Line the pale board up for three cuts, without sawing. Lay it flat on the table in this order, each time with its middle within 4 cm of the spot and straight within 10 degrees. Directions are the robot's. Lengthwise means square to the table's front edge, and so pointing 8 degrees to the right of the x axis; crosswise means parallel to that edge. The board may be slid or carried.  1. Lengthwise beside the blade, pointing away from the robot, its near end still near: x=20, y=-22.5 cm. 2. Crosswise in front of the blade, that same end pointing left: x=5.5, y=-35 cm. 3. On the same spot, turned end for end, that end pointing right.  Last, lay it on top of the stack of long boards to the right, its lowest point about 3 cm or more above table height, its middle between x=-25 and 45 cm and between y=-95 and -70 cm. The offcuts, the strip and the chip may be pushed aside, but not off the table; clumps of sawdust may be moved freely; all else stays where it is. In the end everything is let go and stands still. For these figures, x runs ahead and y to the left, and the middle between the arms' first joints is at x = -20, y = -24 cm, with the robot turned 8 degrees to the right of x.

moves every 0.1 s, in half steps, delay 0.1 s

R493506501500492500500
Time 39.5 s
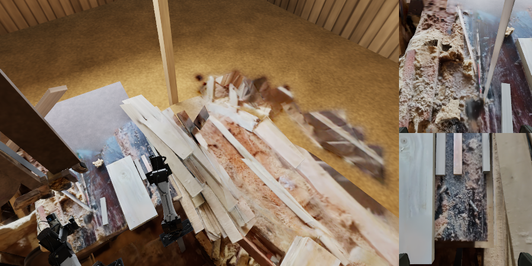C554 R442806393474586544586499551092 L325807323457552573586499551092

R488514504500482500500
R478526506499468497500
R468536508496456498500
R462542508496448498500
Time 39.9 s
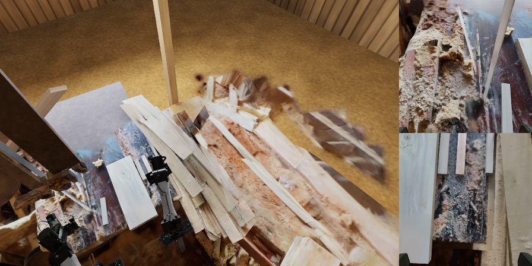C554 R440808393472586542581498558092 L325807323457552573586499551092

R460544507498444499500
R459542504498442499500
R459540504498440499500
R458542506498440499500
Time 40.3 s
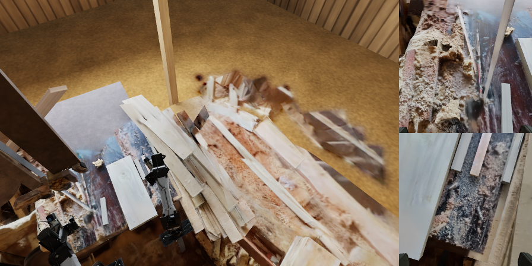C554 R435815395465588532564498577092 L325807323457552573586499551092

R461544505499440502500
R461544505499440502500
R460544503499440502500
R460548503499440502500
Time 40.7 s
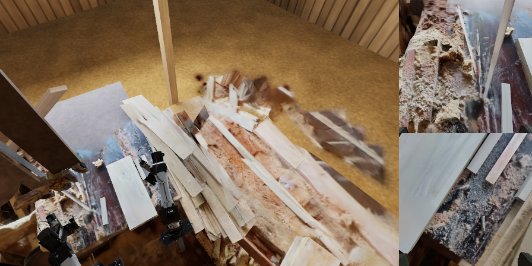C554 R431822397459589520540498592092 L325807323457552573586499551092

R462548503499440502500
R460552503498440504500
R456552501498438504500
R454554500500438504500
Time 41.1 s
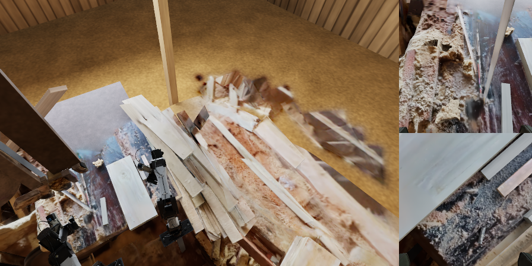C554 R427830399457590507514499599092 L325807323457552573586499551092

R454556500500438504500
R455560503502440505500
R454566507502440505500
R456570507502444505500
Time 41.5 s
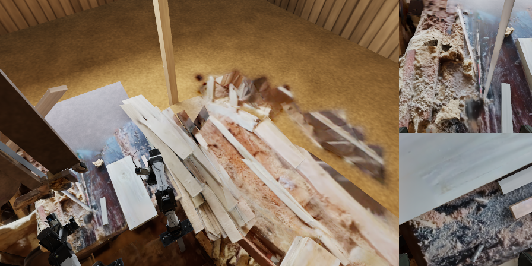C554 R422841400459591492485502599092 L325807323457552573586499551092

R458576506500448504500
R465562505500456506500
R469566502500464506500
R470572505501468507500
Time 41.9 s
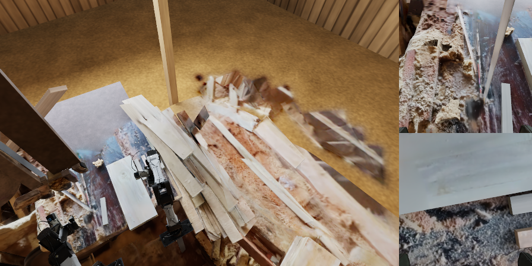C554 R417853402463591483462502593092 L325807323457552573586499551092

R472580499498472506500
R478584491493478501500
R483578489493484501500
R486564487495490502500
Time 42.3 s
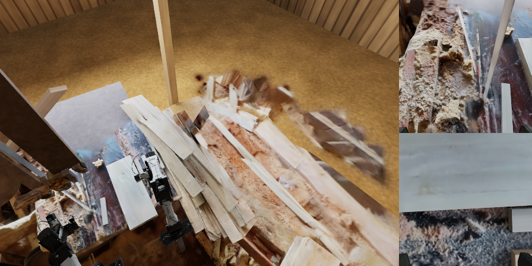C554 R414865404464591480451500587092 L325807323457552573586499551092

R490554487495492502500
R490538487493494501500
R493534486493496501500
R492534488495496502500
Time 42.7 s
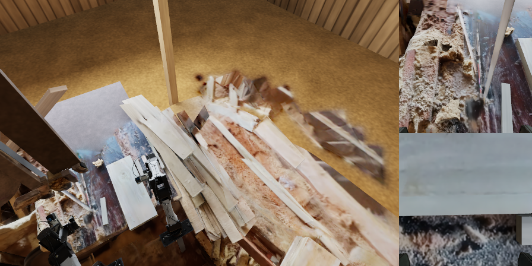C554 R414871404464591479449500586092 L325807323457552573586499551092

R493534486495496502500
R493534486493496501500
R493532486493498501500
R493530486493498501500
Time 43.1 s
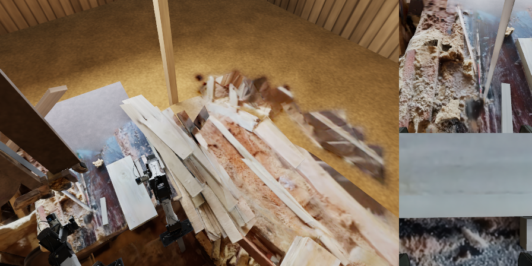C554 R413875405464591479449499586092 L325807323457552573586499551092

R494530484493498501500
R494526484493498501500
R494520484493498501500
R494516484493498501500
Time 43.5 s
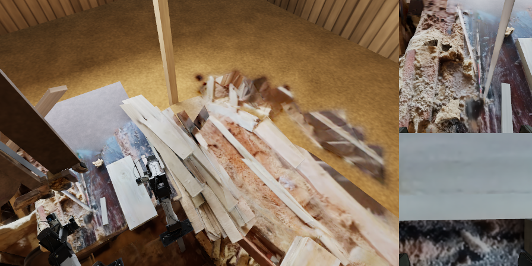C554 R413877405464591479449499586092 L325807323457552573586499551092

R493514486493498501500
R493514486493498501500
R493514486493498501500
R492510488495498502500
R493504491
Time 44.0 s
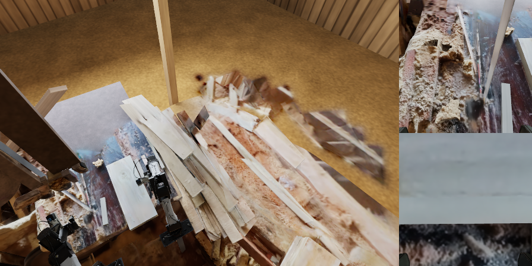C554 R413879404465591477448501586092 L325807323457552573586499551092

R495502496
hold
hold
hold
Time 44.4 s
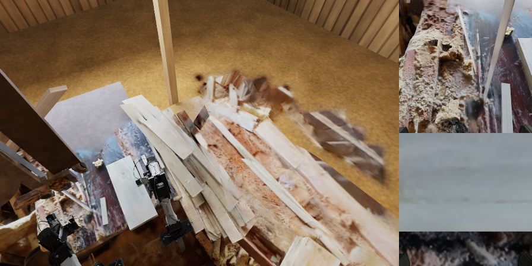C554 R412879403464590476448502585092 L325807323457552573586499551092

hold
R490496494
R480490485
R466488477
R457486473
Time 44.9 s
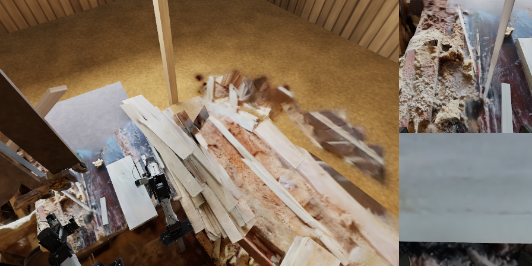C554 R410880401464590475446502584092 L325807323457552573586499551092

R445480466
R432476454
R417466439500502506500
R410462430496500509500
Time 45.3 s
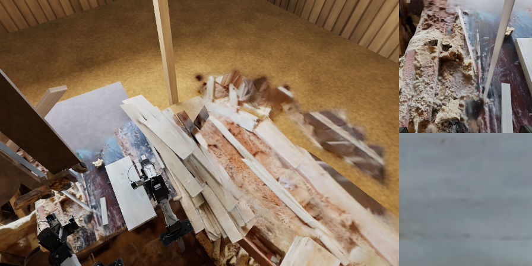C554 R405881398468592478448502586092 L325807323457552573586499551092

R413460429495500511500
R416460432495502513500
R418460437496502514500
R418460437496502514500
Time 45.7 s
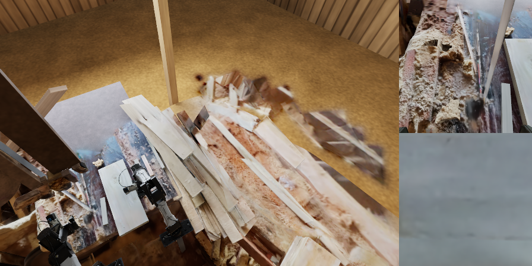C554 R394881390469593478448503585092 L325807323457552573586499551092

R417460435496502514500
R417460435496502514500
R416460432496500514500
R415460434496500514500
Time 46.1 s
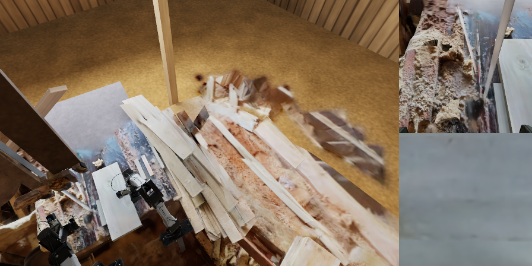C554 R385881382470593479449503586092 L325807323457552573586499551092

R460462466496500514500
R503464499496500514500
R523466518496500514500
R539440536501512513500
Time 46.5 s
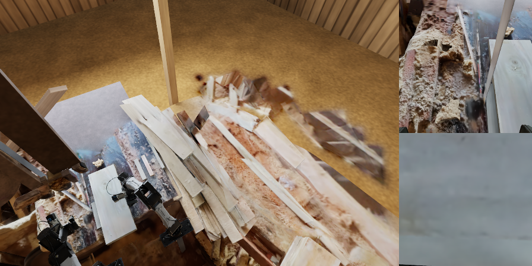C554 R381881377468592476449505586092 L325807323457552573586499551092

R554414553505526513500
R557414561507538514492
R552430561510546513492
R549458553505552509491
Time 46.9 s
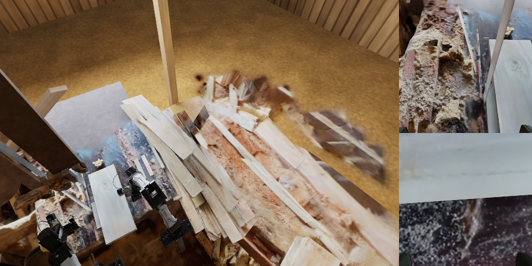C554 R389873384461590481459501591087 L325807323457552573586499551092

R546472552501556507495
R540474554502558505493
R537470557504560506495
R534470558504562506492
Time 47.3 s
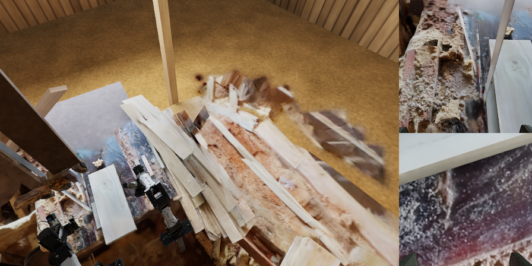C554 R395872391454589492483500599077 L325807323457552573586499551092

R534470558504562506495
R534472558503564503493
R532472559503564503495
R527472559505564504493
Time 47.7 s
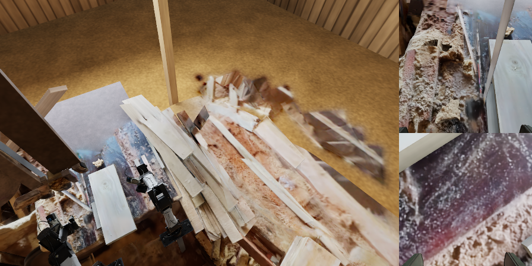C554 R399872398452587506510499600068 L325807323457552573586499551092

R527472559505566504495
R526472557504566506494
R525470558504568506500
R524470558504568506495
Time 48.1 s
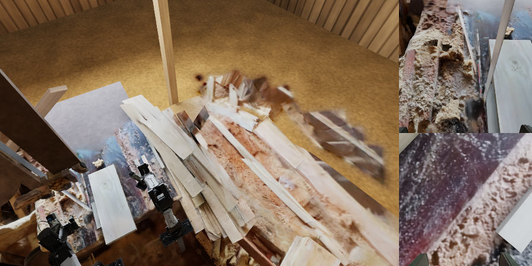C554 R400872405453586519536499593060 L325807323457552573586499551092

R522470557507568505500
R519472553507568505500
R516476550507568505500
R507492544504568506500
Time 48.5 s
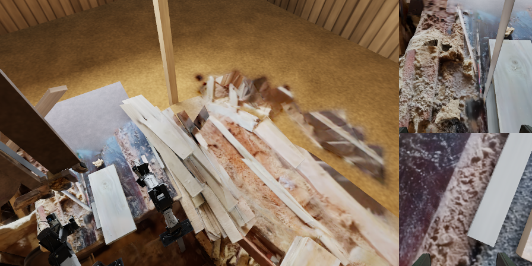C554 R402871412459585533561499579056 L325807323457552573586499551092

R504508543504566506500
R506526537503554503500
R511532531502542501500
R511526524503532499500
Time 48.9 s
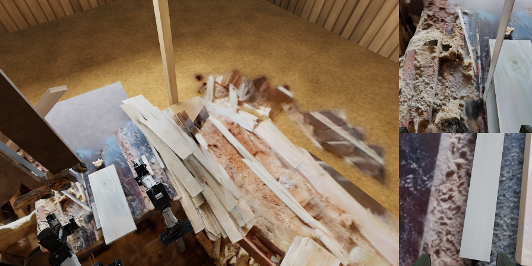C554 R400874417465583543578501562056 L325807323457552573586499551092

R511520520503524499500
R507514518504518500500
R507512518505514498500
R508510516503512497500
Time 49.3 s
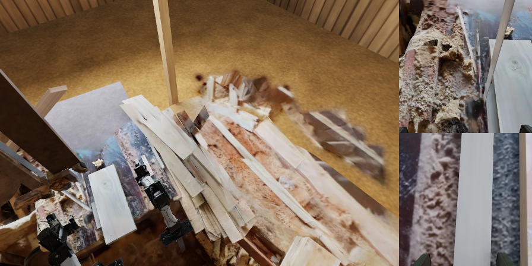C554 R400878419468583545583502556056 L325807323457552573586499551092

R506510516503512497500
R505506519505510498500
R503500519505510498500
R504496517504510500500
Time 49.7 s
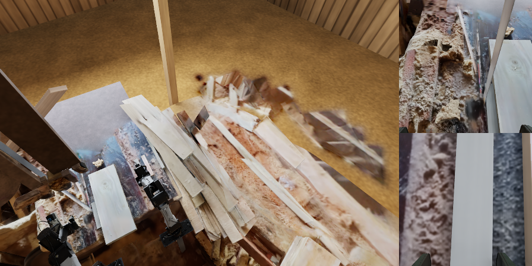C554 R400881419469584545584501555056 L325807323457552573586499551092

R506496516504508500500
R506496516503508499500
R508498512503508499500
R508496512503508499500
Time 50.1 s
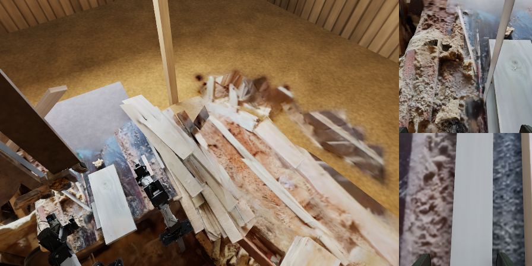C554 R399881420469583546584501555056 L325807323457552573586499551092

R508496512503508499500
R506496511503508499500
R504496510503506499500
R503496508
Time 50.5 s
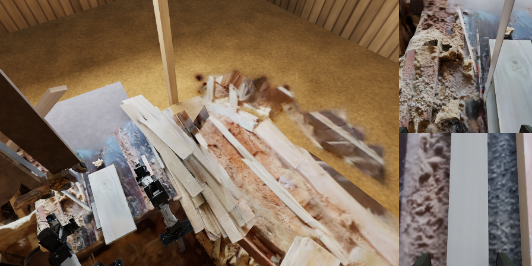C554 R400881420470583547585501552056 L325807323457552573586499551092

R500496506
R498496504
R498496504
R499496502
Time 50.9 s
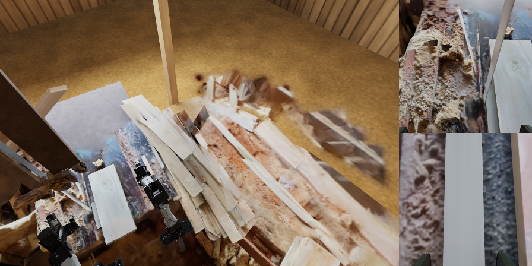C554 R400881421471583548586500551056 L325807323457552573586499551092

R499496502
hold
R497496501
R497496501
R499496502
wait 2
R497498501500498500465
R497498501500498500465
R498498499500498500484
R498500499500498500491
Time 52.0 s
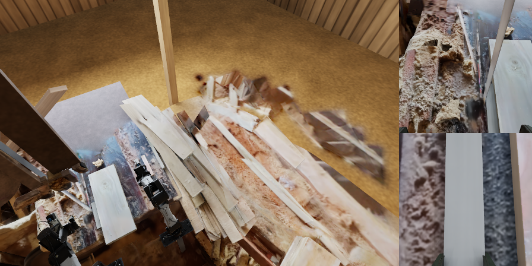C554 R400881421471583548586500551030 L325807323457552573586499551092

R498498499500498500491
R498498499500498500491
R496484505
R491468511
R478450532
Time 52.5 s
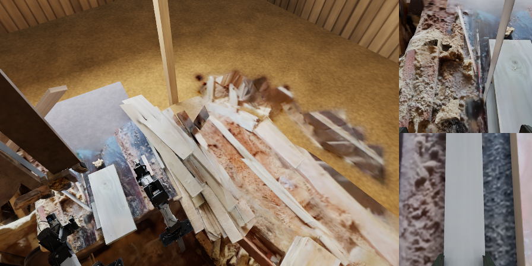C554 R400880421472584547586500551030 L325807323457552573586499551092

R465436553
R455442570505500504490
R456462573
R461478568
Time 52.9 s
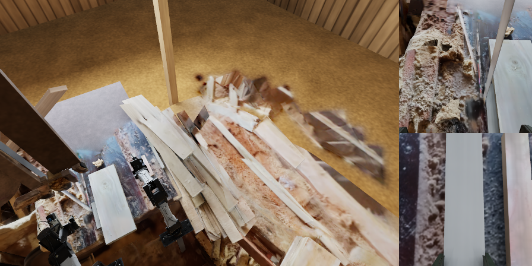C554 R394871430472583548586499552030 L325807323457552573586499551092

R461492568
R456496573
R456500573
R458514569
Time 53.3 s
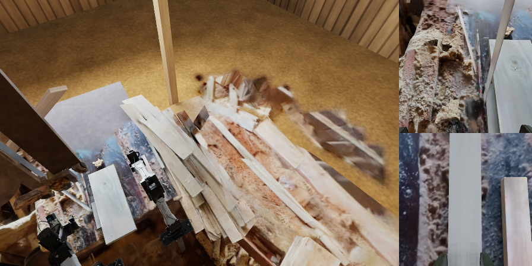C554 R387869442472583548586499551025 L325807323457552573586499551092

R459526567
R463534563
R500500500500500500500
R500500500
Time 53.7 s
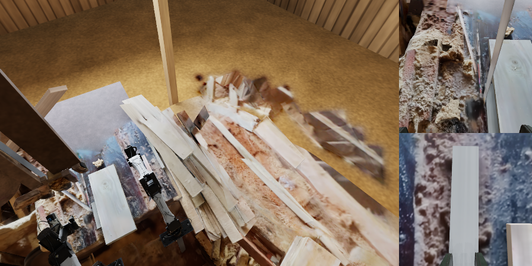C554 R380873453473583548586498551020 L325807323457552573586499551092

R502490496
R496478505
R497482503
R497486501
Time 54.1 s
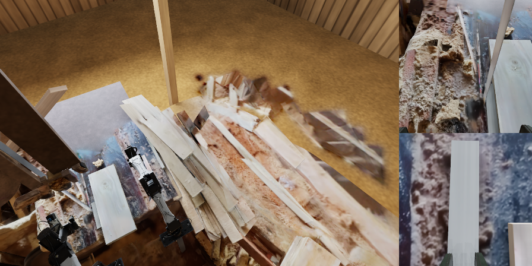C554 R381873452473583548586498551020 L325807323457552573586499551092

R497486501
R497488501
R498488499
R498488499
R505490489501500503540
R512490477501502503540
R520494457501502503519
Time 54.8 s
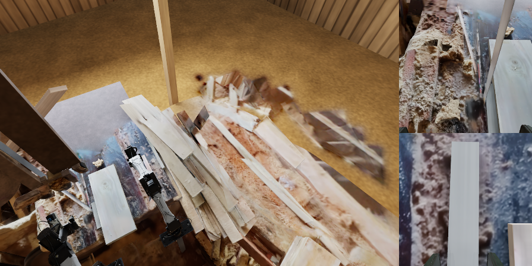C554 R381873452473583548586498551050 L325807323457552573586499551092

R526494448
R524492454499504502500
R517502459
R510510465500504504500
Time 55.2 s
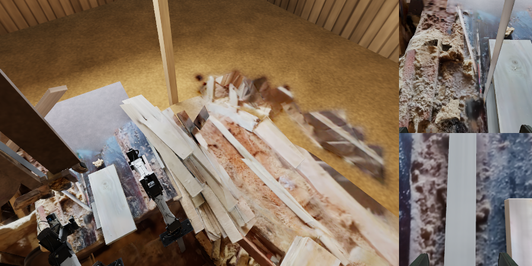C554 R385873446472583549586499551059 L325807323457552573586499551092

R510518465498504504500
R507514468
R501510477
R497506486
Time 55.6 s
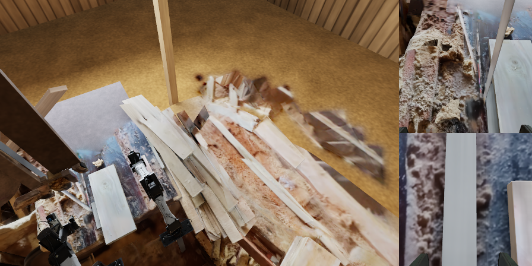C554 R386876443472583549586499551059 L325807323457553573586499551092

R496508488
R496516488
R499522487
R500522485
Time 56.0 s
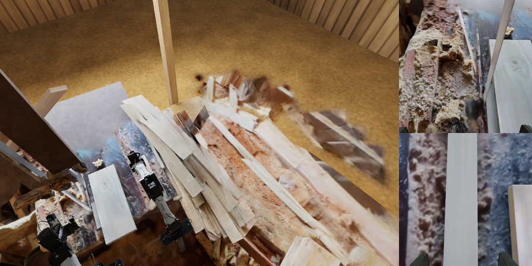C554 R386876444471582550586500551059 L325807323457553573586499551092

R501524481
R501526481494504498500
R501526481494504498500
R503524482
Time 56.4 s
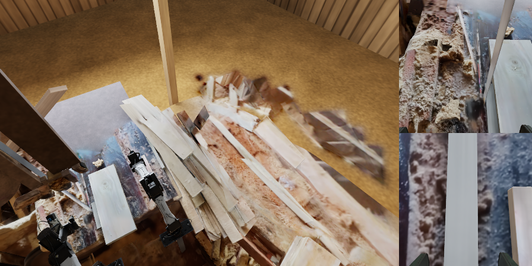C554 R385876444471581551586500550059 L325807323457553573586499551092

R503524482
R504520486
R503512493
R503506499
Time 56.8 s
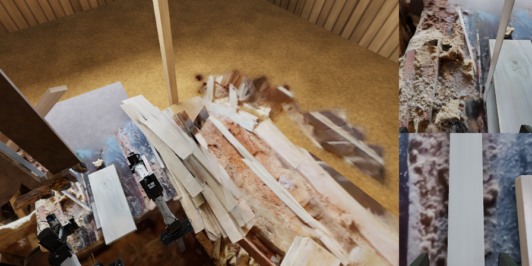C554 R385878442472582549587500550059 L325807323457553573586499551092

R503504499
hold
hold
hold
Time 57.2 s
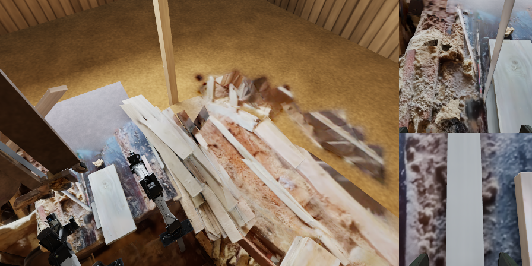C554 R386879442472583549587500549059 L325807323457553573586499551092

hold
R500510500
R500518500
R501524498500498500492
R501528498498498499492
R503526497496498498465
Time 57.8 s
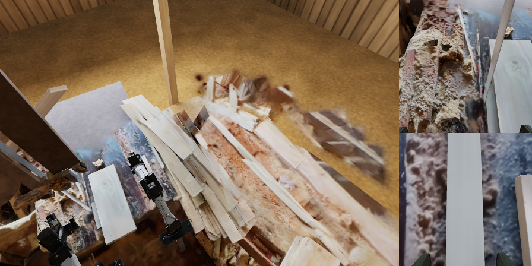C554 R385879443471581551587500549054 L325807323457553573586499551092

R502524496496498498469
R502524496496498498485
R503524497494498498492
R504524495494498498492
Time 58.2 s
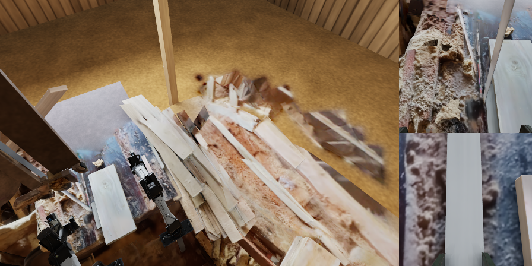C554 R385880443471581551587500549030 L325807323457553573586499551092

R504524495494498498492
R500508500
R500494506
R486472533
R473456560497496497490
R463476578
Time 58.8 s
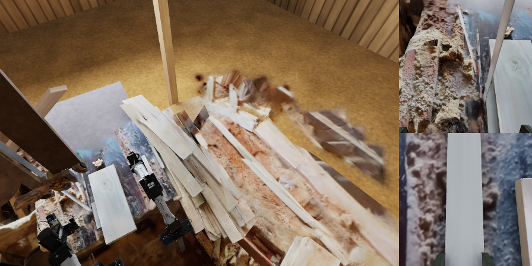C554 R384878444473583548587500549030 L325807323457553573586499551092

R460494585506494502490
R476498563506496502490
R488506543504496502490
R495514528
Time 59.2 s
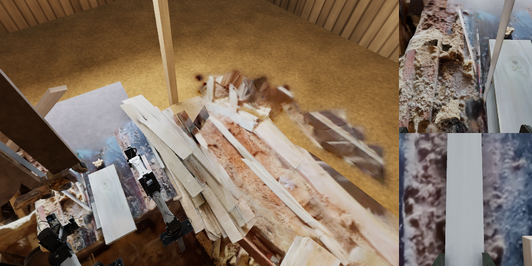C554 R378879455472583548587500550030 L325807323457553573586499551092

R498516521502498501515
R503516514500498500515
R506496507500498500510
R500500500500500500500
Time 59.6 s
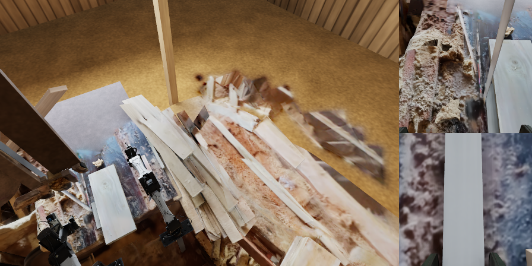C554 R377881456472583548586500550044 L325807323457553573586499551092

R500500500
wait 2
R507486505
R512472507
R523448492
R531424474
R550424458502498501505
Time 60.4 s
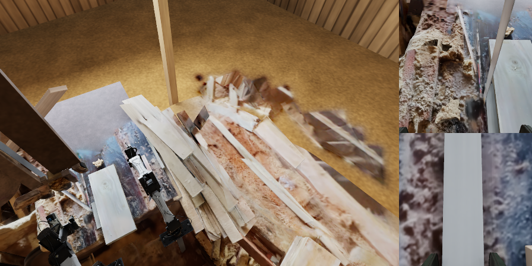C554 R379881455473584547586499550044 L325807323457553573586499551092

R561422454507498505505
R559420462510498506500
R562422461510498506505
R562428461512498507505
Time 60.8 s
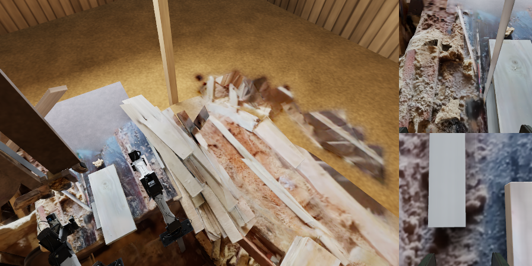C554 R389879445475586544586499550049 L325807323457553573586499551092

R561434458510496506500
R561438458510496506506
R563440459510496506506
R560444460510496506500
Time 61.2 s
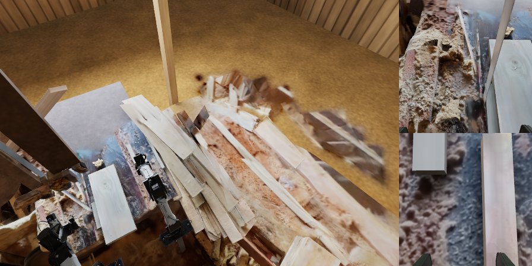C554 R400876436475586545586499550057 L325807323457553573586499551092

R560446460510496506505
R562448461510496506505
R560450460508496506500
R538472481510496506500
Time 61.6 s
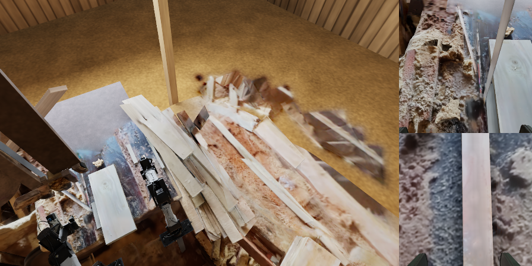C554 R411874427475586544587500550062 L325807323457553573586499551092

R517492501510496506500
R504498506507496505500
R501504509506496502500
R497510512506496502500
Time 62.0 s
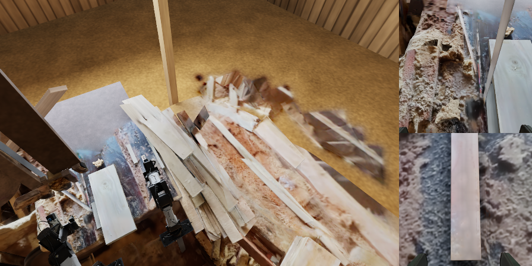C554 R414875426473584547586500550062 L325807323457553573586499551092

R498518510
R500518506
R499510508
R498506510
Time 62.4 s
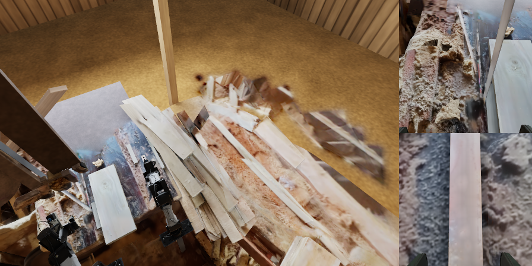C554 R414878427472583548586500551062 L325807323457553573586499551092

R497506512
R497508512
R495504511
R497496512
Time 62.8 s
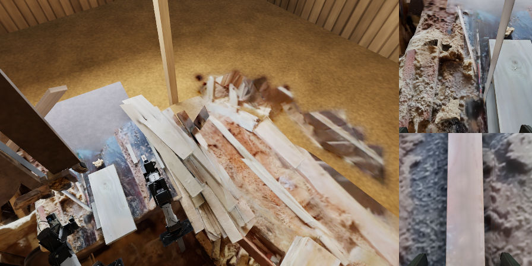C554 R413881428472583548586500551062 L325807323457553573586499551092

R499496508
R499496508
R499496508
R499496508
R499496508
R500496506
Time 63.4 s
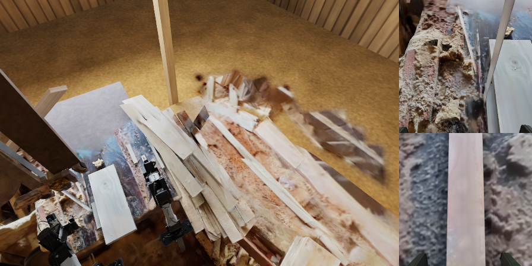C554 R413881428472583548586500551062 L325807323457553573586499551092

R500496506
R500496506
R500496506
R500496504
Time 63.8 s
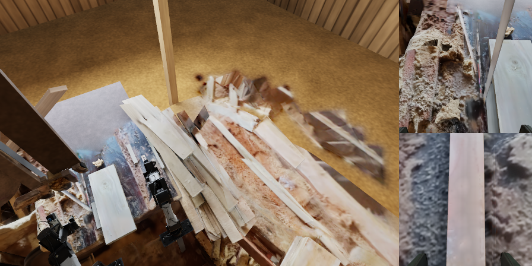C554 R413881428471583548585500552062 L325807323457553573586499551092

R500496504
R501496503
R501496503
R501496503
R499496502
hold
hold
R499496502
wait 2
R499496502500500500460
R499496502500500500460
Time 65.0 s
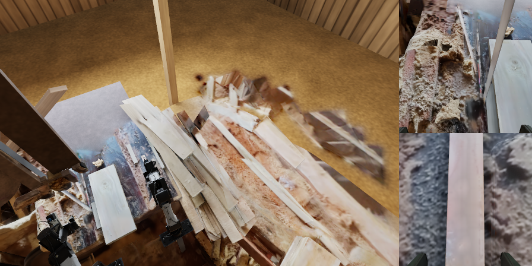C554 R413881429471583548585500552052 L325807323457553573586499551092

R500498500500500500480
R500498500500500500493
R500498500500500500493
R500498500500500500493
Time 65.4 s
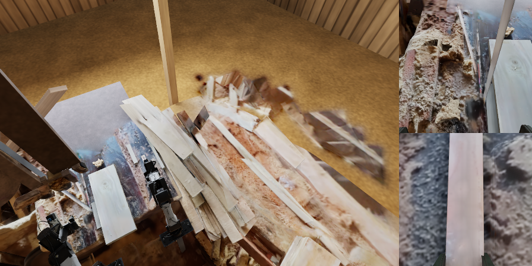C554 R413881429471583548585500552029 L325807323457553573586499551092

R495486507
R493472512
R478456532
R466446551
R455452566
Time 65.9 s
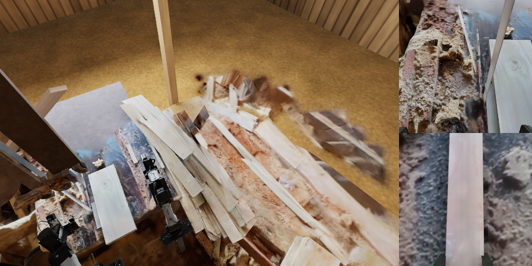C554 R411876432472584546585500552029 L325807323457553573586499551092

R452466569
R458482558502502501490
R457502556
R452514558
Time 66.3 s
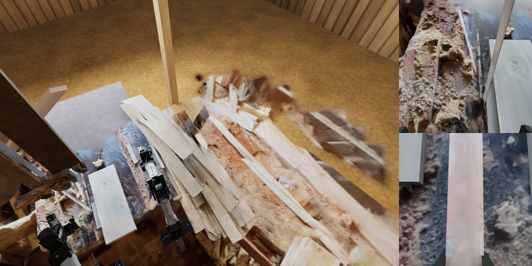C554 R405871444471583548585500552029 L325807323457553573586499551092

R452522553
R458530539
R464532528
R471532518
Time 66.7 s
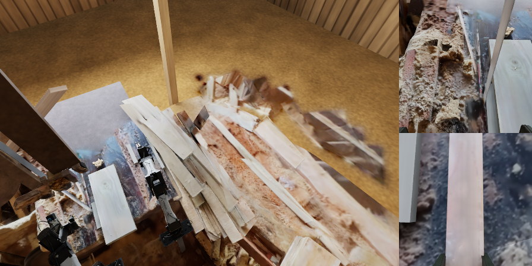C554 R399875453471583548585499552028 L325807323457553573586499551092

R476536511
R481528505499504502517
R483518504501504503517
R486488496503502503511
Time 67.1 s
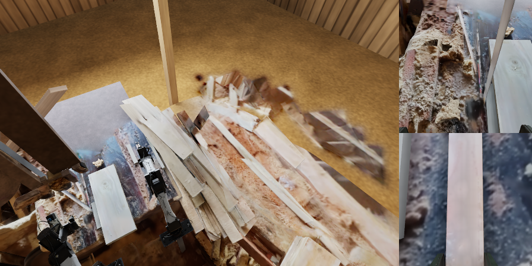C554 R398881455472584547586500552038 L325807323457553573586499551092

R488466493
R500446474
R513426460
R531428441500496500500
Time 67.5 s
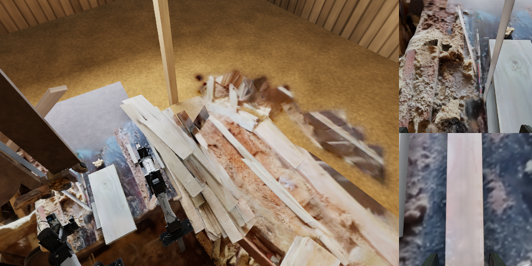C554 R399880454473584546586500551044 L325807323457553573586499551092

R544442432498492499500
R552468428495488496500
R560488425492484494500
R564492425490482494500
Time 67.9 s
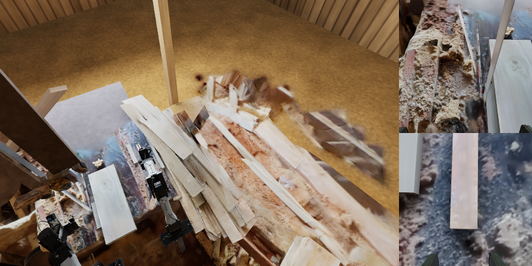C554 R405873445473586544584499554044 L325807323457553573586499551092

R560486425492480494500
R555480426493478495500
R556482424493476495500
R555486426492476494500
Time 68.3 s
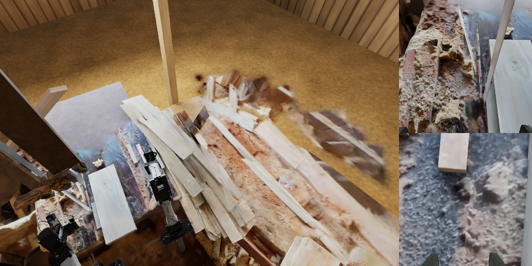C554 R416873435475590536580498560044 L325807323457553573586499551092

R556490424492476494500
R556490424492476494500
R554490423492476494500
R555490426492474494505
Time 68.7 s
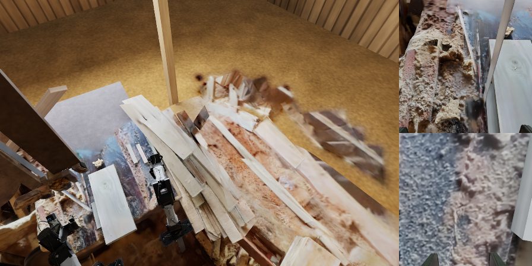C554 R427872424477593528575499567044 L325807323457553573586499551092

R556492424492474494505
R555496426492474494500
R548508431492476494500
R538518440493478497500
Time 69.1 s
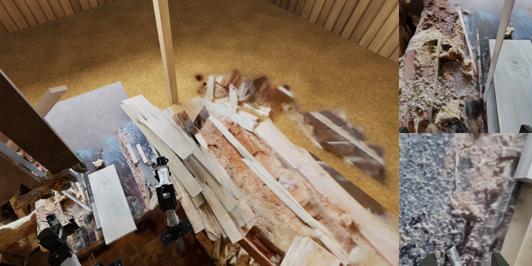C554 R437871415479596520568499573048 L325807323457553573586499551092

R526522448494482498500
R513526460496486500500
R503526473499490502500
R497526481500494504500
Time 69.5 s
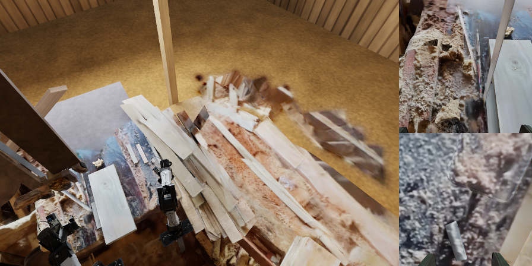C554 R442875409481597516563500578048 L325807323457553573586499551092

R497528481
R498524480
R499526478495498502500
R497530477495498502500
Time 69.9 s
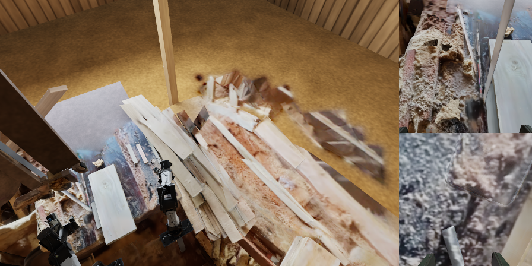C554 R442877410480596518562498579048 L325807323457553573586499551092

R497534475493498501500
R497536475493498501500
R499534476493498501500
R497528475493498501500
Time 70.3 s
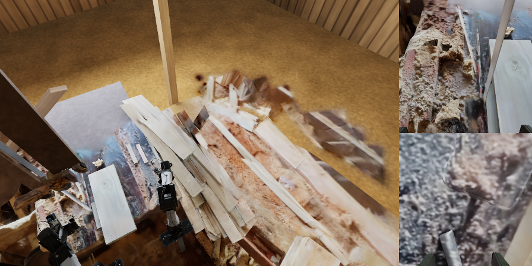C554 R442879410480596519562498579048 L325807323457553573586499551092

R497524475493498501500
R497520475493498501500
R499520476493498501500
R499520476493498501500
R497520475493498501500
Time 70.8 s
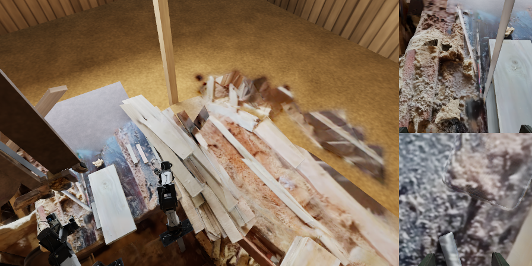C554 R442880410480596518562498579048 L325807323457553573586499551092

R497514481495498502500
R498508490
R498508490
R500508489
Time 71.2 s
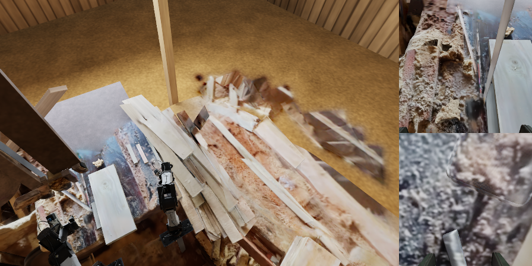C554 R442881408479596517562500579048 L325807323457553573586499551092

R500508489
R500508489
R500508489
R500508489
R500508489
R500508489
R500508489
R500504494496500498487
R499500497496500498487
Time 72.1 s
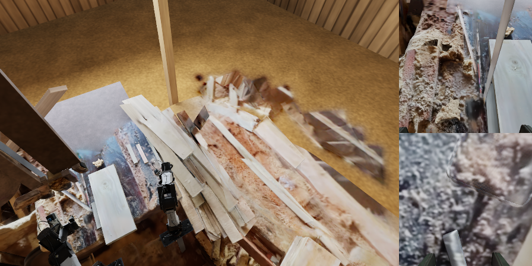C554 R442881408478596517562500579045 L325807323457553573586499551092

R501500498498500499465
R501500498498500499471
R501500498498500499488
hold
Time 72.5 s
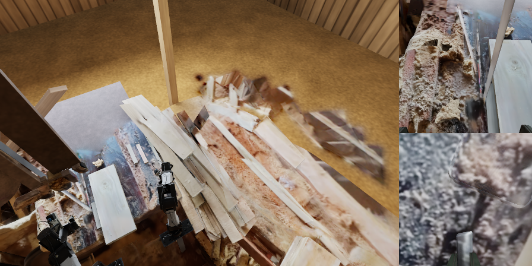C554 R442881408478596517561501579011 L325807323457553573586499551092

hold
hold
R499484502498500499505
R498466506
R487442527
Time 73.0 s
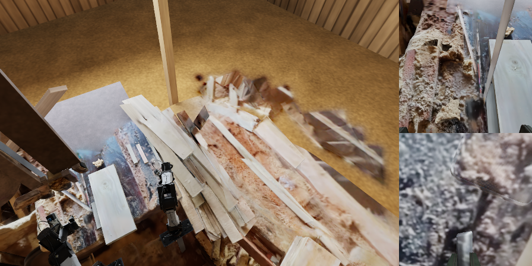C554 R442881407479597514561503579011 L325807323457553573586499551092

R473420554508500501500
R456420579514506502500
R447438584514512504500
R450456577510518502500
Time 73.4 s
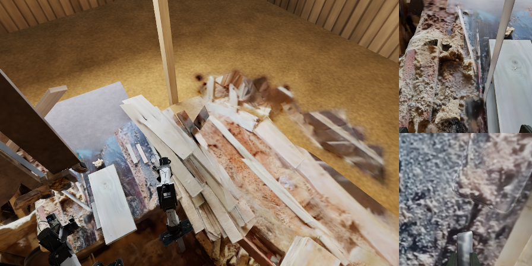C554 R438872413478597513561503579011 L325807323457553573586499551092

R451466575509526504500
R449468580511532505500
R446470582511534505500
R447478584511536505500
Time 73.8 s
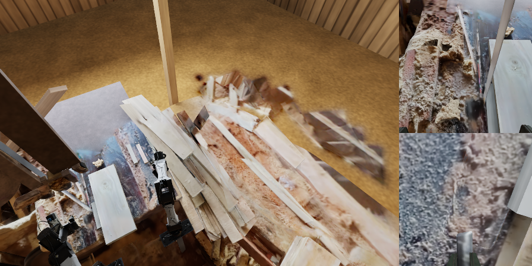C554 R431870423478596518568502574011 L325807323457553573586499551092

R447484584511536505500
R448490582511536505500
R447496584511534505500
R447502586513534505500
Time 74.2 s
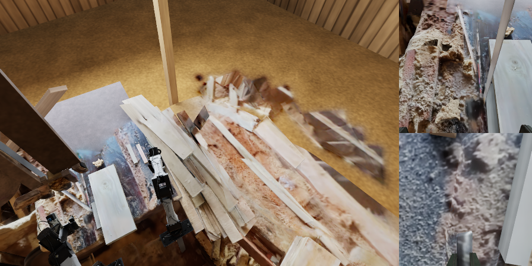C554 R422871434480595522577502563011 L325807323457553573586499551092

R451504579513532505500
R463508563509524504500
R473510549510516502500
R478514541510510502500
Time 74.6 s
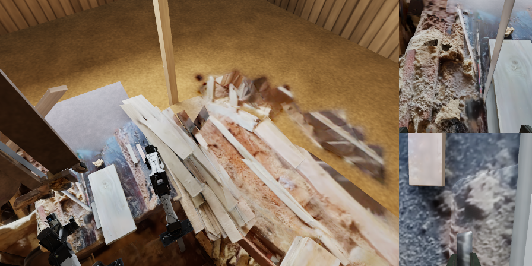C554 R416876443481595526584502554011 L325807323457553573586499551092

R482518533510508502500
R485510526508506501517
R487500521508506501517
R492470514508504501510
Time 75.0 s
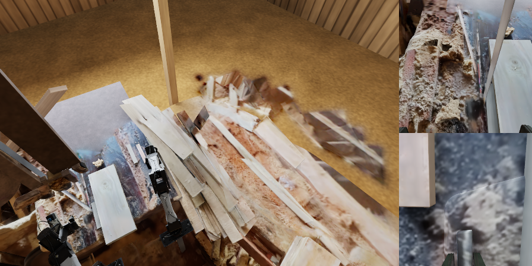C554 R415881446481594527585502553022 L325807323457553573586499551092

R497448507508504501500
R498430504508504501500
R500408504510504502500
R495408513514504504500
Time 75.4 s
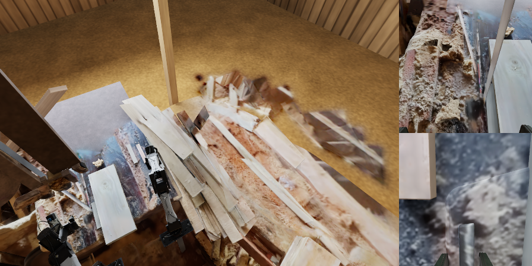C554 R416881444482596523585503552027 L325807323457553573586499551092

R490412524519504506500
R488420528521504507500
R490430524517504505500
R491434522517504505500
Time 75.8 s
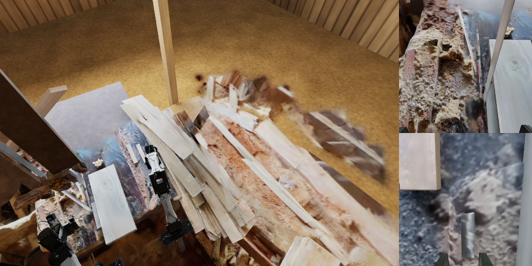C554 R416878443482596523585503552027 L325807323457553573586499551092

R491434522517504505500
R491442520516504504500
R494460515512504503500
R495486507
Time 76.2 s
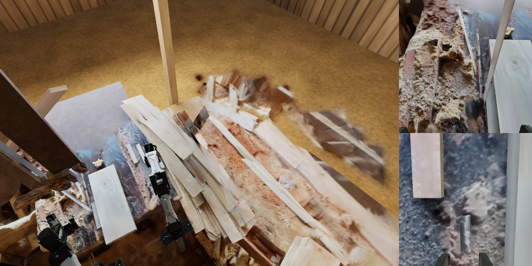C554 R415871445481594529586501551027 L325807323457553573586499551092

hold
R500508500
R500508500
R500508500
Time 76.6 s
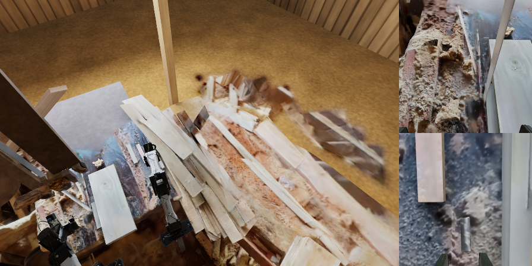C554 R415869446481593531586501550027 L325807323457553573586499551092

R500508500
R501508498
R501508498
R501508498
R501508498
R501508498
R497508475498490499500 L502508505497506503494
R497508451498482499500 L504516512491514505494
R495508420498474499500 L505526519488522508488
R492492406499466502500 L507534525485530511491
R487478408502464505500 L508538527483532510495
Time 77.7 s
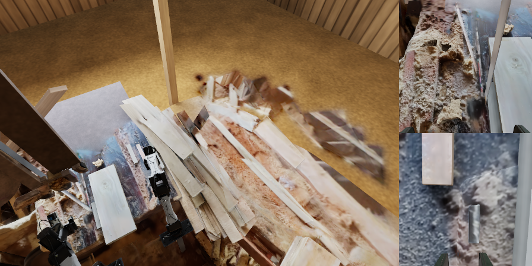C554 R415872439481594529583500555027 L324808324458554573588503548080

R487480408504462506494 L512538529482536512490
R486488403502460505494 L514538530482538512490
R490496405498460504500 L516536529484536513500
R488496406498460504500 L516538529484538513491
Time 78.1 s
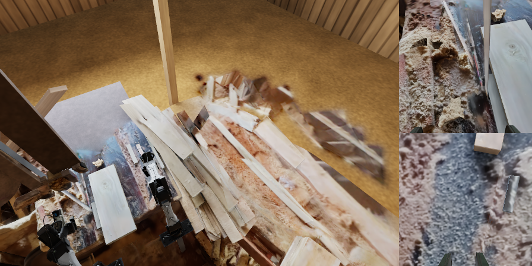C554 R413870426474593527573500568022 L324813327466559573593511535068

R488496406500460504500 L516542529482538512491
R489496408500462504500 L515538526484538513495
R489496407500460504494 L517538527484538513490
R490496405500460506494 L517540527482540512491
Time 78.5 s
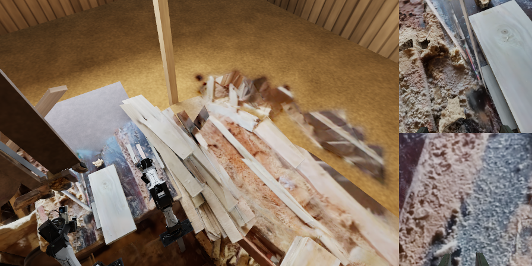C554 R411870412469592523560500580020 L325819331474565572597518519057

R490498409500462506500 L518540525483536510500
R489498408500460506500 L515538526484538513491
R490500405500460504500 L515536526486538513491
R490502409500462504500 L516534524486536512500
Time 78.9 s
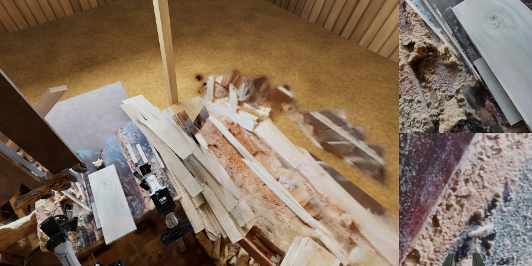C554 R409869399464592517545501589016 L326825335482570569597523501044

R491502407500462506494 L515536526486538512491
R493504404500460506494 L515538526484538513491
R495504409498464504500 L513534525486536512495
R493504408498462504500 L513534525486536513490
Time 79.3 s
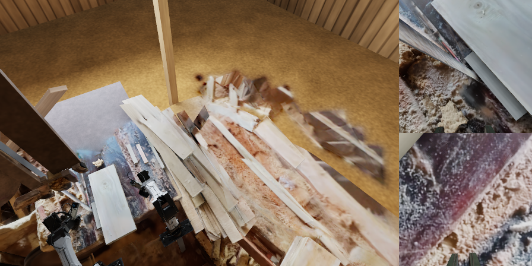C554 R408868386460591512529500596011 L327833338490576564595526483033

R495506403498462504500 L511534526487538514491
R499508404497464503500 L509534525487536514500
R499508404497464503500 L505538524487534516490
R500508402497464503500 L504540528487534516490
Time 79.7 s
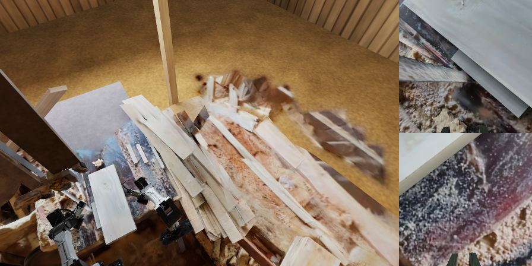C554 R405868373457590506512498599011 L329840341498581559590527466022

R502510401495464502500 L502542527487534516495
R502512401495464502495 L501552529487534516492
R503514399496464500495 L501560529489534517493
R506514403494466500500 L502564527489532517500
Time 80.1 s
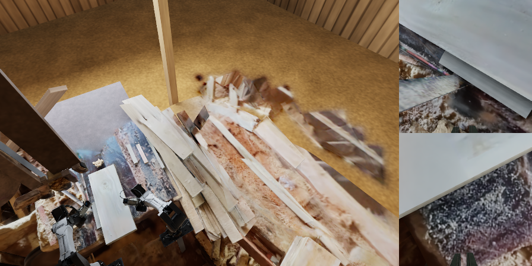C554 R403868360455589499494497600005 L330848345502585552582529450008

R506514418494472500496 L504578517486528512500
R511516428494478498500 L508592508485526509500
R512518436494480498500 L509596504486522507500
R513522453494486498500 L511588500490518504494
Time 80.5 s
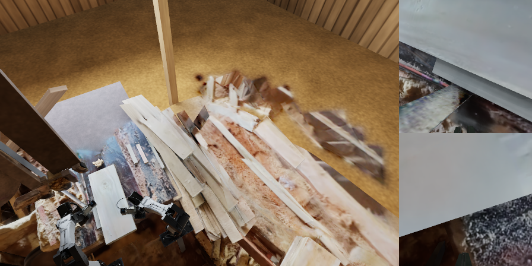C554 R402868348455589493478497598000 L329859349503588548573531439006

R512524472494494498500 L510576496492512503494
R512526481494496498500 L509566493493508501500
R514526482494498498500 L511554494494508500500
R516534483493498495500 L511546494494506500500
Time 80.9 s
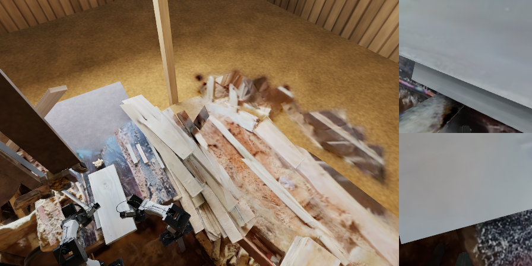C554 R401869345454588491474496597000 L329870349503589546570531435000

R515538485493498495500 L510538496496506500500
R516538487493498495500 L510534496496506498500
R519540486492498492500 L511532494494504498500
R520540484492498492500 L509532493494504498500
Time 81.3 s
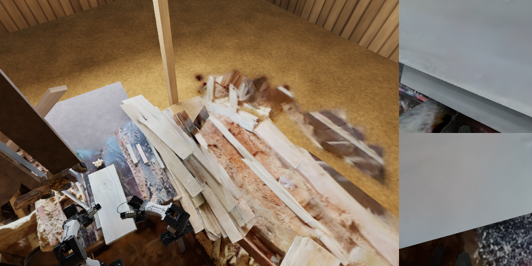C554 R401872345453588492474495597000 L330874349503589546569531435000

R517538485492498492500 L509530495496504498500
R517538485494498493500 L509530495496504498500
R517532485494498493500 L511526494496504498500
R520528484492500492500 L511522494496504498500
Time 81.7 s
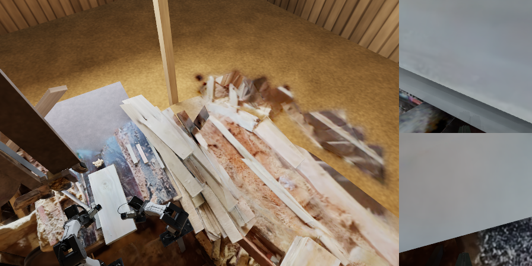C554 R401875345453588492474496596000 L330876349503589546569531435000

R519524486494500493500 L509518493496504498500
R519522486494500493500 L509516495496504498500
R519522486494498493500 L509514495496504498500
R518520488494500493500 L509514495496504498500
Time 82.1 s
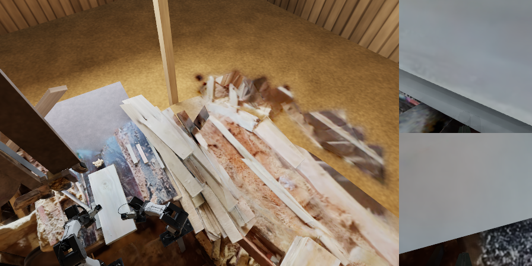C554 R401876344454588491474496597000 L330877349503589546569531435000

R514516488493500495500 L509512495
R508508492 L507508499
R505504493 L505506498
R502502496 L505506498
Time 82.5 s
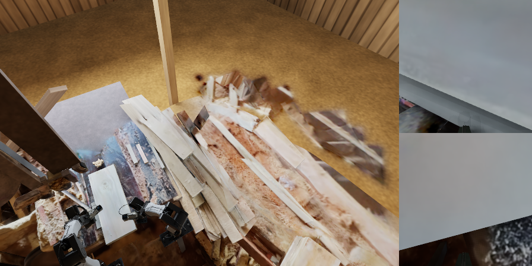C554 R403878343456589490474498597000 L330878349503589545568530434000

L505506498
L505506498
L505506498
L505504498
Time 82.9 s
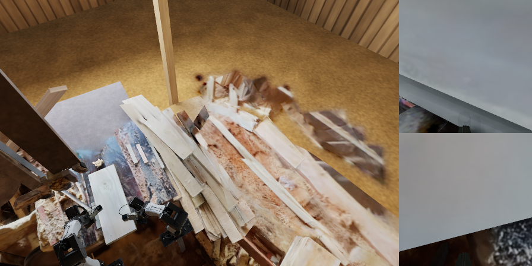C554 R403878343456589488474499596000 L330878349503589545568531434000

L505504498
L505504498
L503504497
L505504498
R487496499 L517498496
R475492498 L531492493
R467488495 L542492494
R457478493505500504500 L549490497
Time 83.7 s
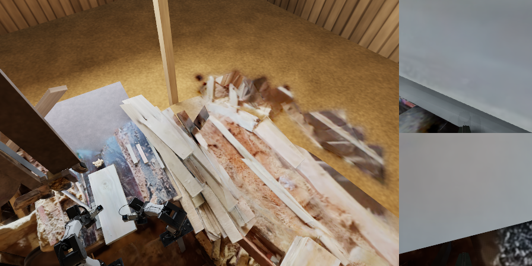C554 R403880341458590487474502596000 L331878349501590544567532433000

R456472490506500507500 L549490503500498494500
R460474487508502508500 L549490508
R466474483508502508500 L543490512
R465470475505502509500 L546490515500498494500
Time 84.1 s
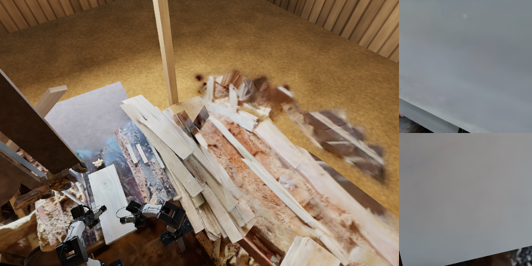C554 R401880339460591488474501596000 L336878348500590543567532433000

R463466463500500511500 L554488521503502488500
R460460451496498514500 L563486526507504483500
R463458439495494517500 L572484526507506477500
R465458433493494521500 L579484523510506472500
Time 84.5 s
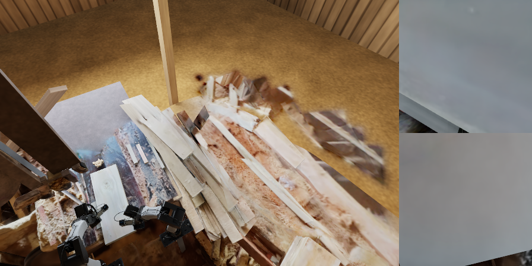C554 R402880336464593493476498597000 L336878349492591540568534435000

R467458428493496523500 L587484521508506464500
R469462424493498523500 L594484520508504460500
R467464419493498523500 L600486520505498452500
R466466416493500523500 L608486522502494444500
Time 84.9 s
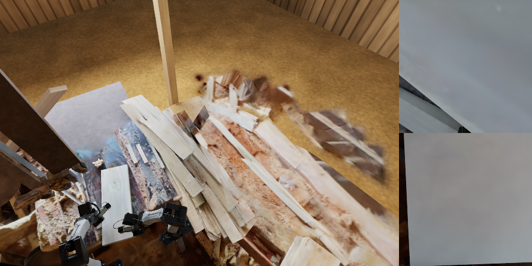C554 R402880326462592492473497596000 L341878350494592540571532437000

R457466421492502525500 L615488526496492438500
R450464429494504526500 L618490530494490432500
R437462443495506528500 L617488536491490433500
R427462456496508531500 L615484537488490434500
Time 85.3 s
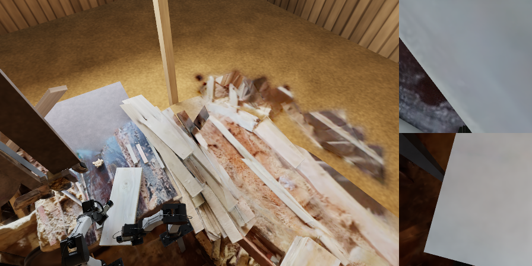C554 R401880312459590488470500595000 L349879352505594535580517443000

R412460476497508533500 L601480549488492441500
R401458493500510537500 L588478559489496448500
R388456509503510538500 L578474572495500455500
R379454519504508541500 L572472576498504462500
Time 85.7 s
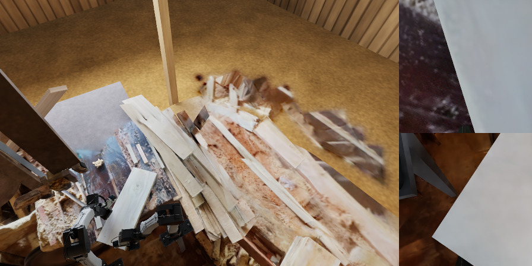C554 R395881305452586482468502595000 L356880358519595526586497448000

R375452530504508541500 L575470584501508466500
R372446537506506544500 L579470590502510468500
R378446542508506542500 L586472590502510470500
R383446546509506541500 L591472588501510472500
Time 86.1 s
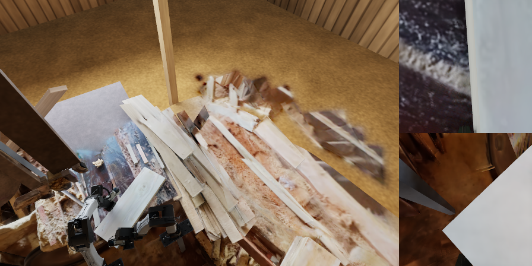C554 R384882306443579479468502595000 L361880371526594522584489447000

R402446543511508535500 L580472562502506475500
R411448547513508531500 L583476555502506475500
R414448549513508531500 L592476554499508476500
R420450547512510529500 L585478546499508476500
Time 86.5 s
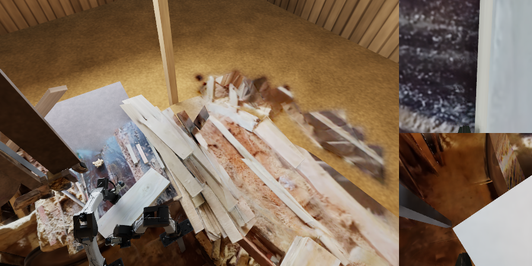C554 R376882308437574476466501594000 L368880382530593521581487443000

R423452548512510529500 L597480538499510476500
R425456549511510526500 L608480532499512478500
R430458549511512524500 L601482527499512478500
R434462548512514522500 L611482519499514478500
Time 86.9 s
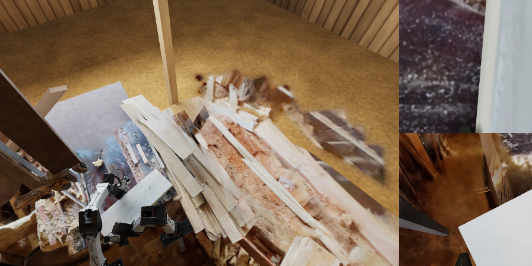C554 R372882310433570474464500593000 L376880389533592521578486439000

R438464550512514522500 L620484514499516478500
R442468550511514520500 L611484510498514480500
R447470549511514520500 L618486502500516480500
R449474548512514518500 L623488495500518480500
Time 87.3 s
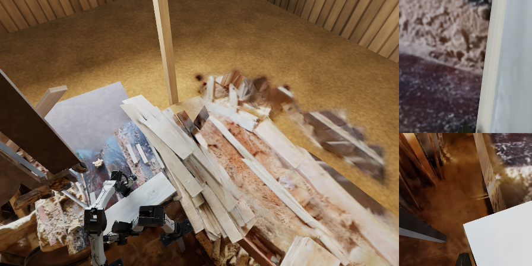C554 R369881310430566473463499593000 L387879393535591521573487433000

R453476545511514515500 L618490493500518480500
R457480540512514514500 L621494486500518480500
R459482537512512514500 L621496481501520483500
R487482540512514512500 L569502475496516483500
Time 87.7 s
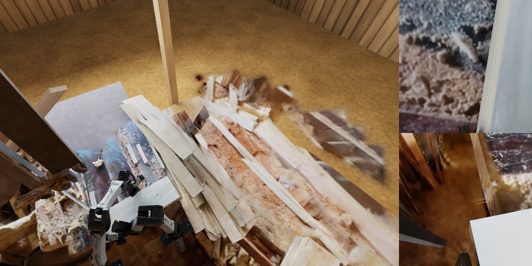C554 R368881311428564472462499593000 L399879395538590523567490427000

R520482545512514512500 L518510467490512483500
R550484547513514510500 L477514462487508484500
R540482539511512509500 L474514463487506486500
R529464529511508511500 L456492475489504491500
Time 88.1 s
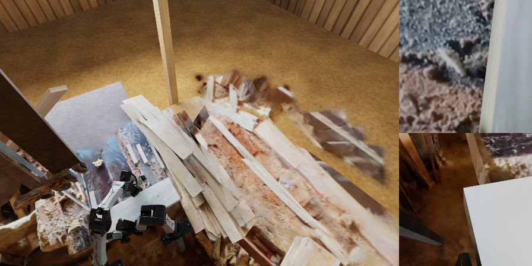C554 R374882314427564475466497594000 L401880394542588522564489424000

R525452528509504510500 L445468492492504492500
R534444532507504509500 L432450508497502492500
R522452525507502509500 L447450523504502491500
R531456528507500503500 L447444528509500493500
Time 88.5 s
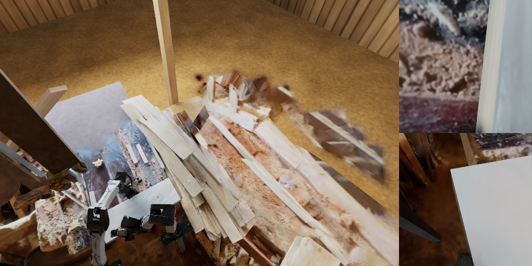C554 R380877318425563479469496595000 L394880389544589511561479424000

R540462534507498494500 L452438521509500495500
R540456534506498496500 L454436516508500497500
R516458520505494504500 L462444523512498496500
R508460516506494507500 L464450524512498496500
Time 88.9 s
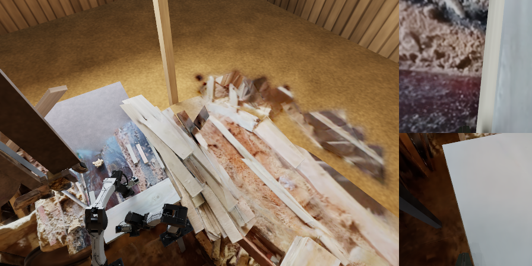C554 R389874323430569481471498596000 L390876387545589507560476424000

R508464516505494504500 L465450520510498498500
R507458518506496507500 L465448522510498498500
R499454517505494509500 L465452522512496498500
R494454515505494509500 L467458523512496498500
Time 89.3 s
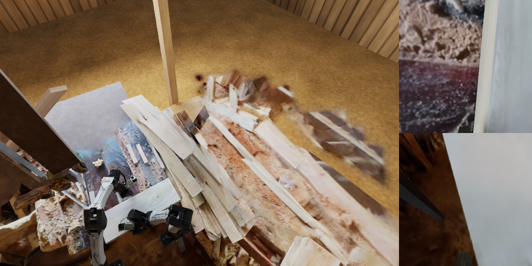C554 R394873325434572480470500596000 L388874386545589506559475423000

R490454513507494509500 L468460519510496498500
R486454512506496511500 L467458521510496498500
R487454514506496511500 L467458521510496498500
R489454515507496509500 L469460522512496498500
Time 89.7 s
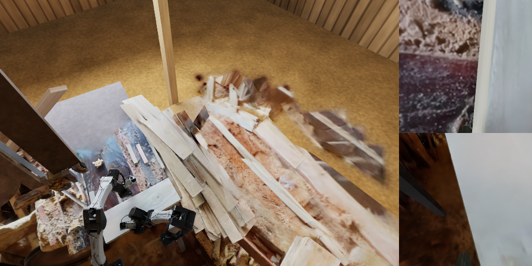C554 R397872327436574479470501595000 L386872386545589504559474423000

R484456513508496512500 L471462523512496496500
R478458510507496514500 L473464523512494496500
R477462508505496513500 L475464522512494498500
R477462508505496513500 L477464523512494498500
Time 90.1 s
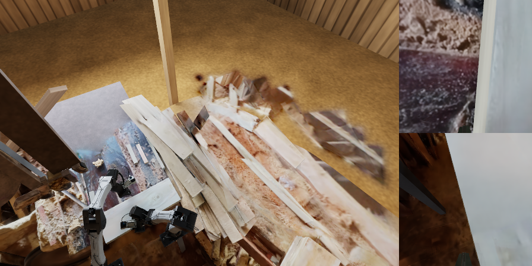C554 R398871327437574479469501595000 L385872386545589504558474423000

R477462508505498513500 L477464523510494498500
R477464508506498511500 L477464523512494498500
R482470506507498509500 L481470520510496498500
R491484505504498506500 L489482511505498498500
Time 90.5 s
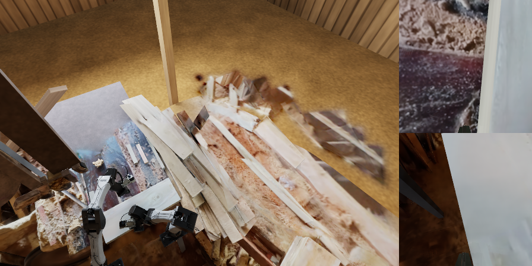C554 R396868328434572479469499595000 L383870387545589507560475424000

R499494502 L497484507
L502492501
L501494498
L501496498
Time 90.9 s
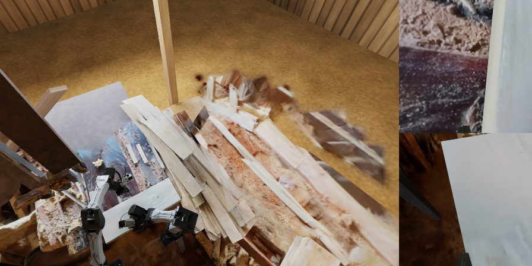C554 R395866328433571480468497595000 L382868388546588509560477424000

L500496500
L500496500
L500496500
L500496500
L500496500
L500496500
L500496500
L500496500
R521502511500500494500 L492496492
R543502522500502489500 L485496485497500501500
R559496531501500487500 L476498475493500501500
R562490533502496490500 L472498469491502501500
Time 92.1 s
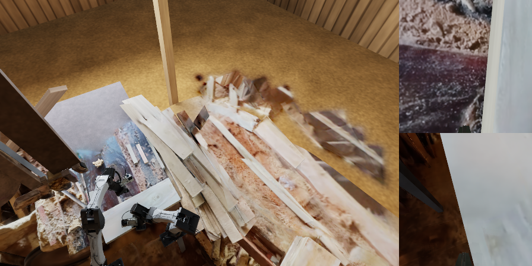C554 R402868331438576481471500596000 L381868388546588508560476424000

R559488531501492492500 L470498468493502501500
R559488531503488493500 L472498469495504502500
R559490531503488493500 L472498464492504503500
R559492531505486493500 L472500464492504503500
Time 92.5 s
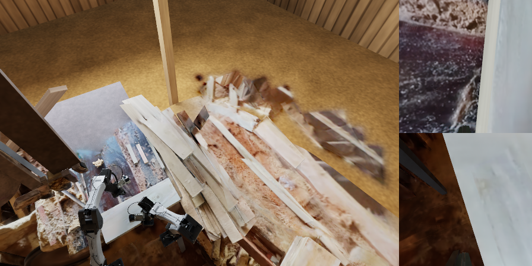C554 R415868337447583481474506597000 L377868383547588503559472425000

R558492533505484493500 L469502465492504503500
R561494534506484492500 L467504465492504503500
R559496536506484492500 L468506467491504505500
R563502537506484492500 L468508467491504505500
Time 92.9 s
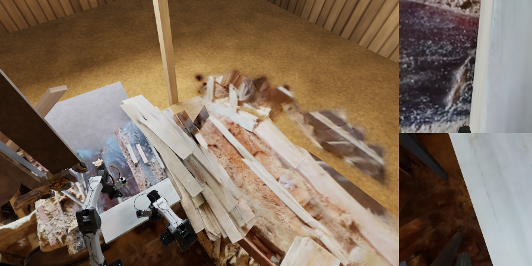C554 R427867343455587481476508597000 L373868379547588499558468425000

R566506539505484489500 L466508466491504507500
R568508539508482486500 L467512465489504506500
R563518537508482486500 L468522467487504505500
R554526531507484488500 L473532471487504505500
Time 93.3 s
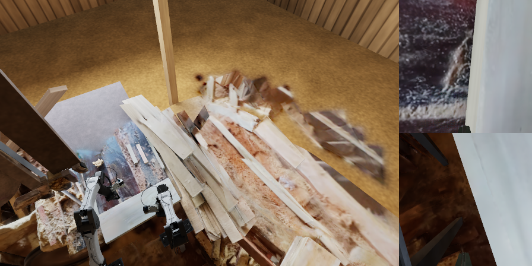C554 R438867350461590481476510597000 L368868375547588495558465426000

R547528522503486488500 L478538475487504505500
R537524515501488492500 L483542478485504505500
R522526509500490494500 L489550480483504504500
R510526506502492496500 L491558485485502505500
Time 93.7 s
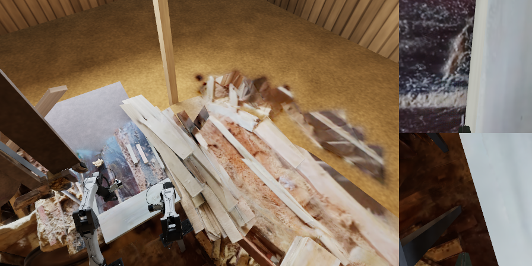C554 R445871353467592480473511596000 L366868374546588493557464426000

R504528500499494497500 L491560490488502504500
R506530492494496498500 L491556490488502504500
R506534485493498497500 L492556488488502504500
R505536483490498498500 L492558488488502504500
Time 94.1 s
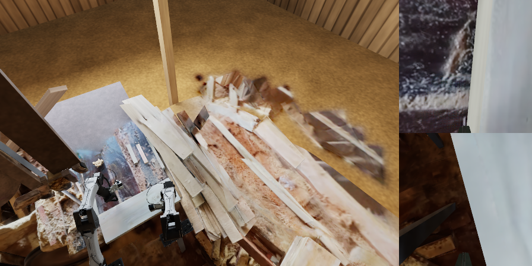C554 R445873356468593483470507595000 L366871373546588491557463427000

R506536481490498498500 L494558489488500504500
R506530481490500498500 L495554487488500504500
R507524479492500499500 L494550484486500503500
R506520481492500499500 L494546482486500503500
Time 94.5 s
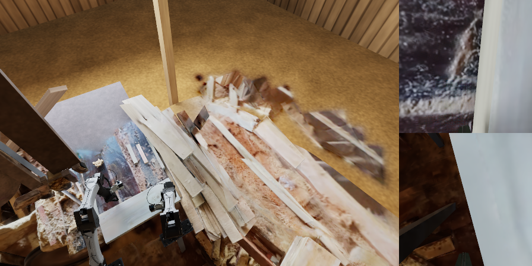C554 R445875357468593482470508595000 L365873374546588491557463426000

R504518480492500499500 L494544484488500504500
R503518482493500497500 L495540487488500502500
R504518480493500497500 L494540484488500502500
R504514484493500497500 L495536485490500502500
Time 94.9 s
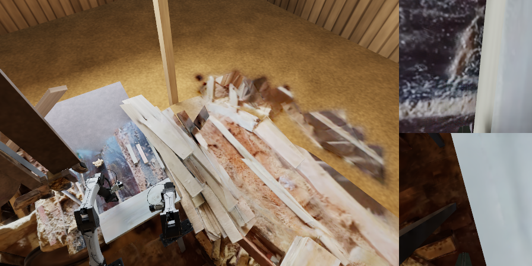C554 R446877356468593481470509595000 L365875374546588490557462427000

R504508491 L496522490493500501500
R502504496 L497508497
hold
L498498504
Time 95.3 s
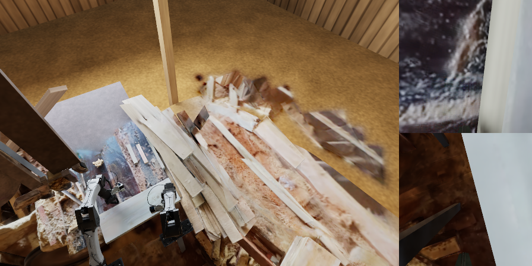C554 R446878354469593479470511595000 L365879372545588486557459429000

L500496504
L500496504
L500496504
L500496504
L500496504
L501496503
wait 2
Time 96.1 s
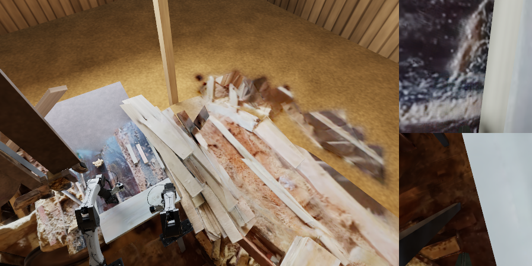C554 R446878354469593479470511595000 L365879372545588486557460428000

hold
R491496507 L506492492
R483494515 L510486482
R478492526 L513486475
R477486538 L514482471
R478478552507502503500 L513472473506500502500
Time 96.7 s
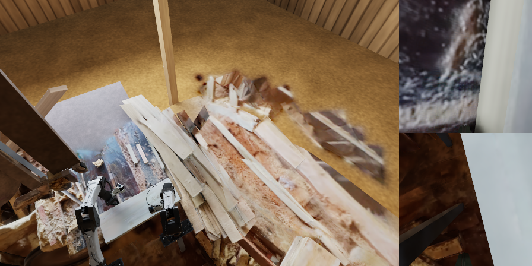C554 R445879354471593476470515594000 L365881369546587484557457430000

R480476559507502505500 L511474470506500502500
R478476567507500505500 L510478465
R475476581508500506500 L510484454
R468474602518502510500 L508484445498500499500
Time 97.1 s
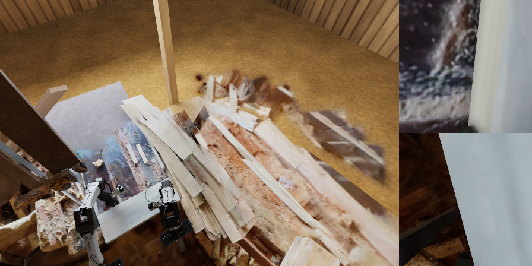C554 R444878358472592472470520593000 L365881368544589489558462427000

R462472612523504512500 L507484438496498498500
R450472618524506515500 L507482431499496497500
R442472617522508516500 L511482428501496498500
R432474615518508519500 L518482427503496497500
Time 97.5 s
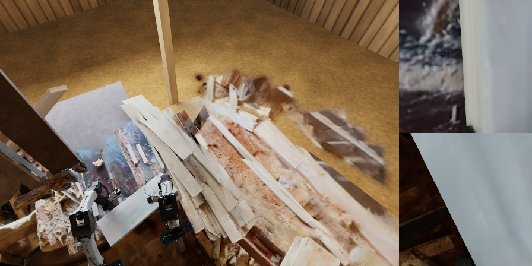C554 R441878369472593476471516594000 L362880362542590493561466428000

R424474609516508520500 L524482428505496498500
R431474588514506519500 L530482439504496495500
R420472581511504520500 L537482437502498494500
R413472578509504519500 L543486440502496494500
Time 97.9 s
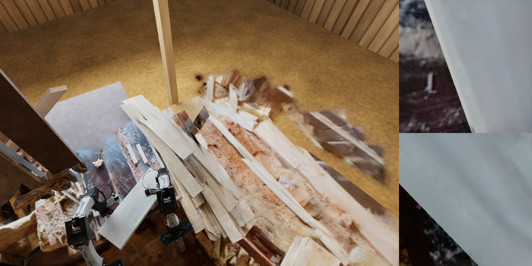C554 R435878382470594481474511596000 L360879354538592499564472429000

R409474577509502521500 L544484442505496493500
R400472573508502523500 L550484443505498493500
R393472568505502524500 L553484451507498494500
R397474559503500523500 L553484457507500494500
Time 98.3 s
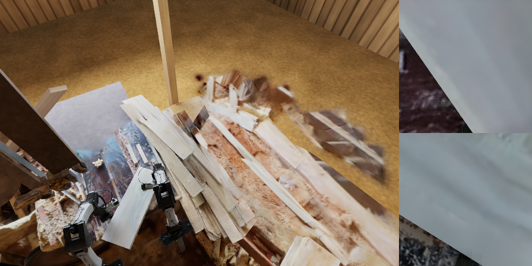C554 R426878392469594484475509596000 L361878347534594504568478429000

R391474552503500525500 L559486462507502494500
R387474548501500524500 L561486469509502495500
R389476542499500523500 L561486474509502495500
R385476541499498523500 L566486482507504494500
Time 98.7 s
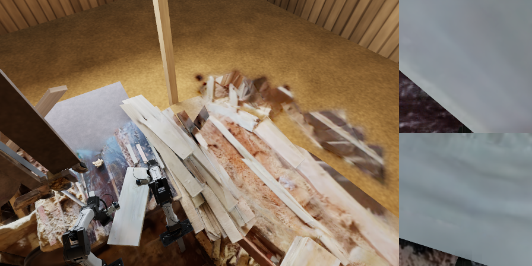C554 R415878400467593486475506597000 L363878343529595507569484430000

R386476539498498521500 L569486490507504494500
R384478538496496520500 L574486494507504494500
R380478532494496519500 L587486495506504490500
R380478528490494520500 L593484496507504488500
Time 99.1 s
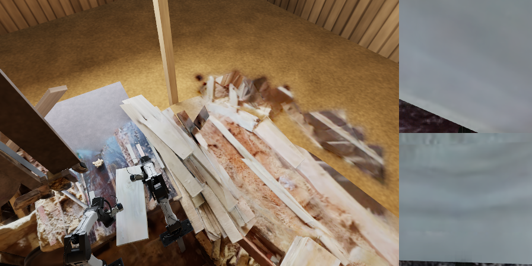C554 R403879409465593487476505597000 L368877342524597509569490429000

R393478518490494520500 L587486495506504485500
R398482511490492520500 L600484499507506483500
R400486506489492517500 L611484503509508484500
R416488499489492515500 L599482502509508484500
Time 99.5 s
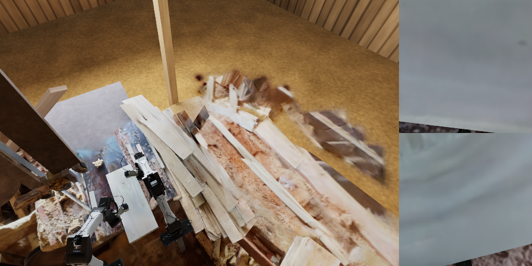C554 R392879415464592485475506597000 L377877342522597509568492427000

R420488490489492515500 L603482508508508482500
R426488486488492512500 L602482515507506483500
R427488487490492513500 L606482521509508484500
R428488476490490513500 L611480529513510479500
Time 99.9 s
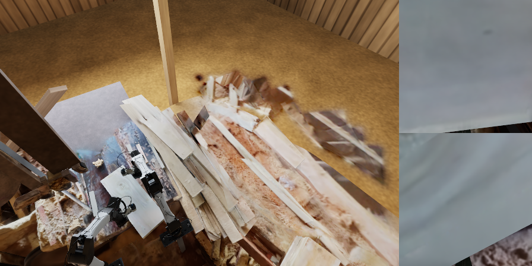C554 R385880418464592483474508596000 L389877343523597510564492424000

R429486462487488510500 L614480539516512477500
R431486453487488510500 L610478542517512475500
R428488433485488509500 L614476544523512471500
R431488412482486507500 L614472544528510469500
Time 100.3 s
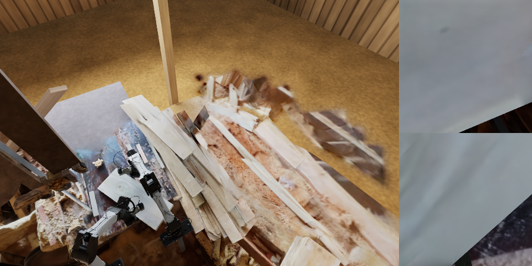C554 R380879418464592483473507596000 L402878347529595513559493420000

R436488389480486507500 L612474534531508467500
R441486367478484506500 L600482520529504471500
R457482384478488506500 L563490505519500482500
R464472385480488507500 L549490508516494487500
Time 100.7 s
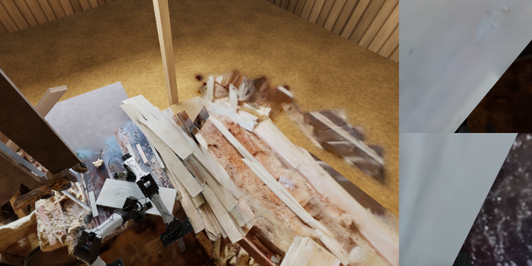C554 R374880410466592479470510595000 L418876352543587526553499415000

R461472375479488509500 L549486518522492490500
R460472373479486509500 L543486522524490490500
R451472358477484508500 L534484534522490494500
R447474356477486508500 L522492542518486499500
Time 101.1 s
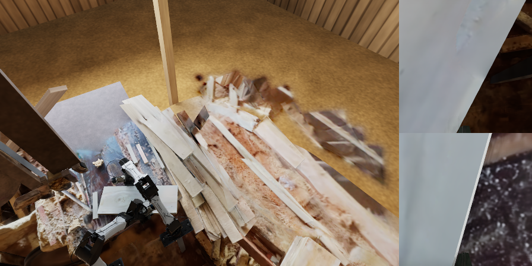C554 R373880400468592477469513594000 L429874353551580532551502414000

R453474365478488506500 L512498548518484503500
R457472369479490504500 L502502562517482507500
R459474370479490504500 L491500574516482509500
R459474366478492501500 L483496588517478511500
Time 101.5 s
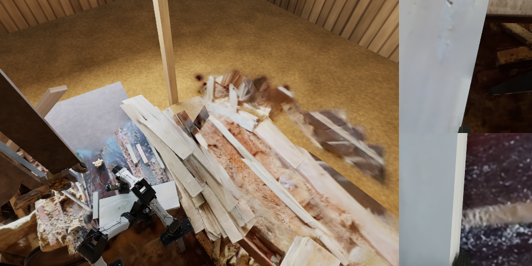C554 R367880386469591473464515592000 L435875355556576533549502413000

R468480359476494501500 L476498594519478512500
R480486357475496498500 L471500594519478512500
R493490382474496495500 L463504578518478514500
R516500431474496494500 L440510540517476516500
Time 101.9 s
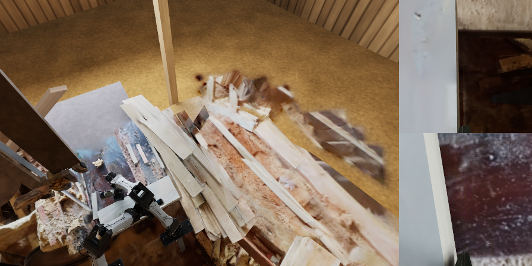C554 R361878373468591472462515591000 L440874361558574533548501413000

R533510477476496494500 L420516505516474518500
R546516509478496495500 L407524478513474521500
R548520514481496494500 L407524474509476521500
R541512522485494494500 L419512475507478518500
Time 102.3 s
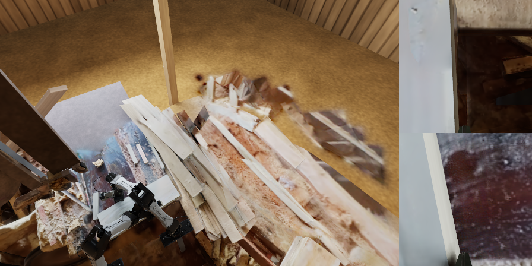C554 R363877372468589467462520590000 L437875359557572538551506414000

R531502524491494496500 L433502474505482515500
R520492524494494498500 L442494473505484513500
R513486525496494500500 L454488476506486511500
R507484525497494503500 L464484478505490509500
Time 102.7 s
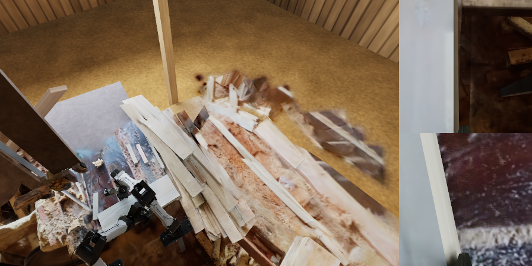C554 R369878376472588463463526589000 L429875354552575542554509417000

R502484527500496506500 L472484479504492506500
R497482527501496507500 L479486478504494502500
R495480526501496507500 L481486477504496502500
R494480526501496507500 L482488475
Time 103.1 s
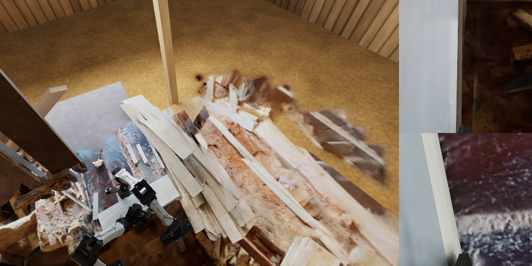C554 R371876378473588462463528589000 L426874352549576544556511418000

R495482526501496507500 L484486476
R495486522500496506500 L487488479
R494488519501498507500 L489492485
R494490515501498507500 L490494487
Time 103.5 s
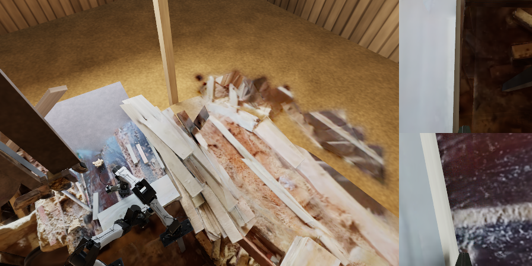C554 R371875380474588461463527589000 L425873350549575544556512418000

R493490512500498506500 L490496487
R495490511500498506500 L492496488
R493490512500498506500 L492496488
R494492508500498506500 L495496491
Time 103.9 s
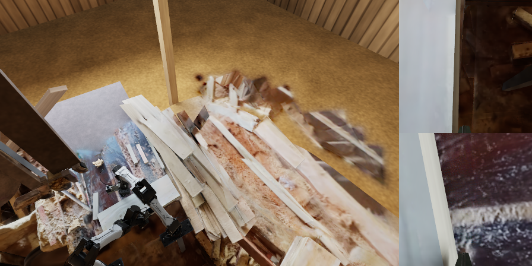C554 R371875381473588462462527589000 L425872349548575545557512419000

R494494504 L498498495
R496498500
hold
hold
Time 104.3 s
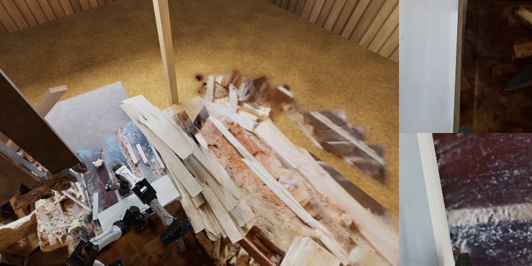C554 R370874382471588461461526588000 L424872349547575546558513419000

hold
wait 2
R522506520 L485496483497498501500
R543512542 L473494467497496503500
R545514547 L470492468
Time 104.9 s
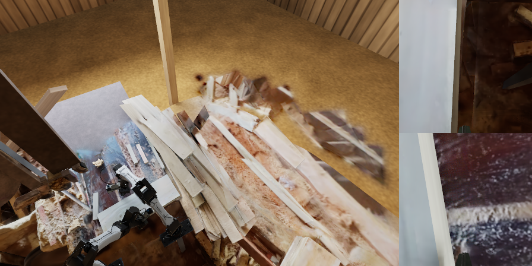C554 R372874383471587461461526588000 L422872347546576545558512419000

R549520542 L463490463499494502500
R548520531 L453492452496492505500
R552522526503494499500 L441490445493488506500
R543522512501494498500 L457490469497490503500
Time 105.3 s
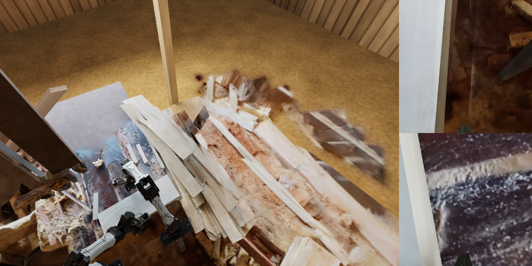C554 R379876392469587462462526589000 L416870338544578544559512420000

R549524512500496496500 L454490470497488503500
R555524514500496496500 L445494462494486504500
R561524519500496496500 L434492451493484506500
R552522515500496494500 L453490472497488503500
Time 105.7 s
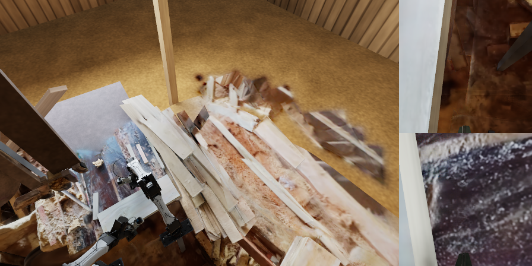C554 R386878396468587462462525589000 L408868330540581544564510424000

R555514508499496493500 L453490474497488503500
R561512504499496493500 L443494465492486503500
R568508505498496495500 L434490457491484505500
R558504502500496496500 L453488472497490503500
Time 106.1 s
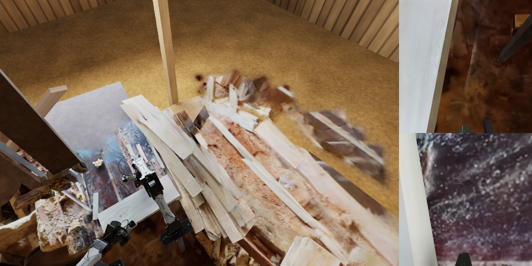C554 R393879400469587461462526589000 L398866322534583544570509429000

R542498494502496496500 L454488474497490503500
R528494479502494496500 L445490466492488503500
R521488470503494497500 L436486460492486503500
R517482479505496498500 L458482476498492499500
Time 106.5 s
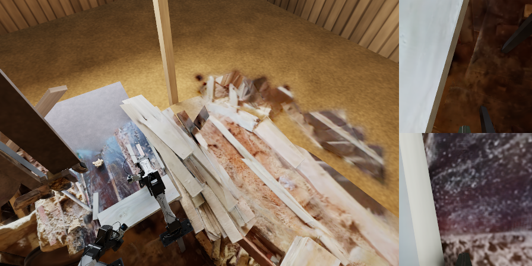C554 R400881400470586459462529588000 L387865315526586543578508437000

R515480480507496499500 L460474481501492498500
R512484481507498499500 L452472475496490498500
R514486478507498499500 L442462473498486499500
R515486476506498496500 L463460491505496498500
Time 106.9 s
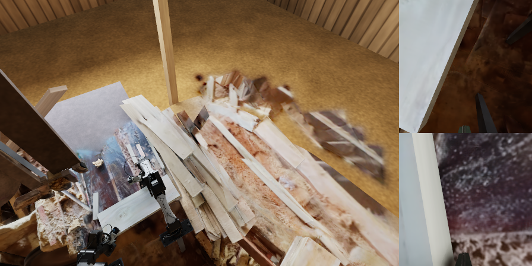C554 R400881399469586460461527588000 L377864308519589541586505449000

R518490468 L462460493505496498500
R521494461500498494500 L452462484501492498500
R521498455499498493500 L438458483500488500500
R526500444499498493500 L435458486502488501500
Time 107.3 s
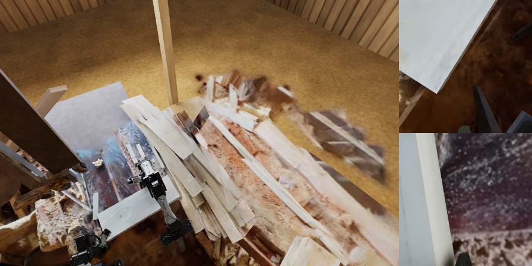C554 R401880397468587462461524589000 L367861302513591539592503462000

R527500435497498492500 L431460488502488501500
R529502432495498491500 L440464492502492501500
R524502437493498491500 L436464493500488500500
R522502442495498491500 L430464492499482502500
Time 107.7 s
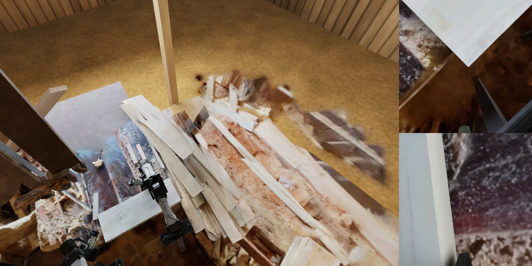C554 R404879393467587464461522589000 L356857297507593536598501478000

R518502447495498491500 L439468496499484502500
R515502454495500491500 L435468494497480501500
R512502462495500491500 L424468490494474500500
R513502464495500491500 L435474490494478500500
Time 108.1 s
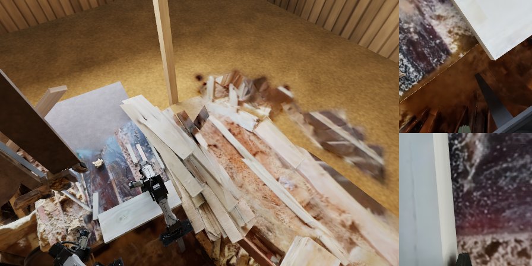C554 R405879390467587463460522589000 L346853295502594534600500492000

R489498469495500491500 L430476490493474501500
R468496473495500491500 L421472491493466501500
R467496475495500491500 L431474493495470502500
R473474482509502484500 L429474494493466501500
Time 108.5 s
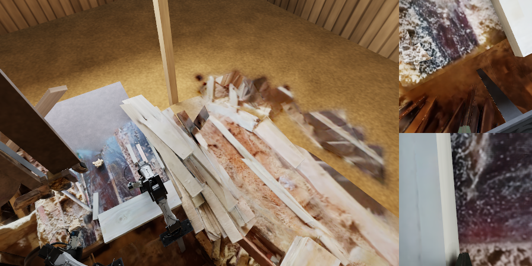C554 R402879388469587462459524588000 L336850293499596530600499507000

R485448489525506478500 L421474493490460498500
R491450496525506482500 L430474497493466501500
R489442489534506482500 L456484497497478501500
R491444485542506478500 L477490499499488502500
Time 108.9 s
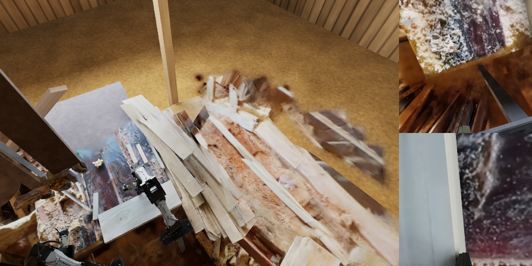C554 R399875386477591467460522589000 L327848292496597524597498523000

R490456461548504474514 L480488500501492503500
R496470442550504473507 L481488503
R509486428548504473506 L481488503
R518492427548504474500 L486492503
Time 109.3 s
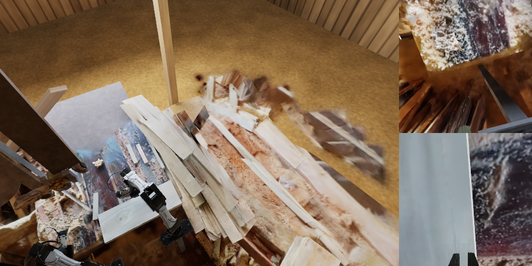C554 R394869377487598486458507590008 L326847292495597523596499526000

R521492450540506482500 L490498502
R524486454541504489510 L495498502
R526482448546502493510
R524482449541500496505
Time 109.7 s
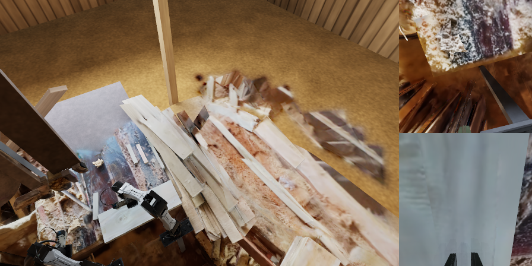C554 R395869366496600504454495589016 L325847292494597524596499527000

R524476449543498501510
R529476451546498504510
R528480464539500505505
R524474469541498511508
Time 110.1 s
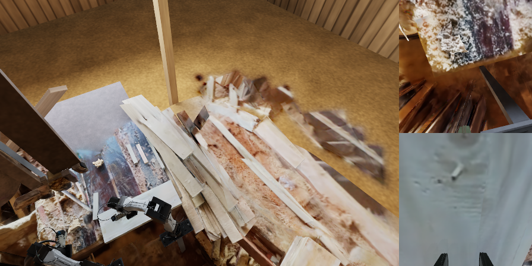C554 R397866353495598520447480582028 L325847292494597524596500527000

R525472465546496515508
R525468456549490518511
R521462461550490525507
R518462467548490531509
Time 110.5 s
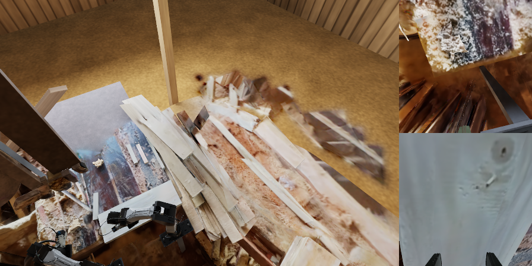C554 R399863344487592537440463571040 L325847292494597524596499527000

R517464466544490534507
R515470465541488537509
R514474462538486540506
R518478462535484541509
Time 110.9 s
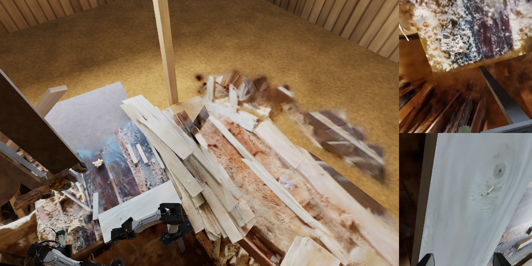C554 R400860333469581549438443554052 L325847292494597524596499527000

R518480468530486541507
R513482486524494536500
R512484492520496535505
R511486494518496536505
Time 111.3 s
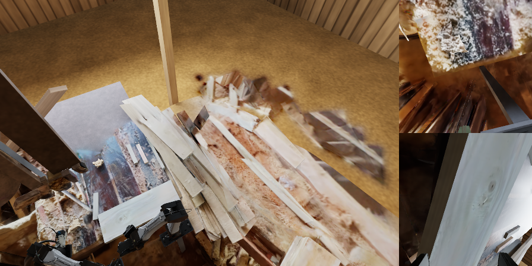C554 R402859325452570553441429539060 L325847292494597524596499527000

R512488492514494534500
R512486498513496531500
R510488502514498530505
R510490502513498531505
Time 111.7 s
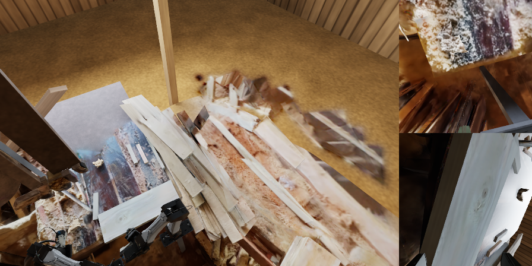C554 R402859321441561552447422531065 L325847292494597524596499527000

R510492502513498531500
R512492503513498531500
R510490506512500529500
R510488513508502523500
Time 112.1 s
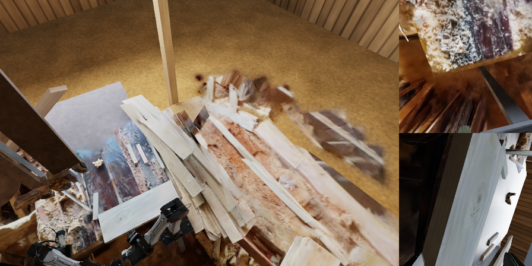C554 R403860318433553551453416526068 L325847292494597524596499527000

R506488516506504518500
R507488514505504515500
R507488514505504515500
R507488514503504514500
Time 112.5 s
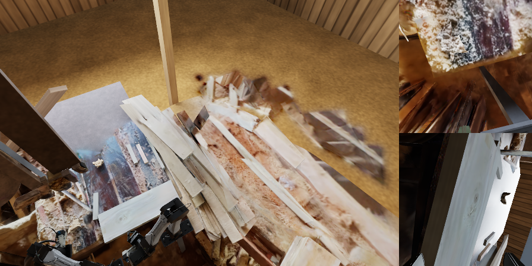C554 R403860318431550552456414524068 L325847292494597524596499527000

R504490510502504512500
R502490505501502509500
R501496503
hold
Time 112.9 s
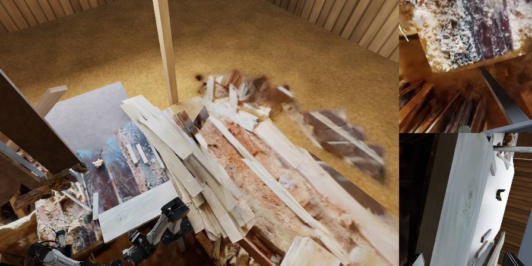C554 R404859320429546554461411524068 L325847292494597524596499527000

hold
hold
hold
R502508501505498513500
R502514501513498527500
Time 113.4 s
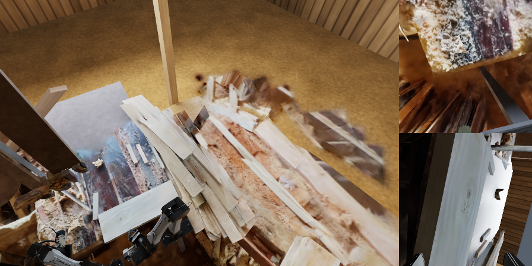C554 R404858319428544554463410524068 L325847292494597524596499527000

R507538514524502532500
R508558527532508533500
R511546531531510519500
R515546532535510510500
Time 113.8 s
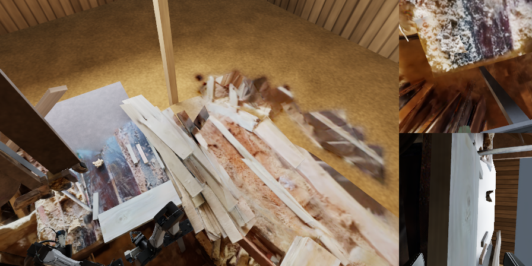C554 R404866320421527555482404521068 L325847292494597524596499527000

R509548521529508514500
R510556522531508509500
R516552524535508499500
R513528531528512496500
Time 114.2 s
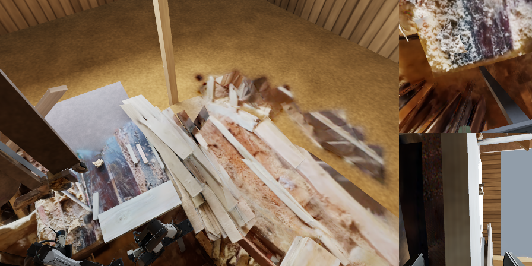C554 R404875322422513561494401514068 L325847292494597524596499527000

R510510539517514496500
R508498558509524499500
R512502574509530495500
R519504584509534493500
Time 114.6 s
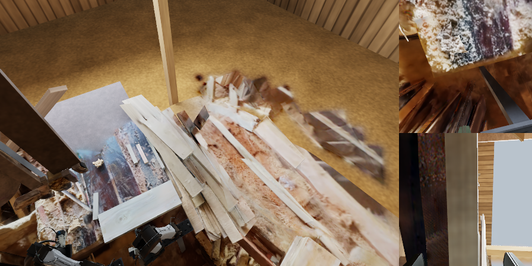C554 R406877328427509568496400509068 L325847292494597524596499527000

R522504581508534492500
R523506570508530492500
R523504559505526493500
R523504553505522493500
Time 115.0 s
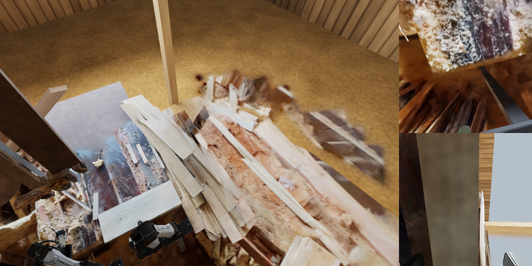C554 R409877341441509580497400508068 L325847292494597524596499527000

R524504551504522495500
R516504535503514497460
R509506519506508492460
R507508509507504488460
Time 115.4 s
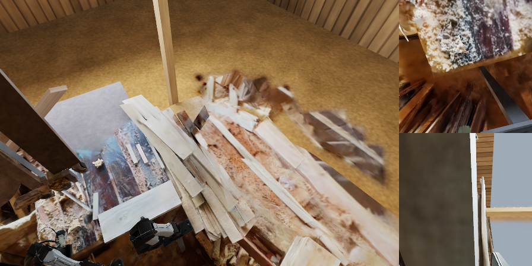C554 R411877347448509585499401510040 L325847292494597524596499527000

R509500510508504492467
R505500509503504497468
R503502508501504498469
R503502508501504498469
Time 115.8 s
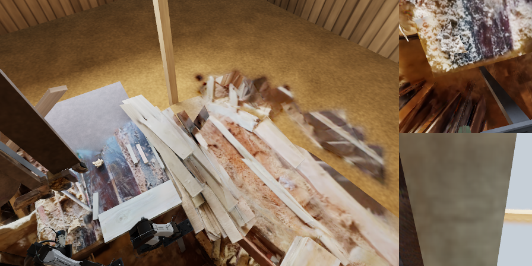C554 R412877347449509585496400507032 L325847292494597524596499527000

R503492508
R504482506
R500462504
R496446500502500501490
R485424494506498502490
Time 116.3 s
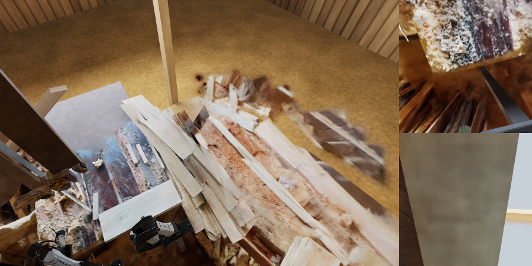C554 R412875348449512585494401510032 L325847292494597524596499527000

R478406486510496502490
R478380486517498505490
R485360494520502509490
R502338510528514512490
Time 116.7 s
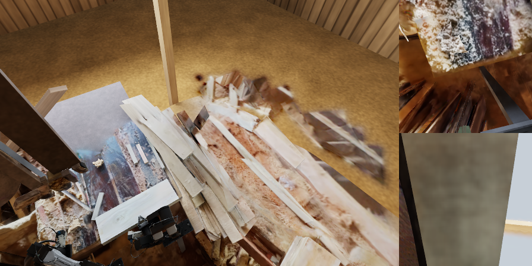C554 R408868345441521578489402518031 L325847292494597524596499527000

R522324531536526513490
R527352533535534515490
R535350541530538517490
R543348546525542513490
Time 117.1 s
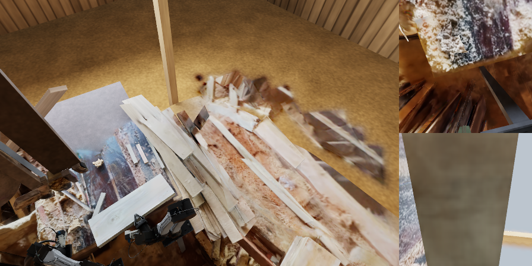C554 R406854345437514576490401510031 L325847292494597524596499527000

R537366537518536514490
R529390525510532517490
R516410513506526518490
R504412506501520524490
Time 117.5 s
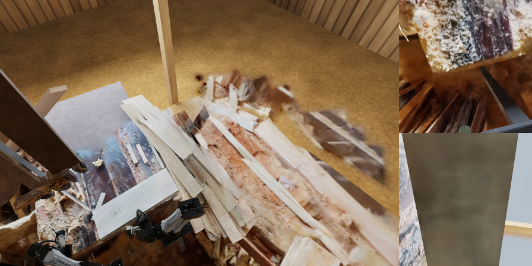C554 R411847350444509582485401501031 L325847292494597524596499527000

R501412503497518527490
R503416503497518527490
R507428505497518523490
R507440505498518521490
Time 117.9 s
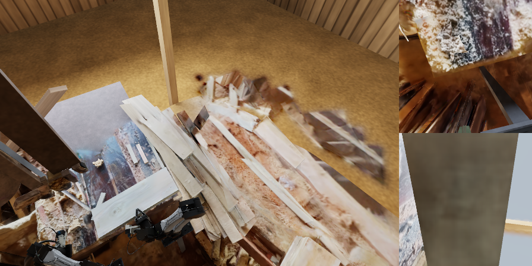C554 R410842350445507583489401500031 L325847292494597524596499527000

R505456504497514516490
R504476502499508508490
R503494499
hold
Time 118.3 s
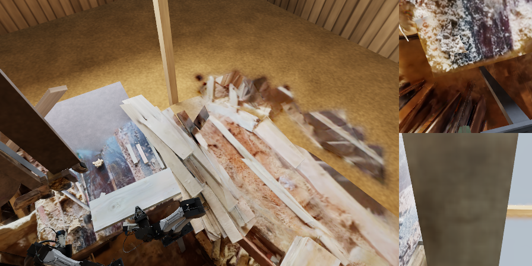C554 R411835351451503587497400502031 L325847292494597524596499527000

R497502497
R494502498
R496502498
R496502498
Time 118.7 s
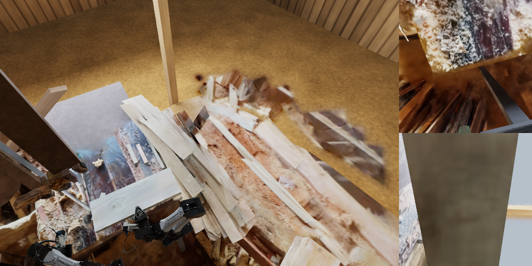C554 R412835351452503587496400501031 L325847292494597524596499527000

R496502498
R496502498
R496502498
R496502498
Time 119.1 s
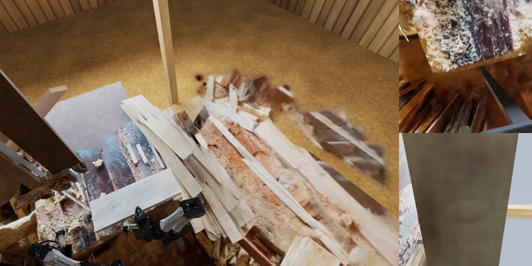C554 R412835351452503587497400502031 L325847292494597524596499527000

R503494514500506500490
R510486532500514500490
R522476555503526499490
R535466571504538500490
R532470557505532498490
R536476559506534492490
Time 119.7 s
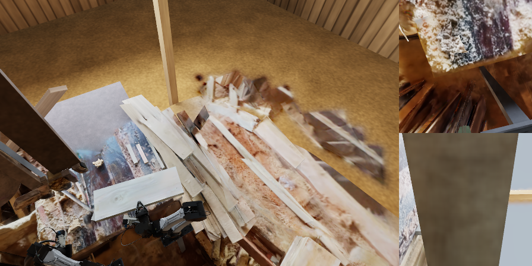C554 R415832360465502594502400503031 L325847292494597524596499527000

R533480561505532489490
R517484546502520490490
R512486548501522492490
R508488558502524494490
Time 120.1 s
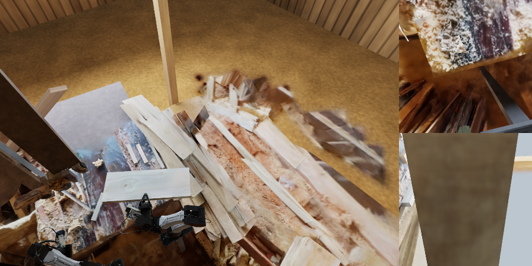C554 R424828370489501599502400501031 L325847292494597524596499527000

R487490573502524496490
R469492580501522492490
R455498570501512487490
R445500570500502489490
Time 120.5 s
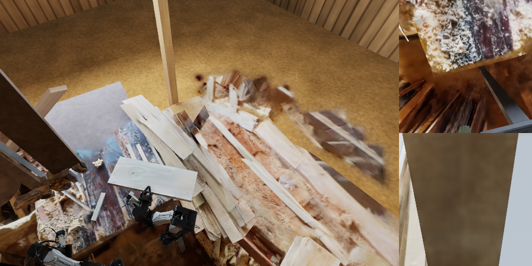C554 R427826381516500599506400499031 L325847292494597524596499527000

R440498577500498489490
R437496584501498492490
R441496590500496494490
R446498592501494492490
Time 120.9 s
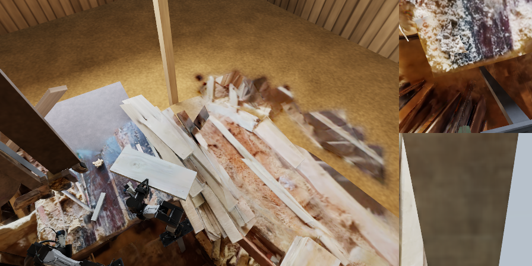C554 R423825393531500595504400499031 L325847292494597524596499527000

R448498593501492492490
R455498596500492494490
R459496598501492492490
R465494598502492494490
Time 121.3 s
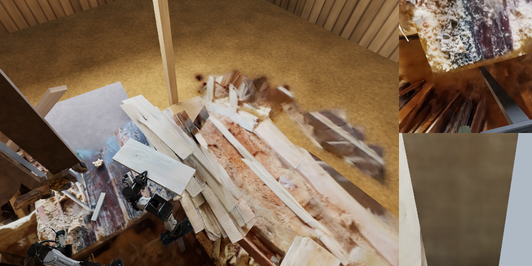C554 R420826407542500591503400498031 L325847292494597524596499527000

R472494599502492494490
R480492600500492494490
R481490592500490494490
R486490594500488496490
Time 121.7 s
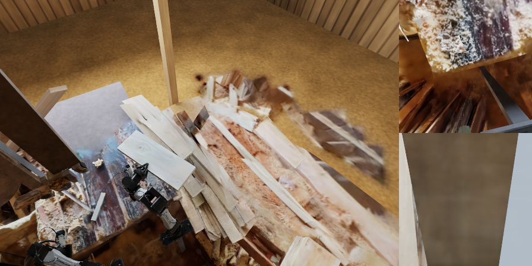C554 R420827421552499585502400498031 L325847292494597524596499527000

R488490595502488496490
R487488592503488499490
R493488595504488502490
R499486595502490501490
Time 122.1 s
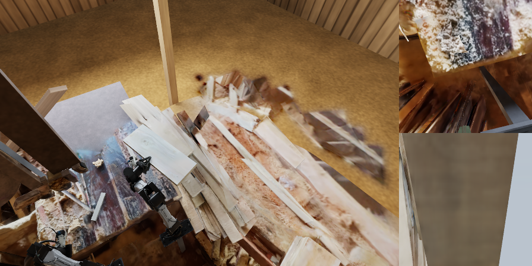C554 R422828433560500580500400500031 L325847292494597524596499527000

R501484590506488502490
R507482592507490505490
R511480592505492504490
R511478587505492504490
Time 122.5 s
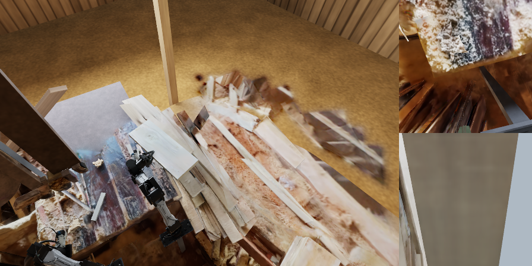C554 R426829446565500576498400502031 L325847292494597524596499527000

R516476587508492506490
R519476588508492508490
R519474584508492508490
R525474586508492508490
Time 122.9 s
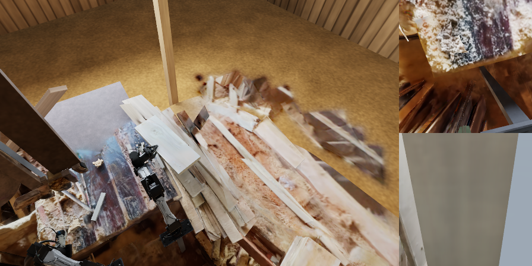C554 R431831458570501571498400503031 L325847292494597524596499527000

R528472588509492510490
R527470581509492510490
R514488560506488516490
R502506542506486522490
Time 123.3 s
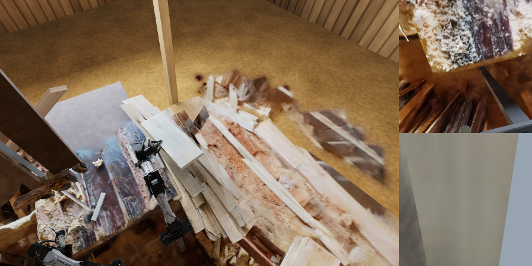C554 R437834470573504568498400507031 L325847292494597524596499527000

R494512526510488524490
R486508518516490524490
R488498512519492521490
R493484506518496514490
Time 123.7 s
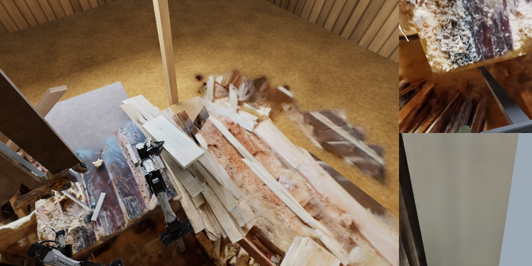C554 R438844474569511571503401512031 L325847292494597524596499527000

R499480502514500508514
R501490498507500503512
R504500495504502502522
R502522496496498498511
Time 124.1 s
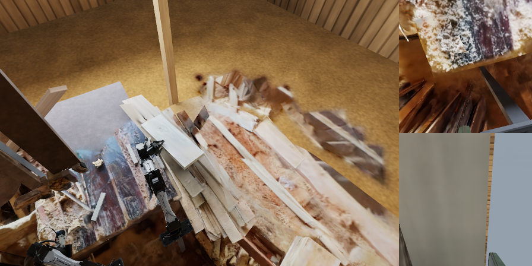C554 R437844475569509572507400506046 L325847292494597524596499527000

R501522498494498498505
R500532500492496499506
R498540499492496499506
R497546501490496498500
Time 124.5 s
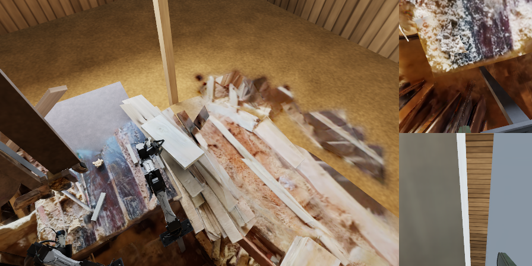C554 R437844474570509571507400506059 L325847292494597524596499527000

R497544501492494499500
R497546501492494499500
R497548501492494499500
R497554503490494498500
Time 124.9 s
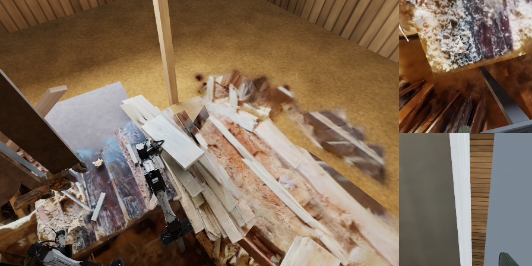C554 R438845474571509570506400507060 L325847292494597524596499527000

R497556503490492498500
R497550503492492499500
R497542503492492499500
R497540501491492501500
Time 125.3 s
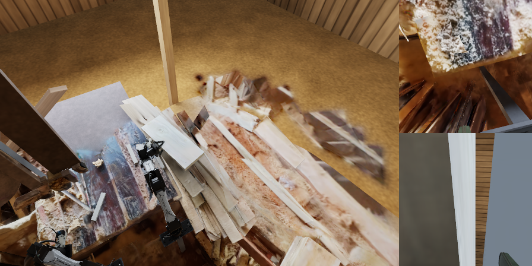C554 R438848474571509569505400507060 L325847292494597524596499527000

R497540501491492501500
R497540503491492501500
R497538503491492501500
R497538503493492501500
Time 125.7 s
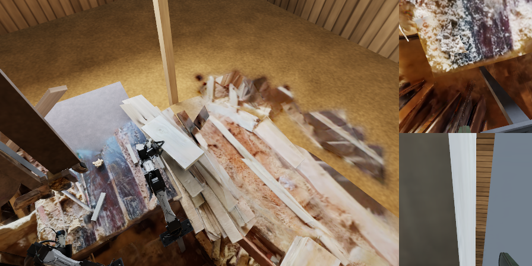C554 R438848474571509569505400508060 L325847292494597524596499527000

R497532503494492500500
R497528501494492500500
R498522499496494500500
R499514497
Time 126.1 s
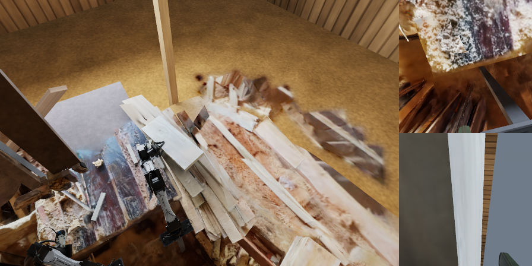C554 R437851475570511571505401510060 L325847292494597524596499527000

R499506497
R499506497
R499506497
R499504497
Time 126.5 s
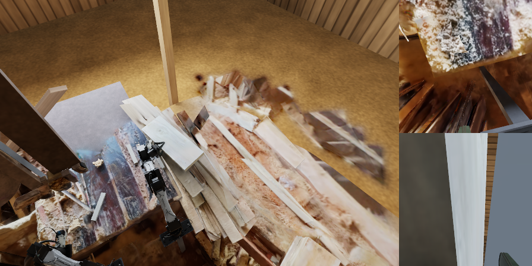C554 R437852475569511571506401510060 L325847292494597524596499527000

R499504497
R499504497
R499504497
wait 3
R488502488
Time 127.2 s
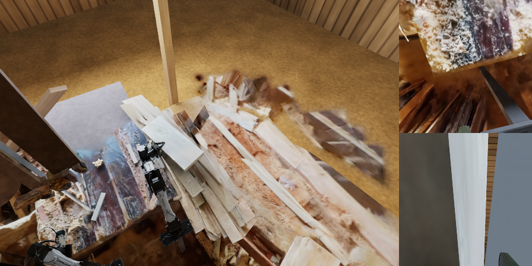C554 R437852474569511572506401510060 L325847292494597524596499527000

R479502478
R462498460
R453492448
R450480442
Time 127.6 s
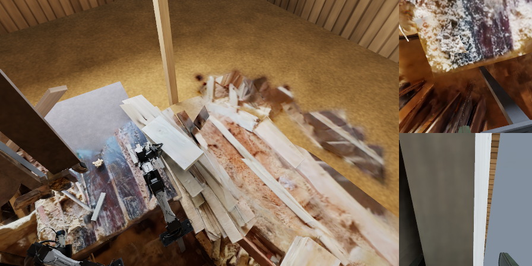C554 R433853471567513573505401513060 L325847292494597524596499527000

R456466445507506503500
R471458455511510505500
R472436453513510505500
R465418449515510506500
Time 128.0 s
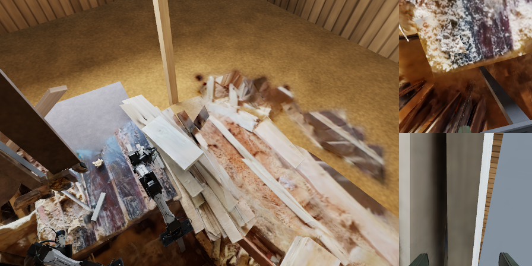C554 R424852461566515573501402519060 L325847292494597524596499527000

R470418468521510511500
R480422490530508517500
R500444504526510515500
R509462504517508507500
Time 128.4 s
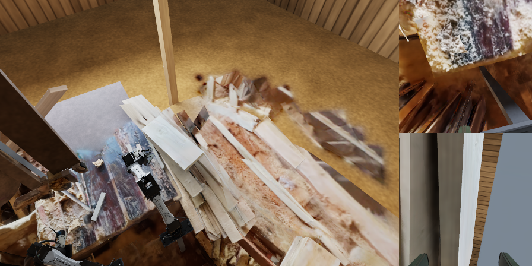C554 R418846456566514573502402517060 L325847292494597524596499527000

R510470506513508505500
R511472505510508502500
R507476503508506501500
R505482504506504502500
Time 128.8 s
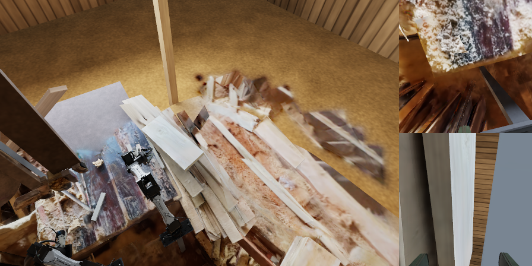C554 R419844456567512573504401513060 L325847292494597524596499527000

R505490504
R503492503
hold
hold
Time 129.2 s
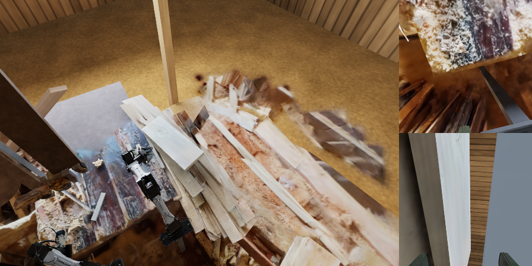C554 R419842456569511572505401510060 L325847292494597524596499527000

hold
hold
hold
hold
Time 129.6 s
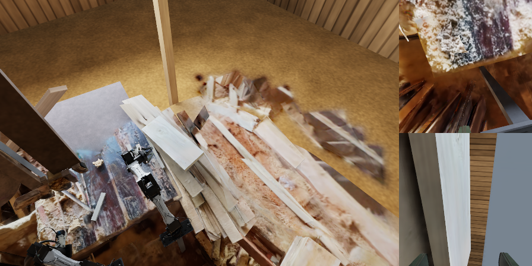C554 R419842456569511572505401511060 L325847292494597524596499527000

hold
hold
hold
hold
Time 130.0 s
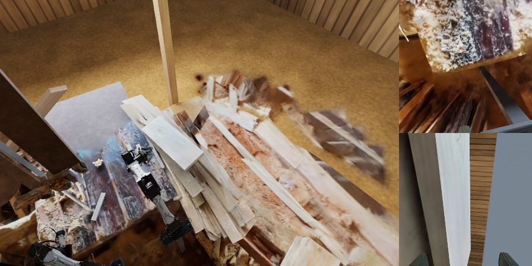C554 R419842456569511572505401511060 L325847292494597524596499527000

hold
hold
hold
hold
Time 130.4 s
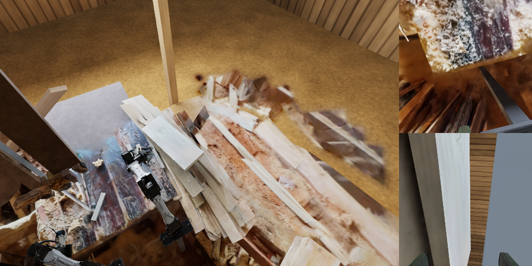C554 R419842456569511572505401511060 L325847292494597524596499527000

done
